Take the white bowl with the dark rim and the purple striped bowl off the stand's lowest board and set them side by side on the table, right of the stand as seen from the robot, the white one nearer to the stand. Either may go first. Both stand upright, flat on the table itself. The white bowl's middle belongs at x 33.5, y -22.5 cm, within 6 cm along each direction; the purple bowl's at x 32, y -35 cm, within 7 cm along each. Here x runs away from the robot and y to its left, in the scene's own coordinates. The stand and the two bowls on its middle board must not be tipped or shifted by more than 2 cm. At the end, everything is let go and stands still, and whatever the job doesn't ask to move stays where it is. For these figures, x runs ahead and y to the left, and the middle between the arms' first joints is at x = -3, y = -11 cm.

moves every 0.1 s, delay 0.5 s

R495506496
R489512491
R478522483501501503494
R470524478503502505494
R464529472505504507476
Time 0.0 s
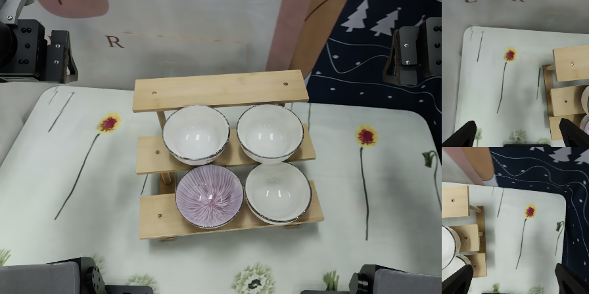C556 R569578333500589547600499501092 L433579334500589545600500500092

R461533471506505509479
R460536472506506511470
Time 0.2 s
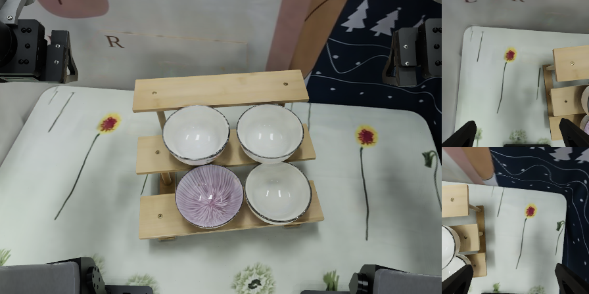C556 R568580332499589545600500502092 L433579334500589545600500500092

R461535474506508512481
R466530482506509511485
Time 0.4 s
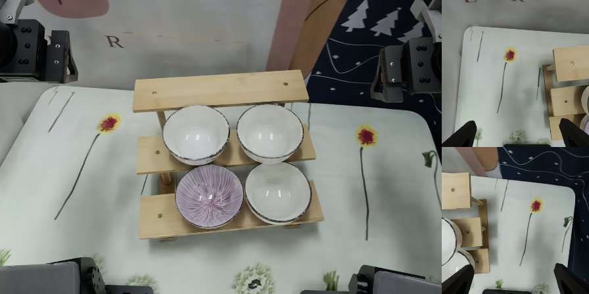C556 R564585329497590543600502503089 L433579334500589545600500500092

R469526487506509510495
R476518496505510508500
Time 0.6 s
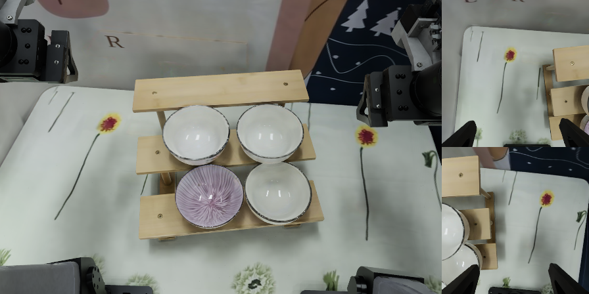C556 R557591323493590543600505504073 L433579334500589545600500500092

R480513501505510506500
R490504506505510504500
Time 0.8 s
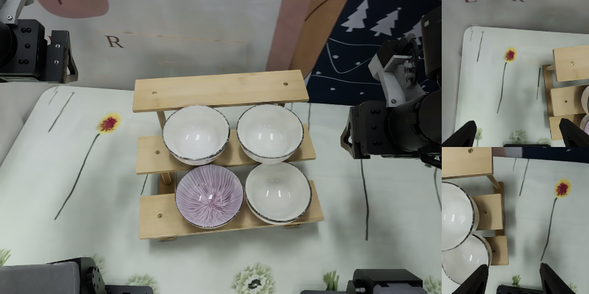C556 R550599316489589543599510505054 L433579334500589545600500500092

R497500507505508503500
R502496508505507502500
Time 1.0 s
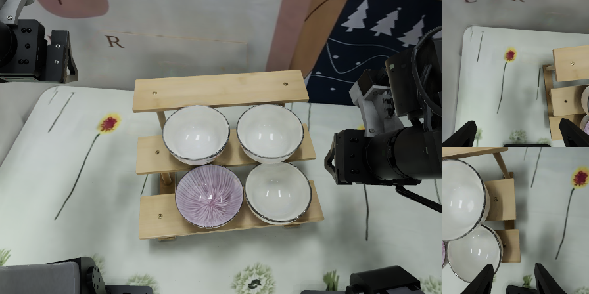C556 R544605311484588544599515505046 L433579334500589545600500500092

R501496506504505501500
R502497505503504500500
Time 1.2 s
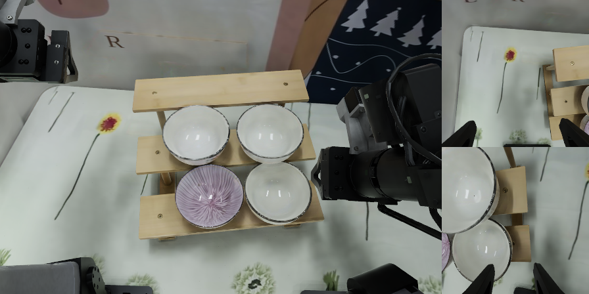C556 R539608308481588545598518505045 L433579334500589545600500500092

R501498504503503500500
R501498503
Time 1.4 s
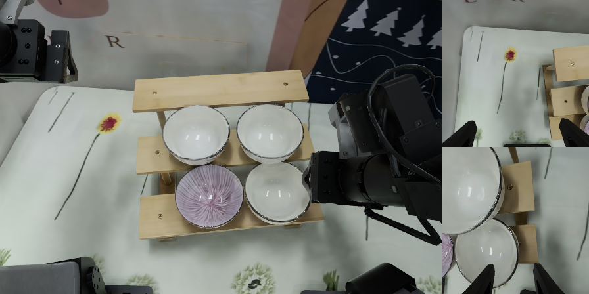C556 R537610308481587545598520502045 L433579334500589545600500500092

R500499502
hold
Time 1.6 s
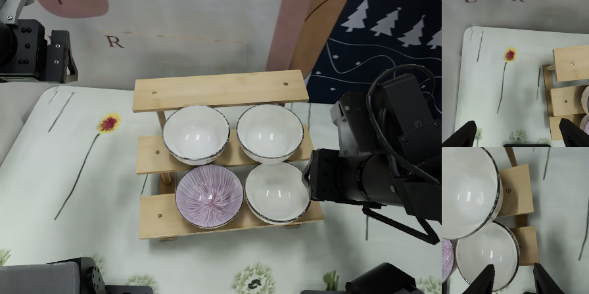C556 R537610309482587546598521500045 L433579334500589545600500500092

hold
hold
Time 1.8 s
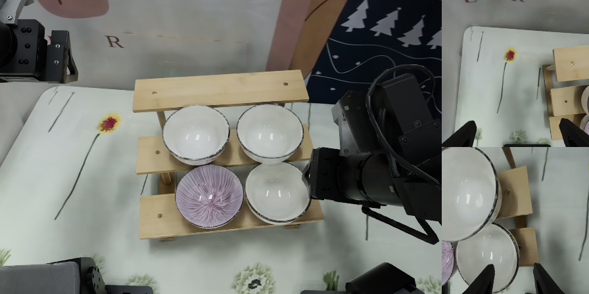C556 R537610309482586547598521498045 L433579334500589545600500500092

hold
R498515498
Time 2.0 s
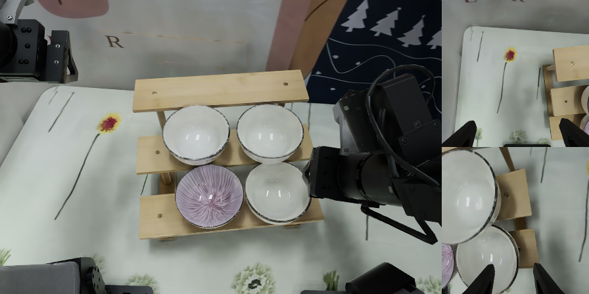C556 R537609310483586549598521497045 L433579334500589545600500500092

R495530497
R496527497
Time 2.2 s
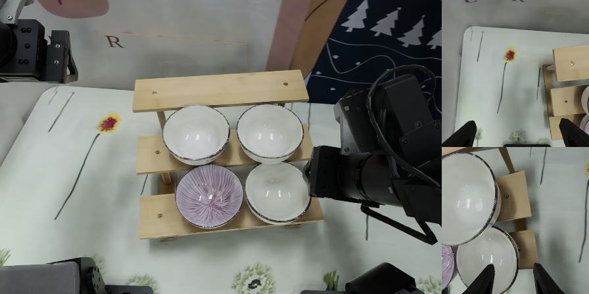C556 R537609310483585549598521497045 L433579334500589545600500500092

R495522502
R493518508503501502500
R493518507
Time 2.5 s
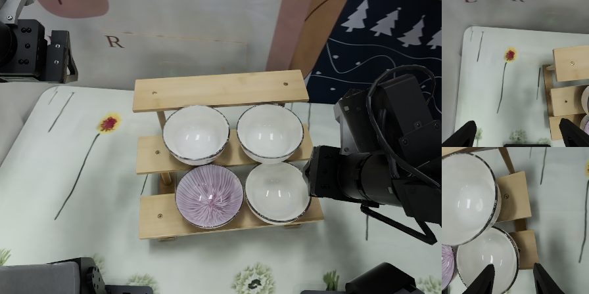C556 R537610310483585549598521497045 L433579334500589545600500500092

R495515506
R496504507503501501489
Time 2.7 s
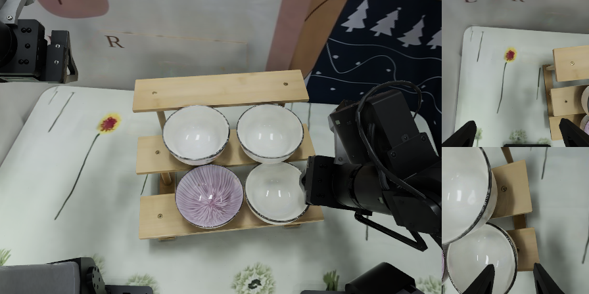C556 R537616308483586548598520498045 L433579334500589545600500500092

R497500506502501501489
R498498504501501500494
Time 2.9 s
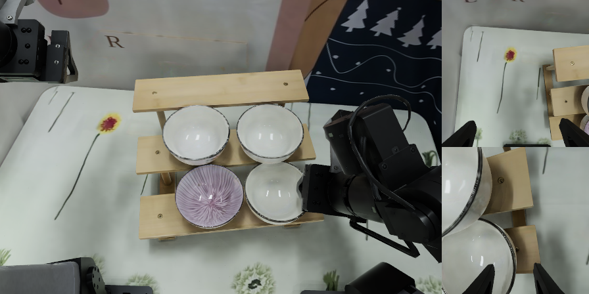C556 R536619308483586548598520498045 L433579334500589545600500500092

R500499502
hold
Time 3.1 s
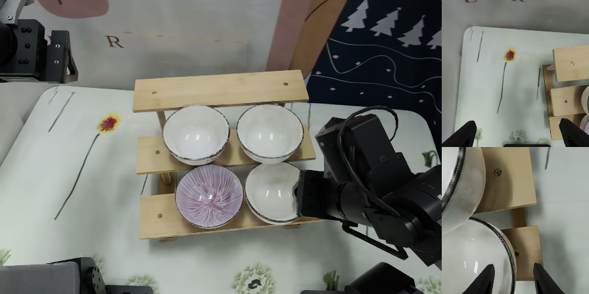C556 R535623308483586548598520498045 L433579334500589545600500500092

hold
R500500501500500500489
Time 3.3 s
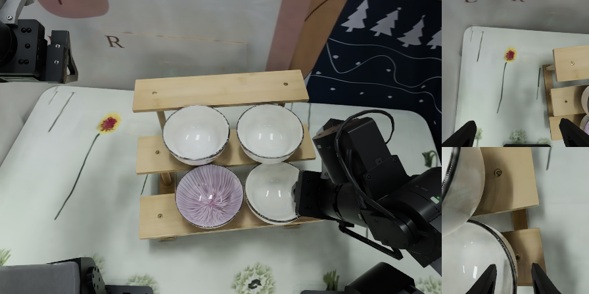C556 R535624309483585549598521498038 L433579334500589545600500500092

R500499501500500500489
R500499501500500500494
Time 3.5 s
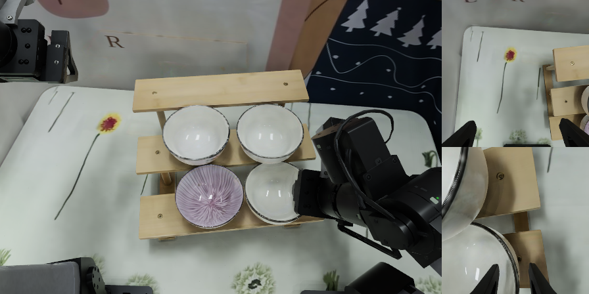C556 R535624310482585550598521498035 L433579334500589545600500500092

hold
hold
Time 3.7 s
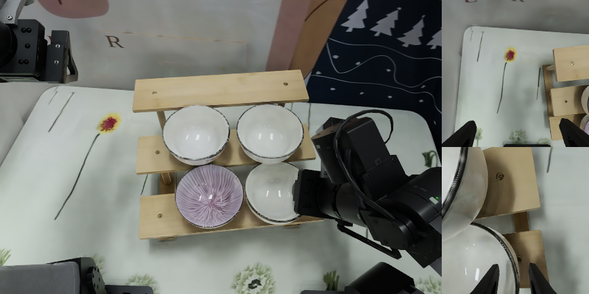C556 R535624310483585550598521498035 L433579334500589545600500500092

hold
R500498501501500501476
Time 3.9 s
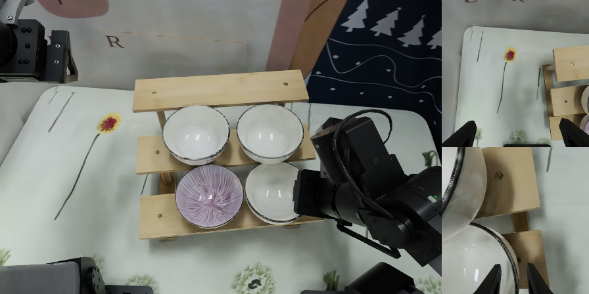C556 R535624310483585549598521498027 L433579334500589545600500500092

R499498500501500501476
R499498500501499501490
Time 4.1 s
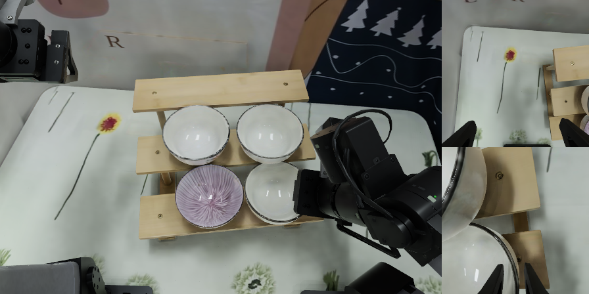C556 R535624310483585549598521498025 L433579334500589545600500500092

R499498500501499501491
R499498500501500501491
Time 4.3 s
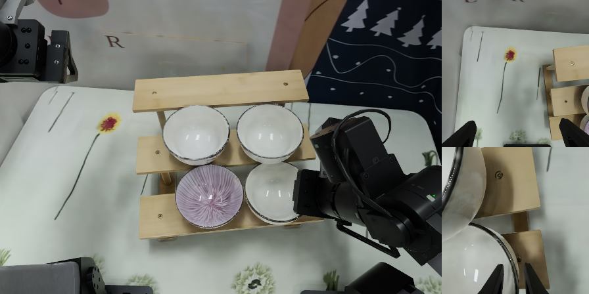C556 R535624310483586549598521498025 L433579334500589545600500500092

R504496496
R511494493
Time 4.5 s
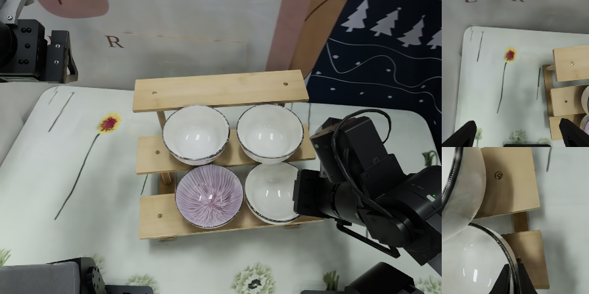C556 R535624310483585549598520497010 L433579334500589545600500500092

R520493492
R523494491
R520495492498496500491
R510496491498494501491
R505496492498492501491
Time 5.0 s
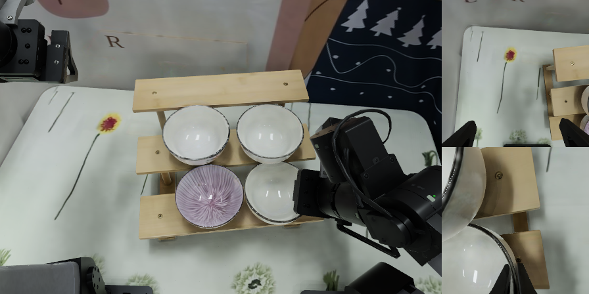C556 R535624310484585550598521497010 L433579334500589545600500500092

R502493494499492502491
R503492496500494503491
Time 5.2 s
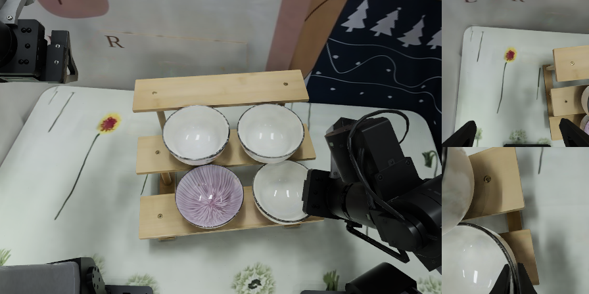C556 R540623309486585551598520494010 L433579334500589545600500500092

R502491497500494503491
R500491497501494503491
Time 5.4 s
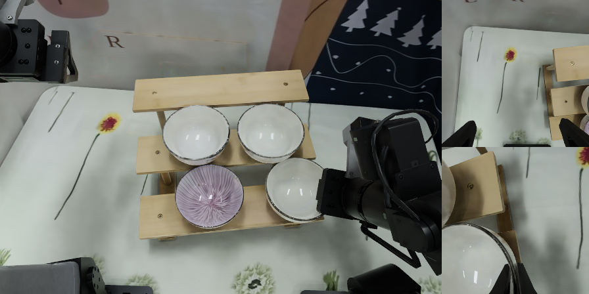C556 R545622309488585552598519492010 L433579334500589545600500500092

R500491497501494503491
R499492498501494503491
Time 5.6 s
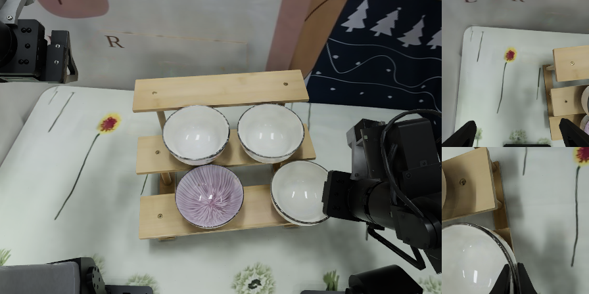C556 R547623308488585550598519493010 L433579334500589545600500500092

R497492498501495503491
R494492498501494503491
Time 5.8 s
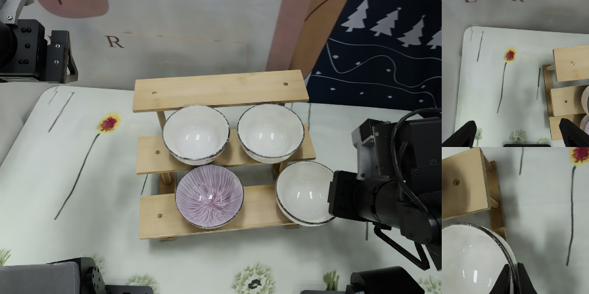C556 R549623308488586550598518493010 L433579334500589545600500500092

R492492498501495504491
R493493498500496504491
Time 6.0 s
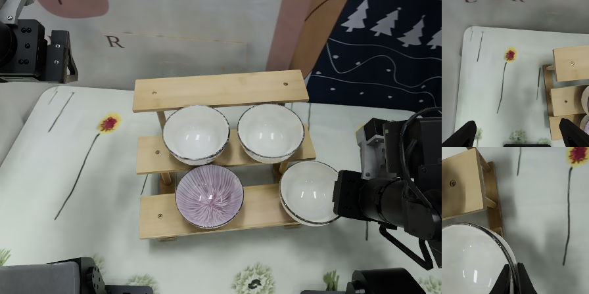C556 R550622308488586550598518493010 L433579334500589545600500500092

R493493498500497504491
R493493498500497504491
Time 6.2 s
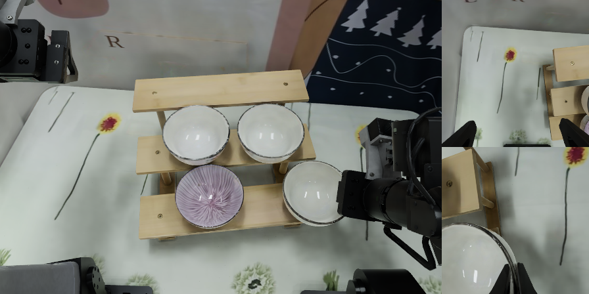C556 R551622308488586550598518493010 L433579334500589545600500500092

R494495499500498503491
R496498499
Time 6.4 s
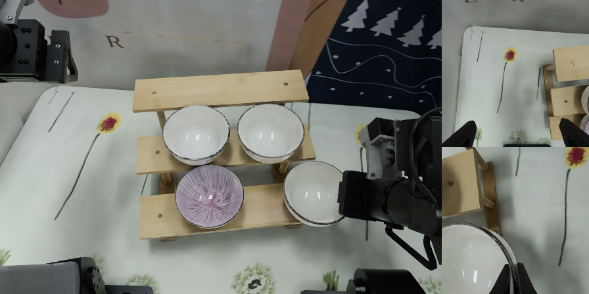C556 R551622308487586550598517495010 L433579334500589545600500500092

R498500499
hold
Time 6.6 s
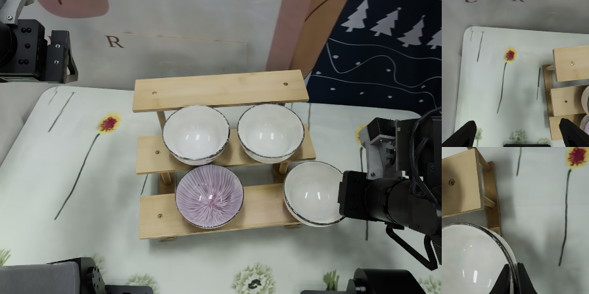C556 R551622308487586550598518496010 L433579334500589545600500500092

hold
hold
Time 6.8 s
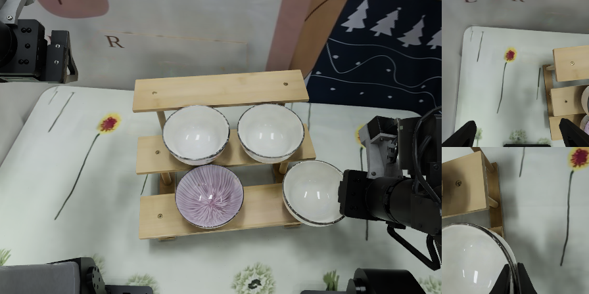C556 R550621308485585550598519497010 L433579334500589545600500500092

hold
R510498502
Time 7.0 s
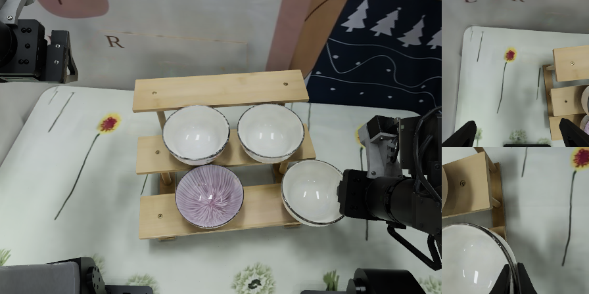C556 R550620308483585550598520498010 L433579334500589545600500500092

R520495504
R537494509
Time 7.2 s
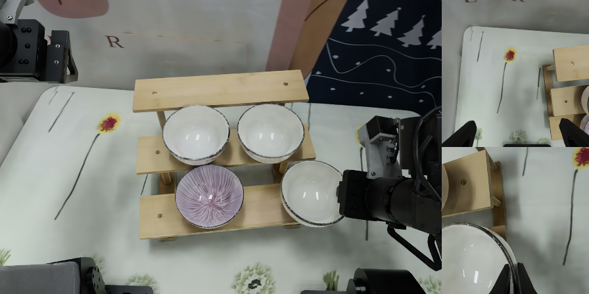C556 R549620307483585550598521498010 L433579334500589545600500500092

R545494513501496500491
R546504524501492500491
R542512534502488500491
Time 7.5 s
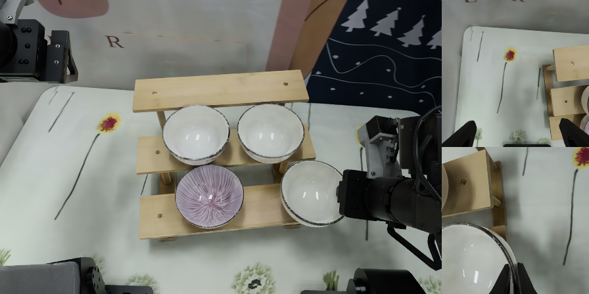C556 R550620308483585549598521498010 L433579334500589545600500500092

R528522547504487499491
R521525557507490498491
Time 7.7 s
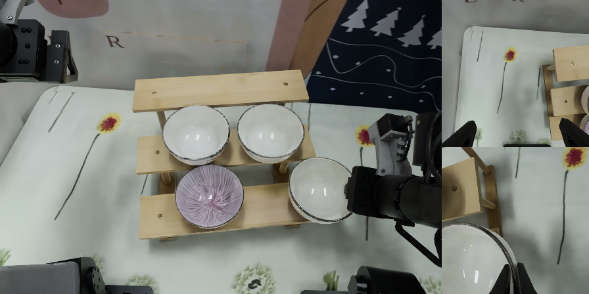C556 R555619309486585550597521492010 L433579334500589545600500500092

R510525560509494496491
R499525561509496496491
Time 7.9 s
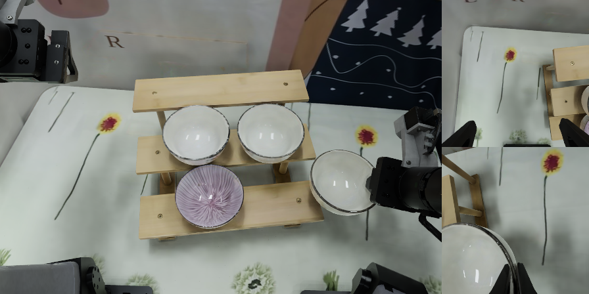C556 R565619311488586549597521486010 L433579334500589545600500500092

R490524555507499497491
R487526548505503498491
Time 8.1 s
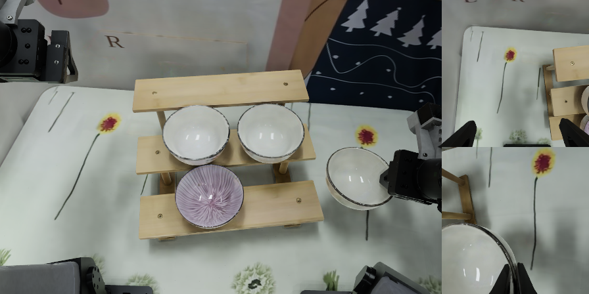C556 R571623315484588544597523489010 L433579334500589545600500500092

R485524539504505498491
R482522533503506498491
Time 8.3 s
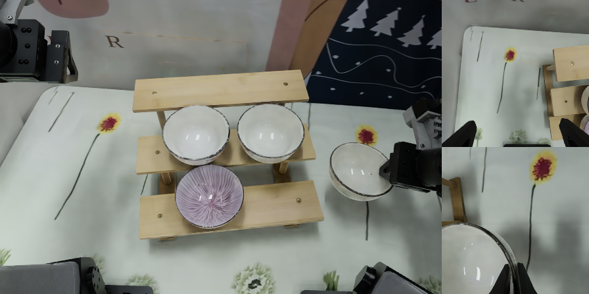C556 R574628323481588543597524493010 L433579334500589545600500500092

R481521525502506498491
R480520519501506498491
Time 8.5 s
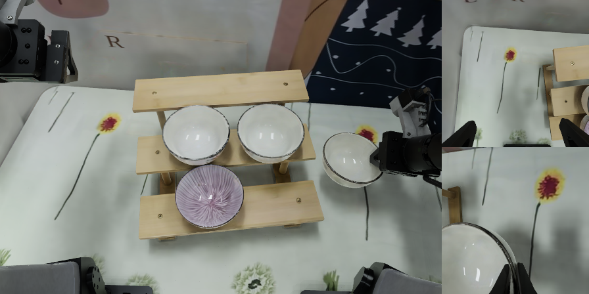C556 R572632332480587545597523500010 L433579334500589545600500500092

R483519512501506499491
R486518507500505499491
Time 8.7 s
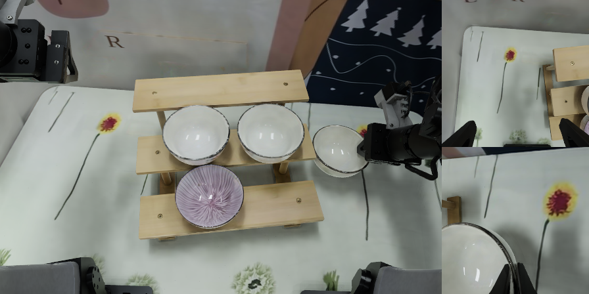C556 R569635339479586546597523501010 L433579334500589545600500500092

R491517503500505499491
R494517501500505498491
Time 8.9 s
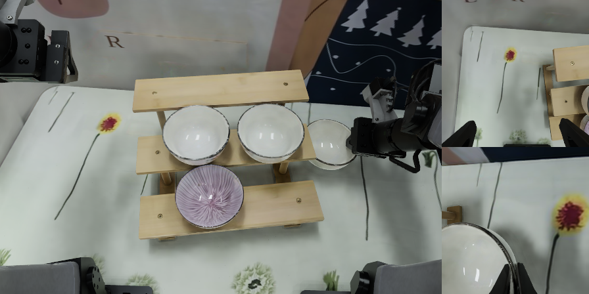C556 R565638345479586547597522502010 L433579334500589545600500500092

R497515499500504498491
R500512498500504498491
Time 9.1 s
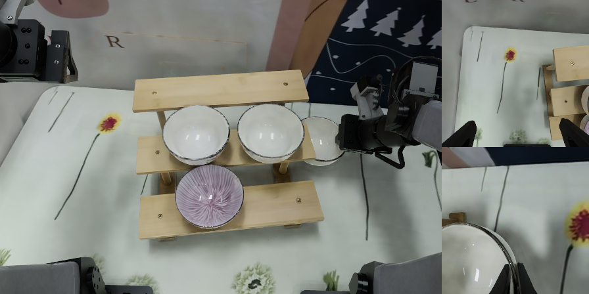C556 R561640348480586548597522502010 L433579334500589545600500500092

R502510498500503498491
R502509497500503498491
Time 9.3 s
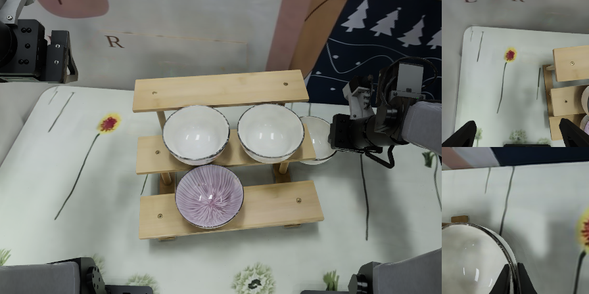C556 R559641349480585548597523501010 L433579334500589545600500500092

R501509496500502498491
R501510495499502498491
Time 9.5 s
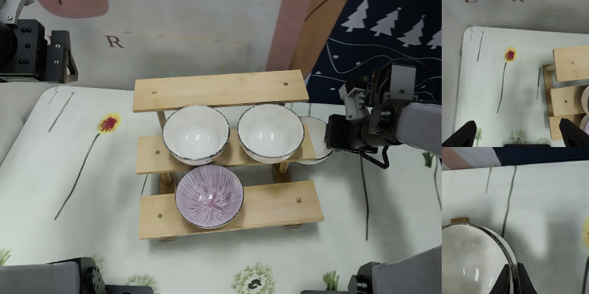C556 R557643350480585548597523500010 L433579334500589545600500500092

R501508496
R501503499
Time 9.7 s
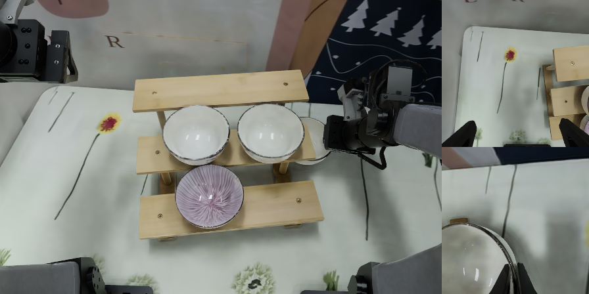C556 R557643350480585548597523499010 L433579334500589545600500500092

R501503499
R501503498
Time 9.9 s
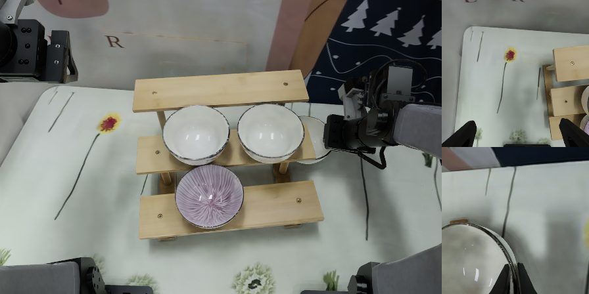C556 R557643350481585549597522499010 L433579334500589545600500500092

R500503497
R500503497
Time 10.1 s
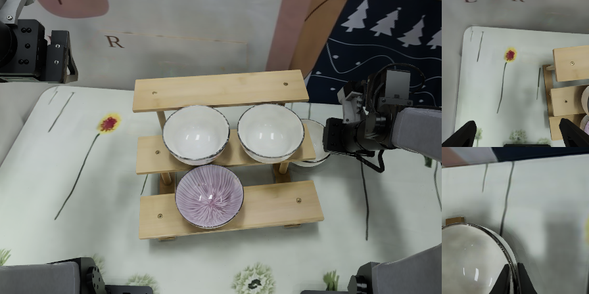C556 R557645349482585549598522498010 L433579334500589545600500500092

R500503497
R498502498
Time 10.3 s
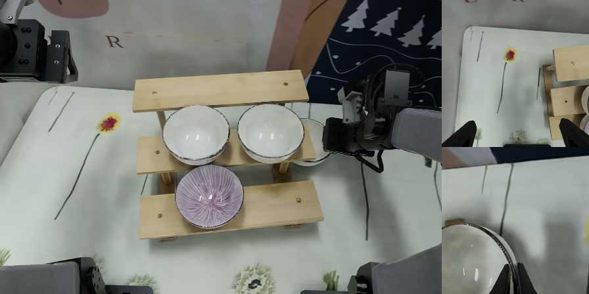C556 R557645350482585549598521498010 L433579334500589545600500500092

R496501499
R496501499
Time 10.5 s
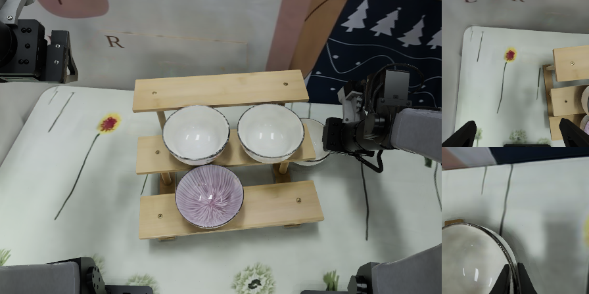C556 R557645350483585550598521498010 L433579334500589545600500500092

R497501498
R498501498
R499501497
R499501498
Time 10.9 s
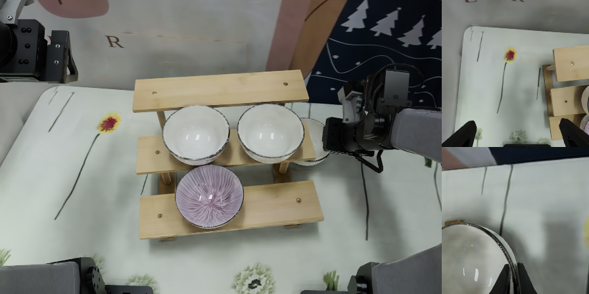C556 R557645350483585550598521498010 L433579334500589545600500500092

R499501498
R499501498
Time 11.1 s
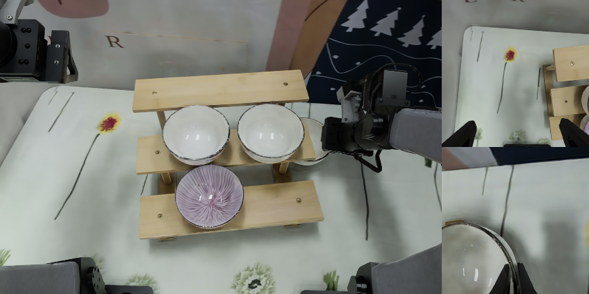C556 R557645350483585550598521498010 L433579334500589545600500500092

R499501498
R499501498
R499501498
R499501498
R499501498
R499501498
R499501498
R499501498
R500501498
R500501498
R500500499500500501535
R500500499500500500535
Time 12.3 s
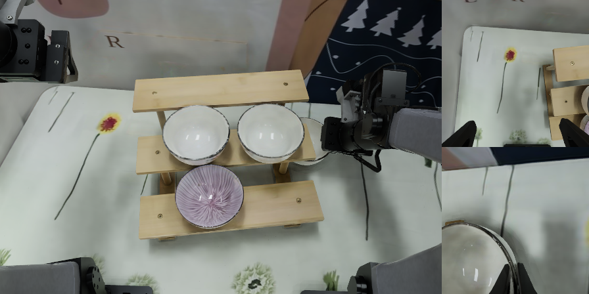C556 R557645350483585550598521497010 L433579334500589545600500500092

R500499500500500500526
R500496504
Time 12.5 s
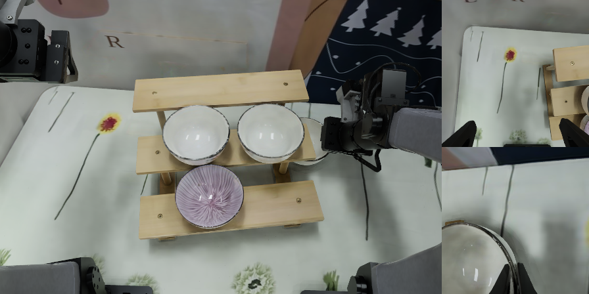C556 R557645350483585550598520497010 L433579334500589545600500500092

R501496505503500500500
R501496505503500500500
R501496505503500500500
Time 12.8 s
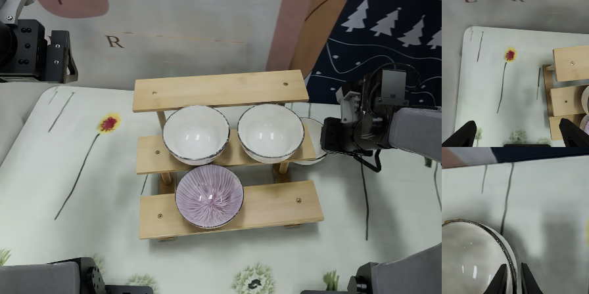C556 R557645349483586548598521497029 L433579334500589545600500500092

R503487502503500500500
R505477500503500500500
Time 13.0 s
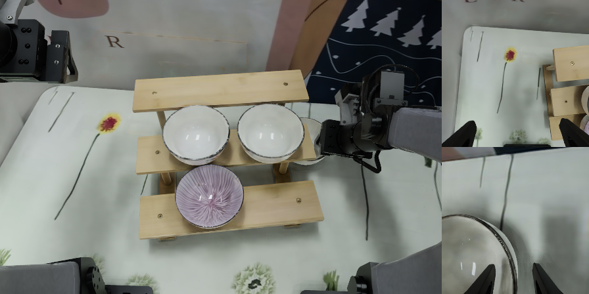C556 R556646348483587546598521497043 L433579334500589545600500500092

R506460492503500500500
R505444484503500500500
R502435469
R496436454
R486447439496498501500
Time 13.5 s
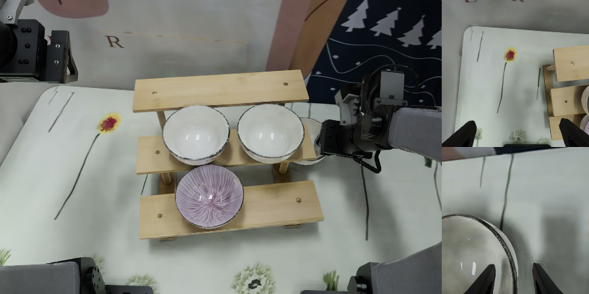C556 R556646348483587546598521497043 L433579334500589545600500500092

R479457430494499501500
R468470426494500501500
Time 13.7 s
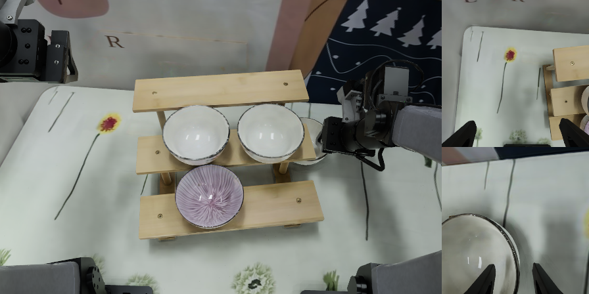C556 R557640348483586548598521497043 L433579334500589545600500500092

R460478426495502501500
R454488433496505500500
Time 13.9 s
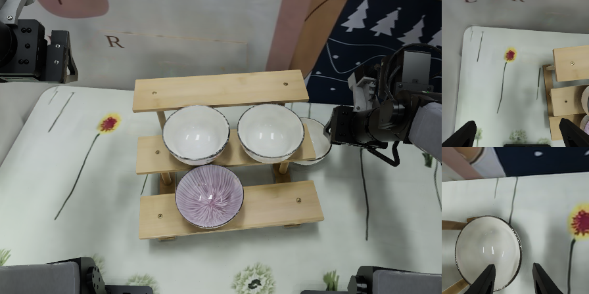C556 R557628345484584552598520497043 L433579334500589545600500500092

R454497442496509499500
R454504458496514498500
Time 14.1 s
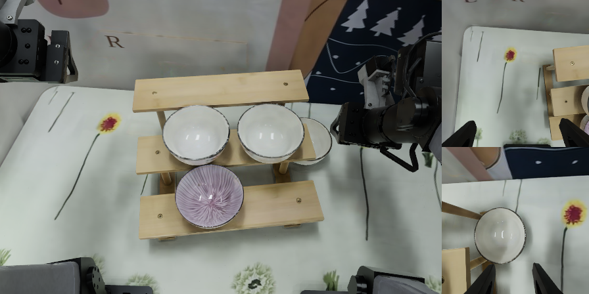C556 R556618338484583554598520498043 L433579334500589545600500500092

R457506475499520497500
R464501494503524497500
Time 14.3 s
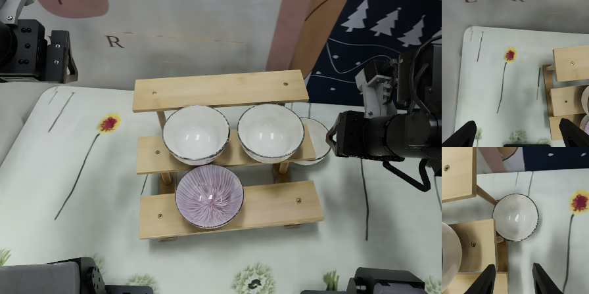C556 R548612327480582554598522503043 L433579334500589545600500500092

R467495507507524499500
R475492514509521501500
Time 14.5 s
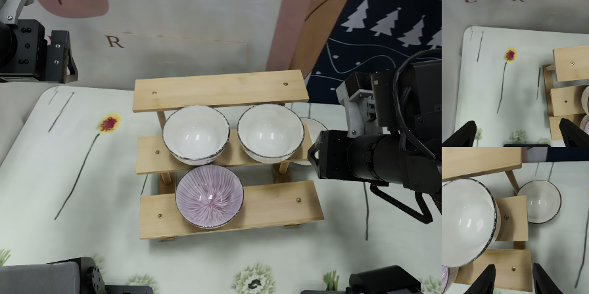C556 R537608316475581553597523510043 L433579334500589545600500500092

R479492515509516503500
R488490513509512504500
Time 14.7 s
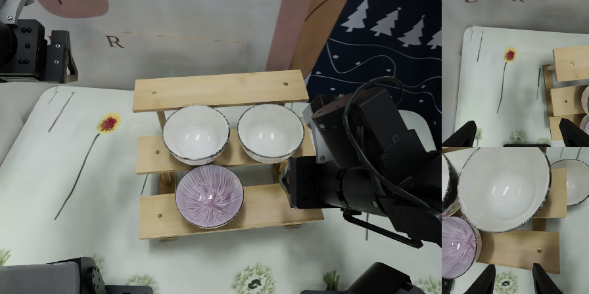C556 R525610306473584548596523514043 L433579334500589545600500500092

R494489512508509504500
R499489511507506503500
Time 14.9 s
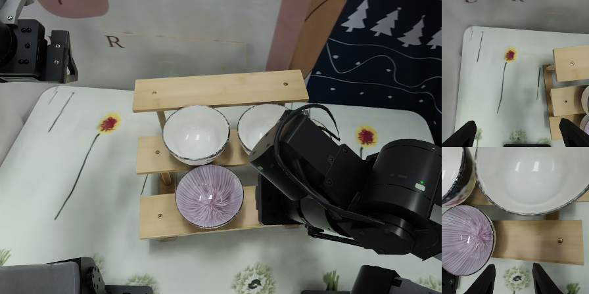C556 R516612303479586546598519509043 L433579334500589545600500500092

R501489510506505502500
R501490509506503501500
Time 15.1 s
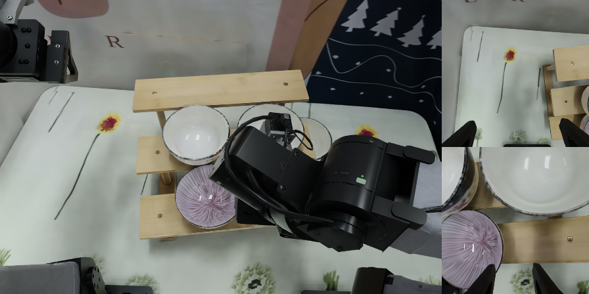C556 R512614303485586548599517502043 L433579334500589545600500500092

R501490509506503501500
R501492508505502501500
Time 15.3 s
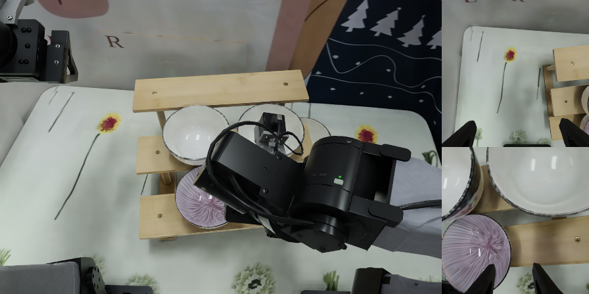C556 R510614304486585550598518498043 L433579334500589545600500500092

R501494505503502501500
R501497503
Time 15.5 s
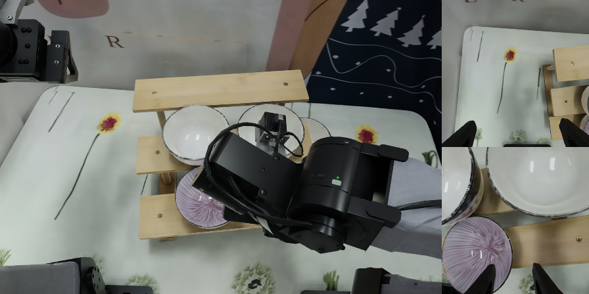C556 R510614304486585551598519496043 L433579334500589545600500500092

R501498502
hold
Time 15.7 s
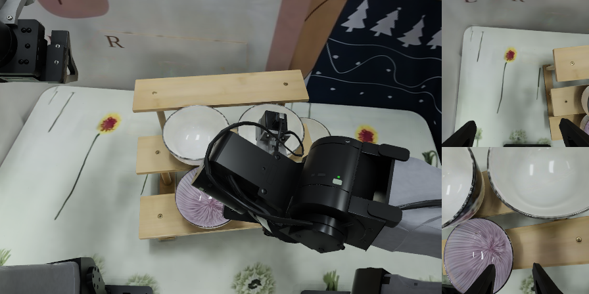C556 R510613305486584552598519495043 L433579334500589545600500500092

hold
hold
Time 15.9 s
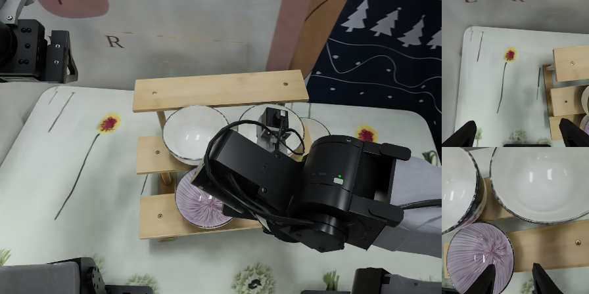C556 R510612306486583554598520495043 L433579334500589545600500500092

R496510501
R493520503
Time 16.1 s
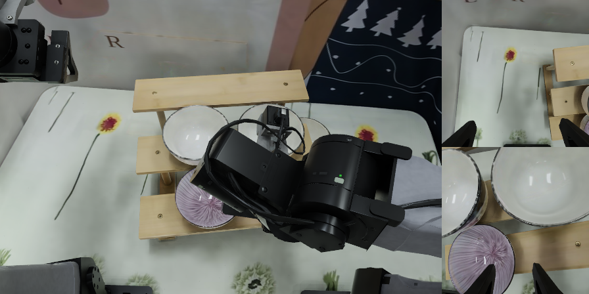C556 R510611306486582555598520494043 L433579334500589545600500500092

R492531503
R494542503
R495537502499499497500
R495529502
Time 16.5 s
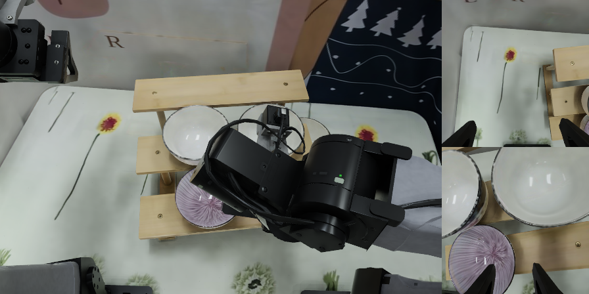C556 R509611306486582556598520494043 L433579334500589545600500500092

R497518502500500499491
R499513501499500498491
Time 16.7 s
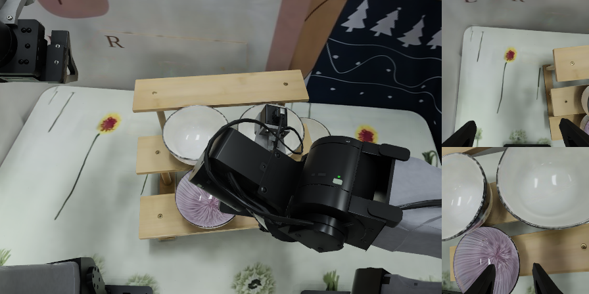C556 R508612307484581557597523495043 L433579334500589545600500500092

R502512500499500497494
R504512499498499496500
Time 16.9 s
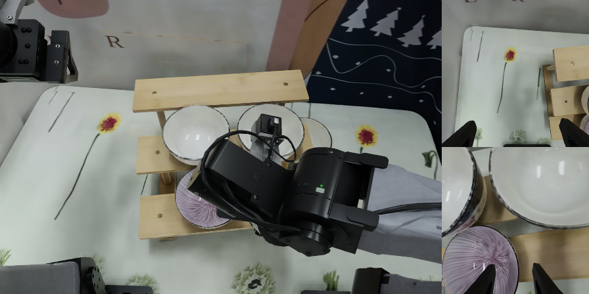C556 R507618307485581556597522495043 L433579334500589545600500500092

R504512498499499496500
R505512498498500496500
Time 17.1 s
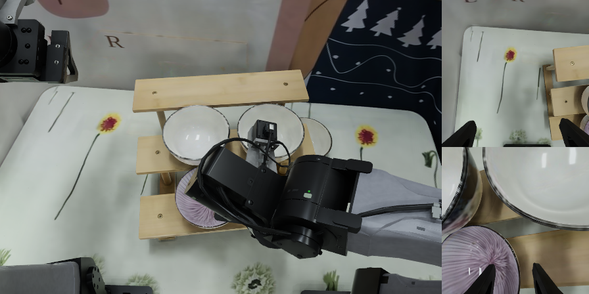C556 R506620308485581556597522495041 L433579334500589545600500500092

R505511498498499496489
R504508499499499497489
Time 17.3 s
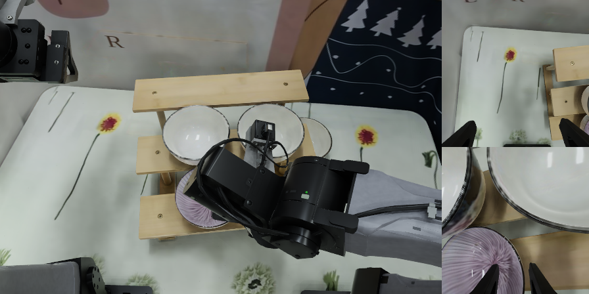C556 R505620308484581557597523495035 L433579334500589545600500500092

R502504499499499498494
R501502499
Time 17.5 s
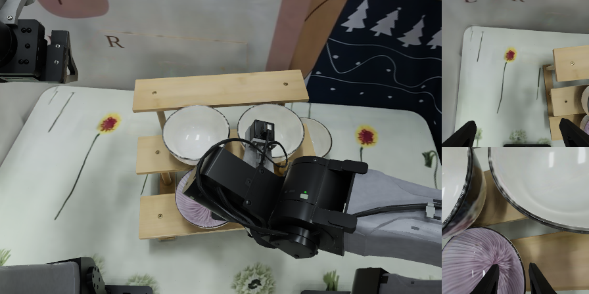C556 R505621308483581557597524495035 L433579334500589545600500500092

hold
hold
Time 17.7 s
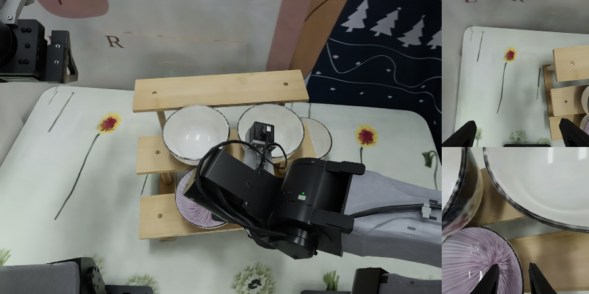C556 R506622308485581556597522494033 L433579334500589545600500500092

R500500500500500500475
R500500500500500500475
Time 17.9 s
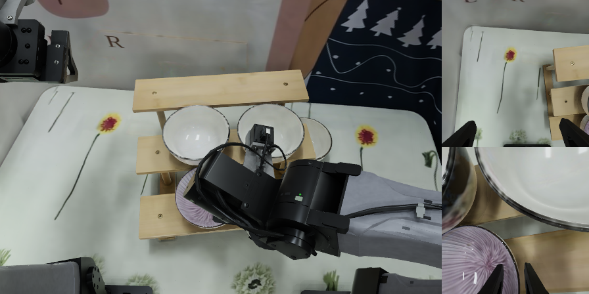C556 R506623308486582556598521495025 L433579334500589545600500500092

R500500500500500500491
R500500499500500500493
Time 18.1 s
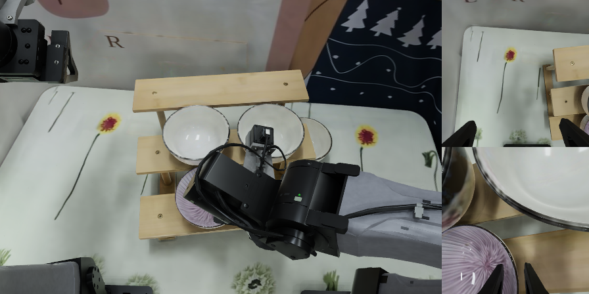C556 R506623308486582556598520495025 L433579334500589545600500500092

R500500499500500500493
R500500499500500500493
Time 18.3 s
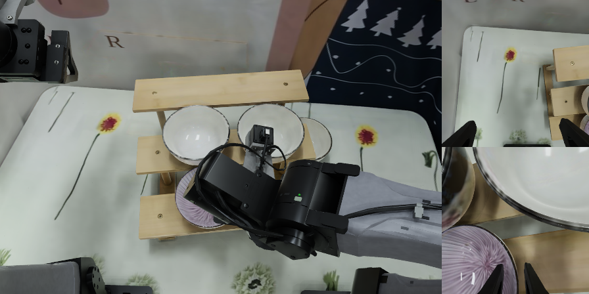C556 R506623308486582556598520495017 L433579334500589545600500500092

R505497495
R510494490
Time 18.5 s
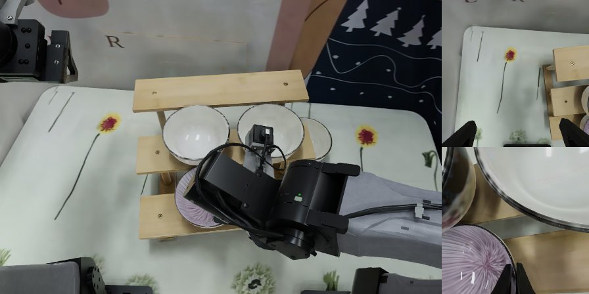C556 R506623308486582556598520495008 L433579334500589545600500500092

R518492486
R524490484500500500493
R523489484
R518491488
R515493491500500501493
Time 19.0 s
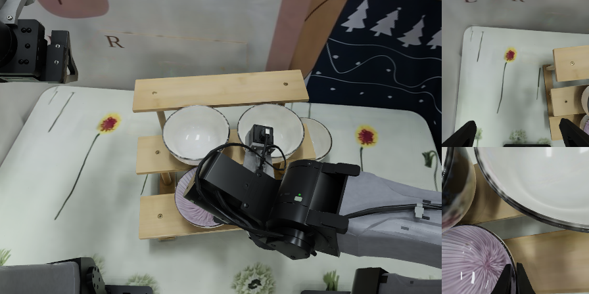C556 R506623308486582556598520495008 L433579334500589545600500500092

R514495493
R513494494
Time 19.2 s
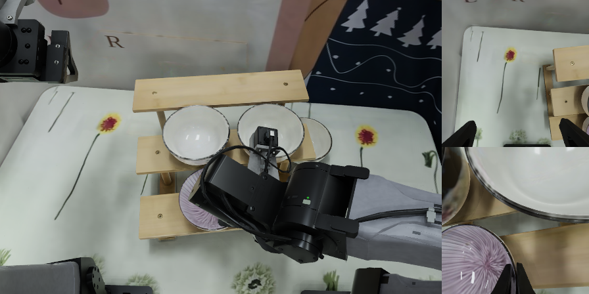C556 R509623306487582555598519496008 L433579334500589545600500500092

R511494495
R511494495
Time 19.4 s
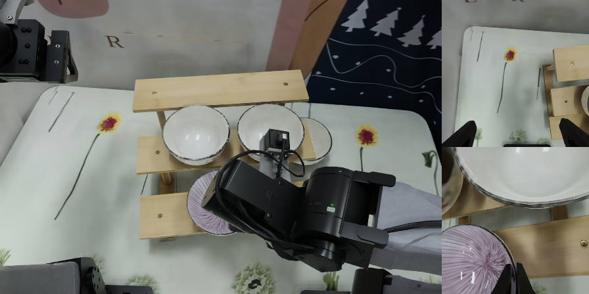C556 R512621304486582555598519496008 L433579334500589545600500500092

R510495495
R510495495
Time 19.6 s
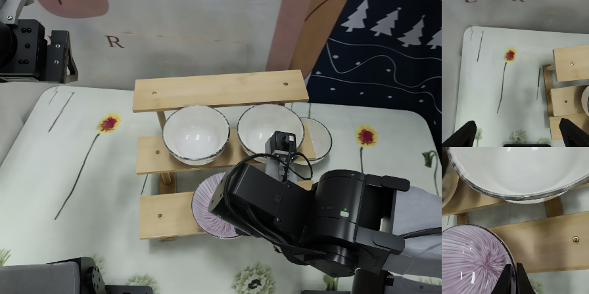C556 R514621303486582555598519496008 L433579334500589545600500500092

R507495496
R505496498
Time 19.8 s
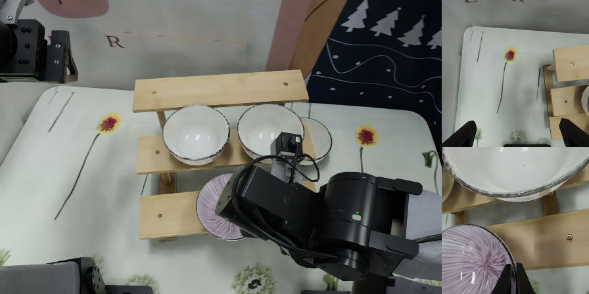C556 R516621302486582555598519496008 L433579334500589545600500500092

R502496499
R501496499
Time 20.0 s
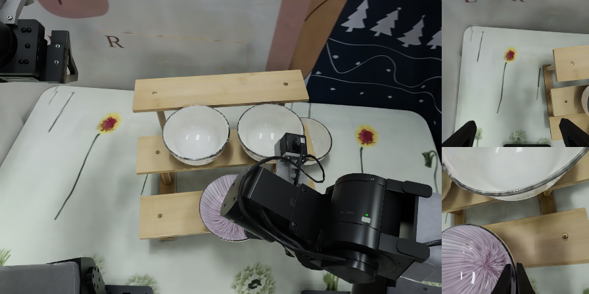C556 R517620301486582555598519497008 L433579334500589545600500500092

R500496498
R501496498
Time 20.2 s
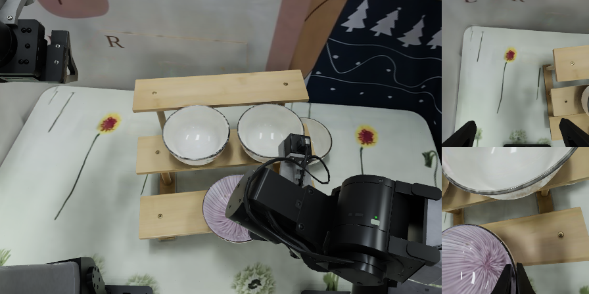C556 R519620301486582555598519497008 L433579334500589545600500500092

R501496499
R500497500
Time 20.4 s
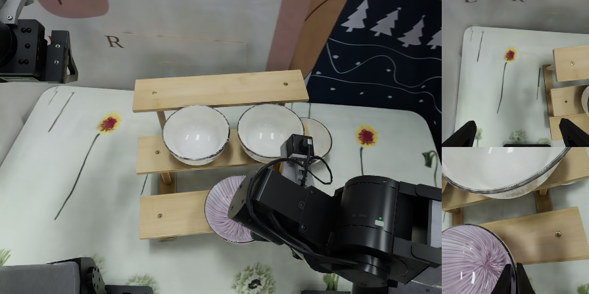C556 R519620301486582555598519497008 L433579334500589545600500500092

hold
hold
hold
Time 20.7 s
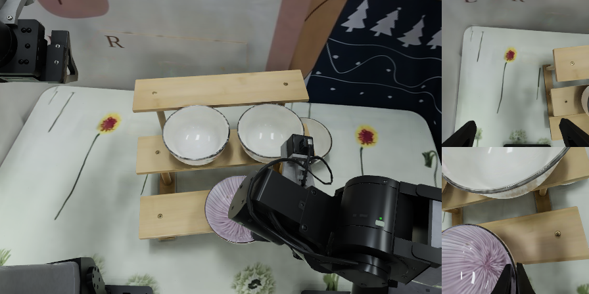C556 R519620301486582555598519497008 L433579334500589545600500500092

R510497497
R520495494500499501493
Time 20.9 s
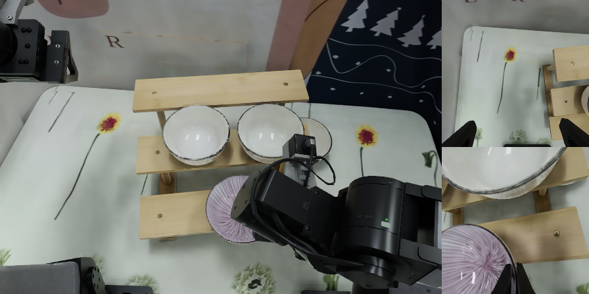C556 R520619301486582555598519497008 L433579334500589545600500500092

R542493494
R559495494
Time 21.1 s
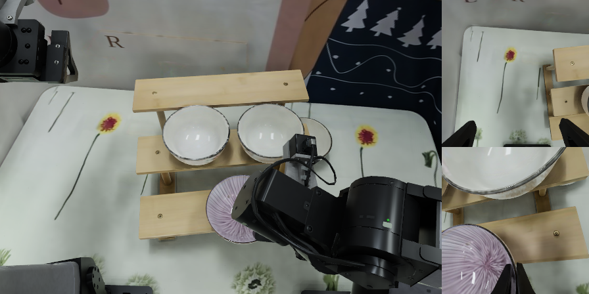C556 R520619300486582555598520496008 L433579334500589545600500500092

R574500501498497495493
R570505502496492493493
R543507500496485493493
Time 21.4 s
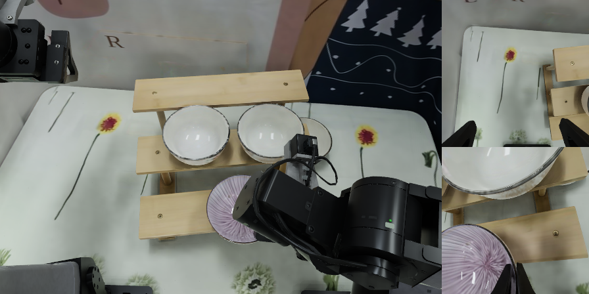C556 R521618300485582556598521496008 L433579334500589545600500500092

R529509509496474496493
R530506523500470501493
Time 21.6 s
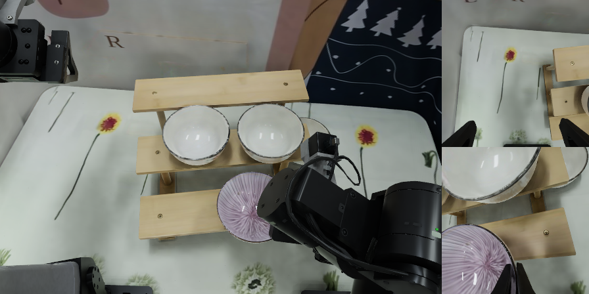C556 R527616300482580558597526494008 L433579334500589545600500500092

R536507544503471502493
R541507560506472503493
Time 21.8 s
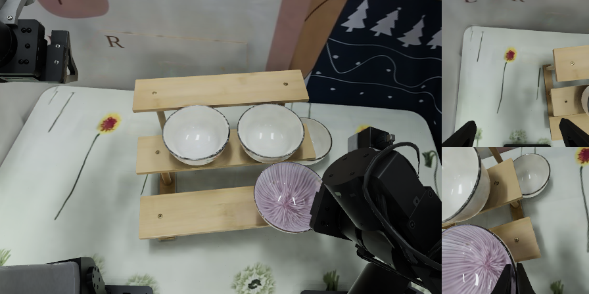C556 R543614302490579561595526482008 L433579334500589545600500500092

R540504577513474501493
R539498587519478497493
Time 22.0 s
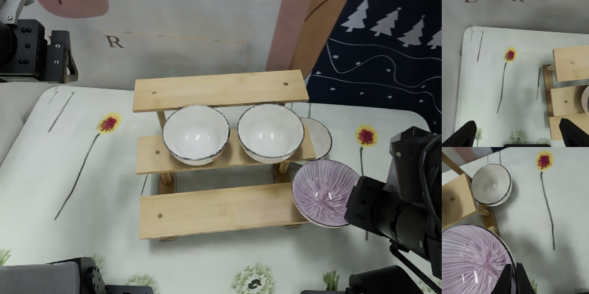C556 R555615302499582557594520473008 L433579334500589545600500500092

R539499592521485496493
R539503594519490496493
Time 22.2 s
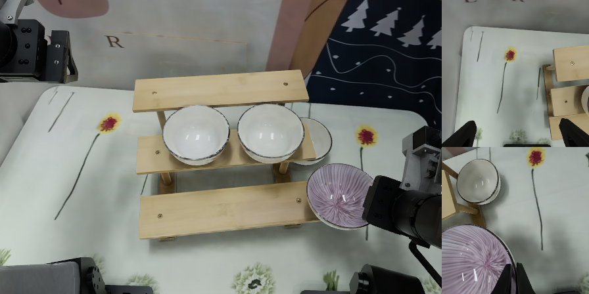C556 R563618303498586551595518473008 L433579334500589545600500500092

R531511589517492497493
R526516584516494498493
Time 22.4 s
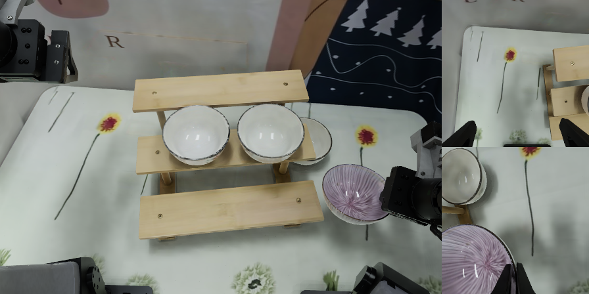C556 R570625308489590542595522478008 L433579334500589545600500500092

R519518569515496499493
R514520557513497500493
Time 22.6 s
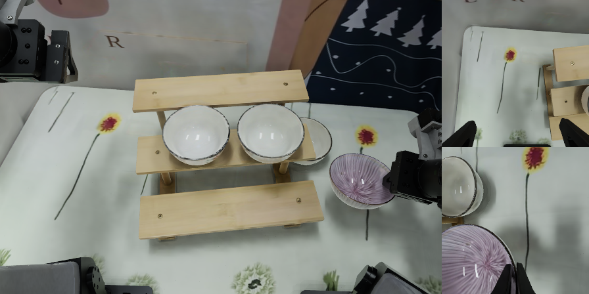C556 R576628319485589542596523486008 L433579334500589545600500500092

R507516541512497500493
R504512531511497500493
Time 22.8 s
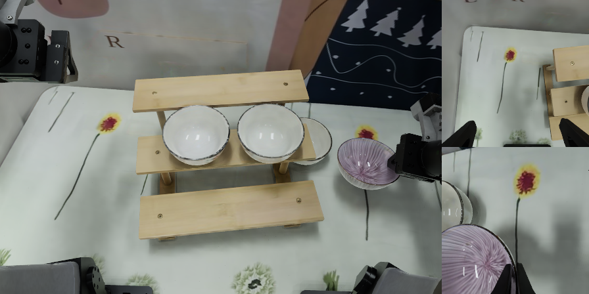C556 R582632330485588544597522490008 L433579334500589545600500500092

R501505522510497500493
R499505515506498501493
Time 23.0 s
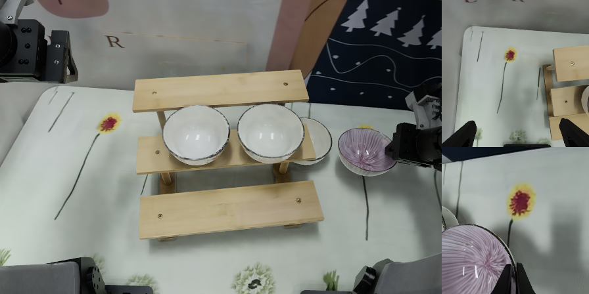C556 R586638340485588546597521493008 L433579334500589545600500500092

R496505509504498502493
R495505506503498502493
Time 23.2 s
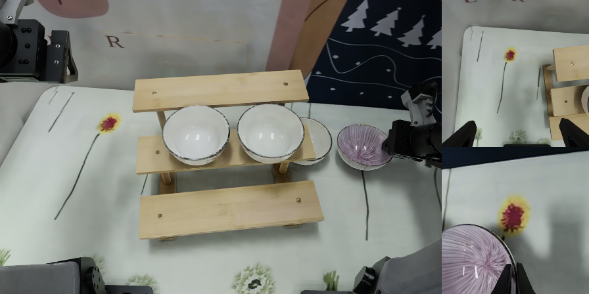C556 R588643346485587547598521493008 L433579334500589545600500500092

R495506506503497503493
R494506505503497503493
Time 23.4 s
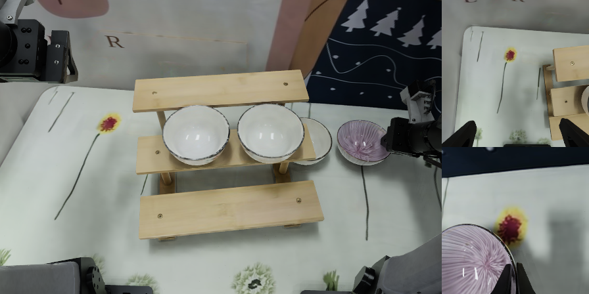C556 R589643349486585551598520494008 L433579334500589545600500500092

R494505504502497503493
R494505501501498502493
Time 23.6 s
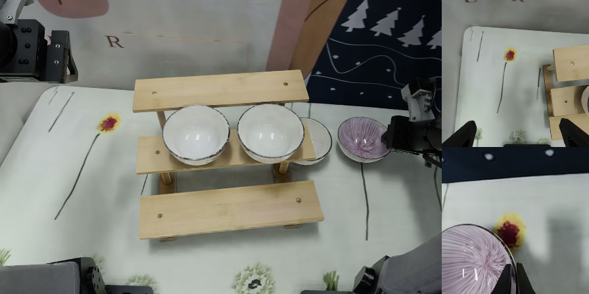C556 R590643351486584553598519495008 L433579334500589545600500500092

R495505499
R496505498
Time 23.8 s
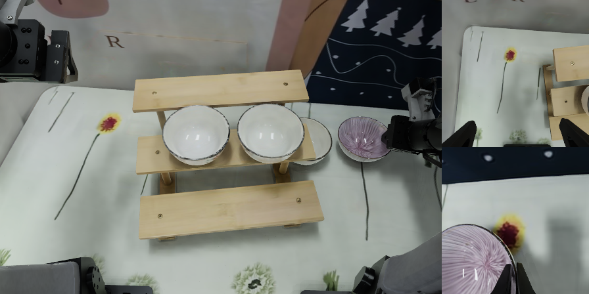C556 R590643351487584553598519494008 L433579334500589545600500500092

R496504497
R496505497
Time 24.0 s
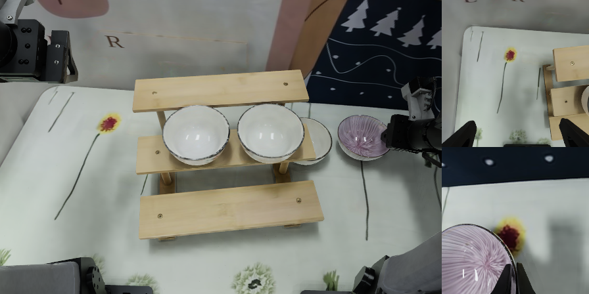C556 R590643352486582555598520495008 L433579334500589545600500500092

R496505497
R497504497
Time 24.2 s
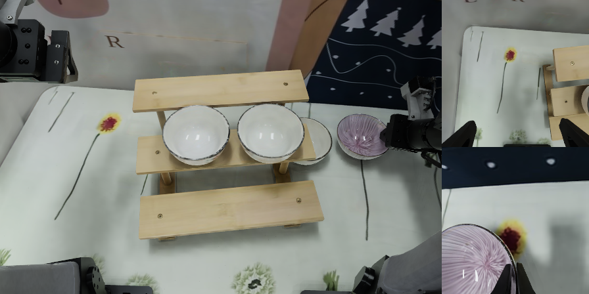C556 R589643353485582556598520496008 L433579334500589545600500500092

R497504497
R497504496
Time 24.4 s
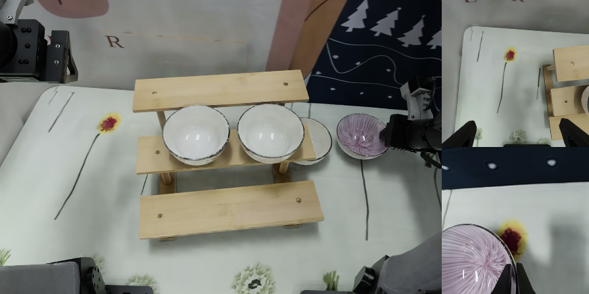C556 R589643353485581556598521496008 L433579334500589545600500500092

R497504497498499501537
R498504497498499501537
R498502497498499501527
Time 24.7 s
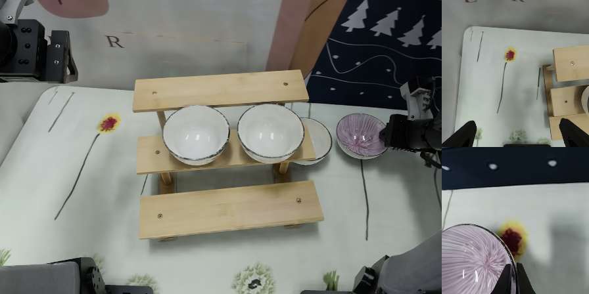C556 R589643353485581557598521496008 L433579334500589545600500500092

R502495500
R503493501
R503493502
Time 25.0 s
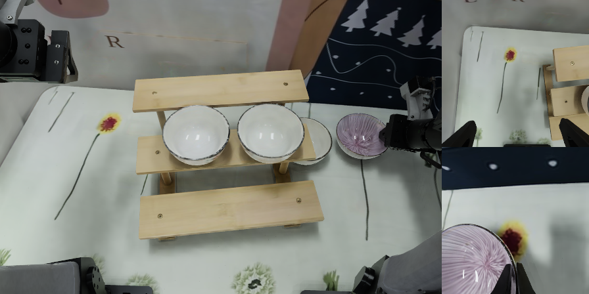C556 R589644353485581556598521497012 L433579334500589545600500500092

R504492502
R506482500
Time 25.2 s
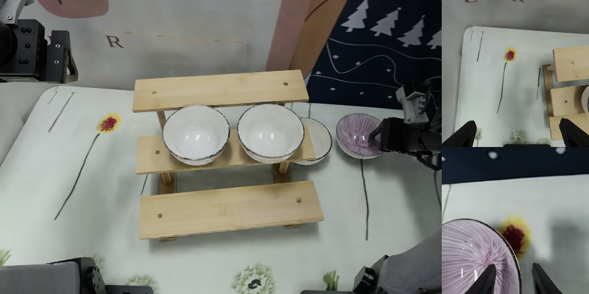C556 R588646352483582554597522497042 L433579334500589545600500500092

R508471499
R509453491503500498507
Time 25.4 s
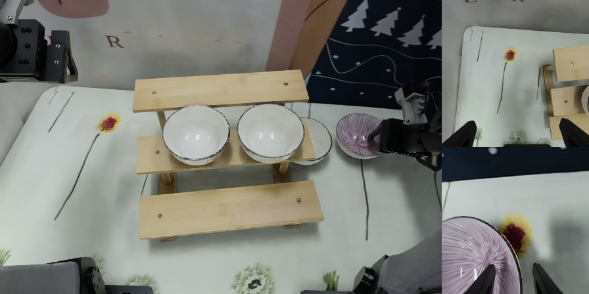C556 R587647352483583554597522497043 L433579334500589545600500500092

R510440483503501499507
R506438472502500500531
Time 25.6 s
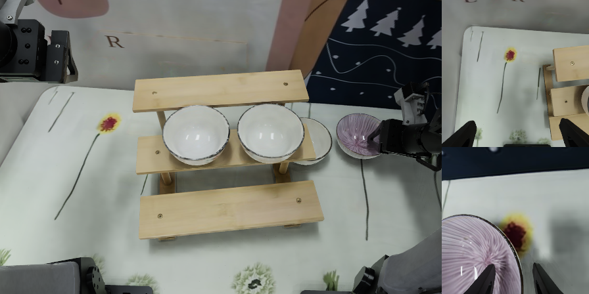C556 R587647351482583553597523497043 L433579334500589545600500500092

R500443466500499501528
R493459464498499503530
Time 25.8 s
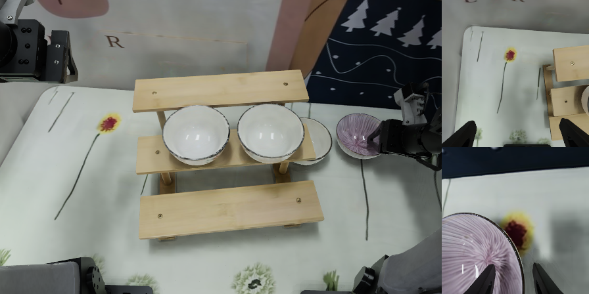C556 R587646351482583552597523497043 L433579334500589545600500500092

R490471466497499504516
R491485477498499504509
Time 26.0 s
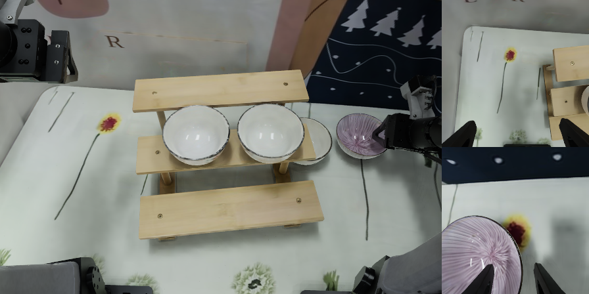C556 R589639350483583554598521497048 L433579334500589545600500500092

R493492488499499503500
R496494496
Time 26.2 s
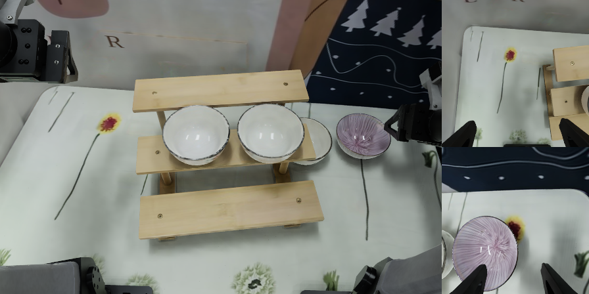C556 R592628347486581556598519497069 L433579334500589545600500500092

R498494499
R500493500
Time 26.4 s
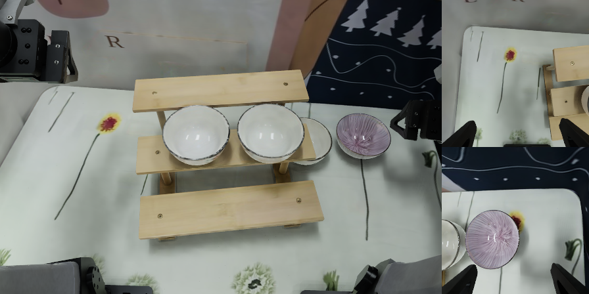C556 R591621342486582556598519497087 L433579334500589545600500500092

R500493501
R501493501
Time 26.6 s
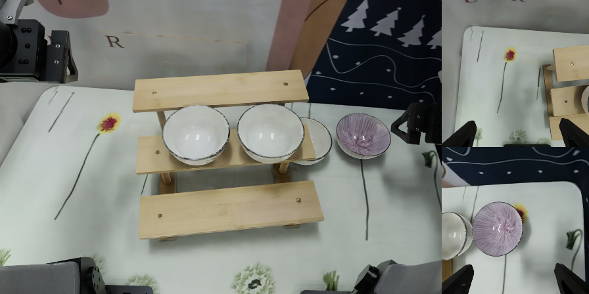C556 R590620338484583554598521497091 L433579334500589545600500500092

R501494501
R501496501
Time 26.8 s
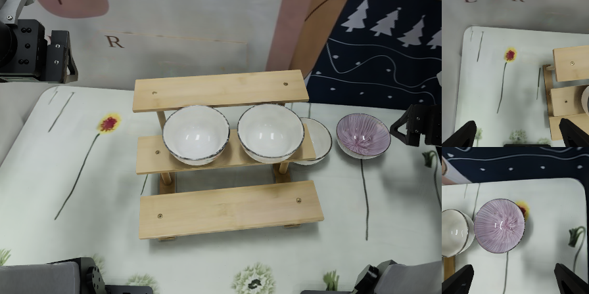C556 R589620338483583553598522497091 L433579334500589545600500500092

hold
hold
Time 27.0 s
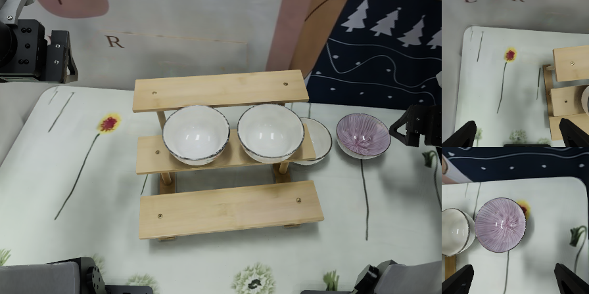C556 R589620337483583553597522497091 L433579334500589545600500500092

hold
hold
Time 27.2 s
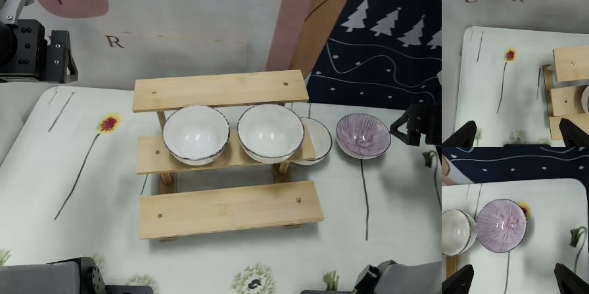C556 R589619338483582554597522497091 L433579334500589545600500500092

hold
hold
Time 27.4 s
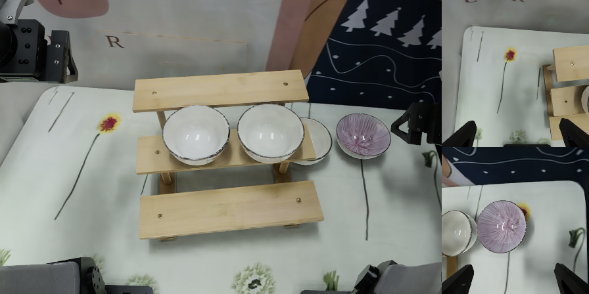C556 R589618338483582555598522498091 L433579334500589545600500500092

hold
hold
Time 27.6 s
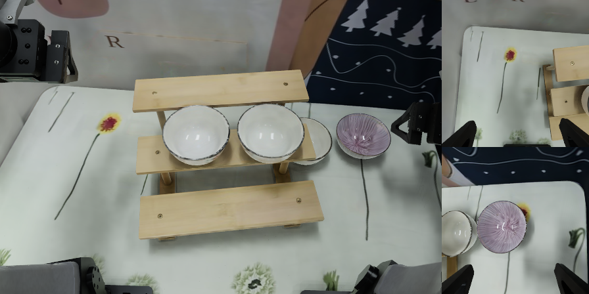C556 R589618338483582555598522498091 L433579334500589545600500500092

hold
hold
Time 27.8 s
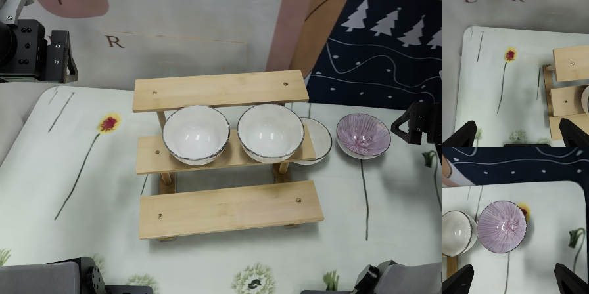C556 R589618338483582555598522498091 L433579334500589545600500500092

hold
hold
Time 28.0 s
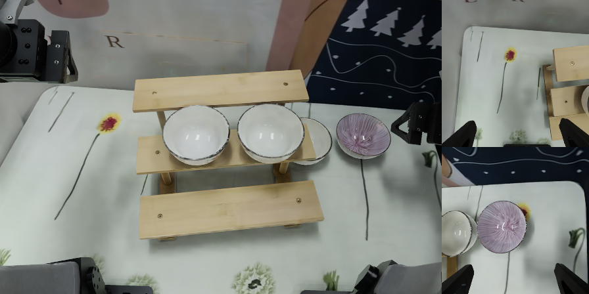C556 R589618338483582555598522498091 L433579334500589545600500500092

hold
hold
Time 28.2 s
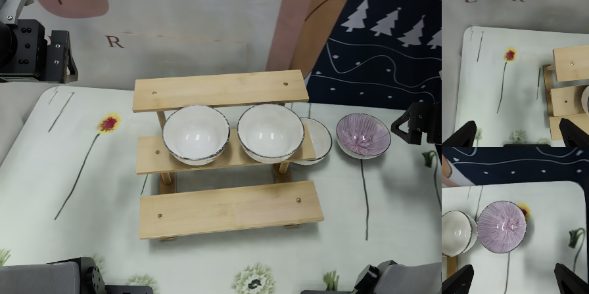C556 R589618338483582555598522498091 L433579334500589545600500500092

done
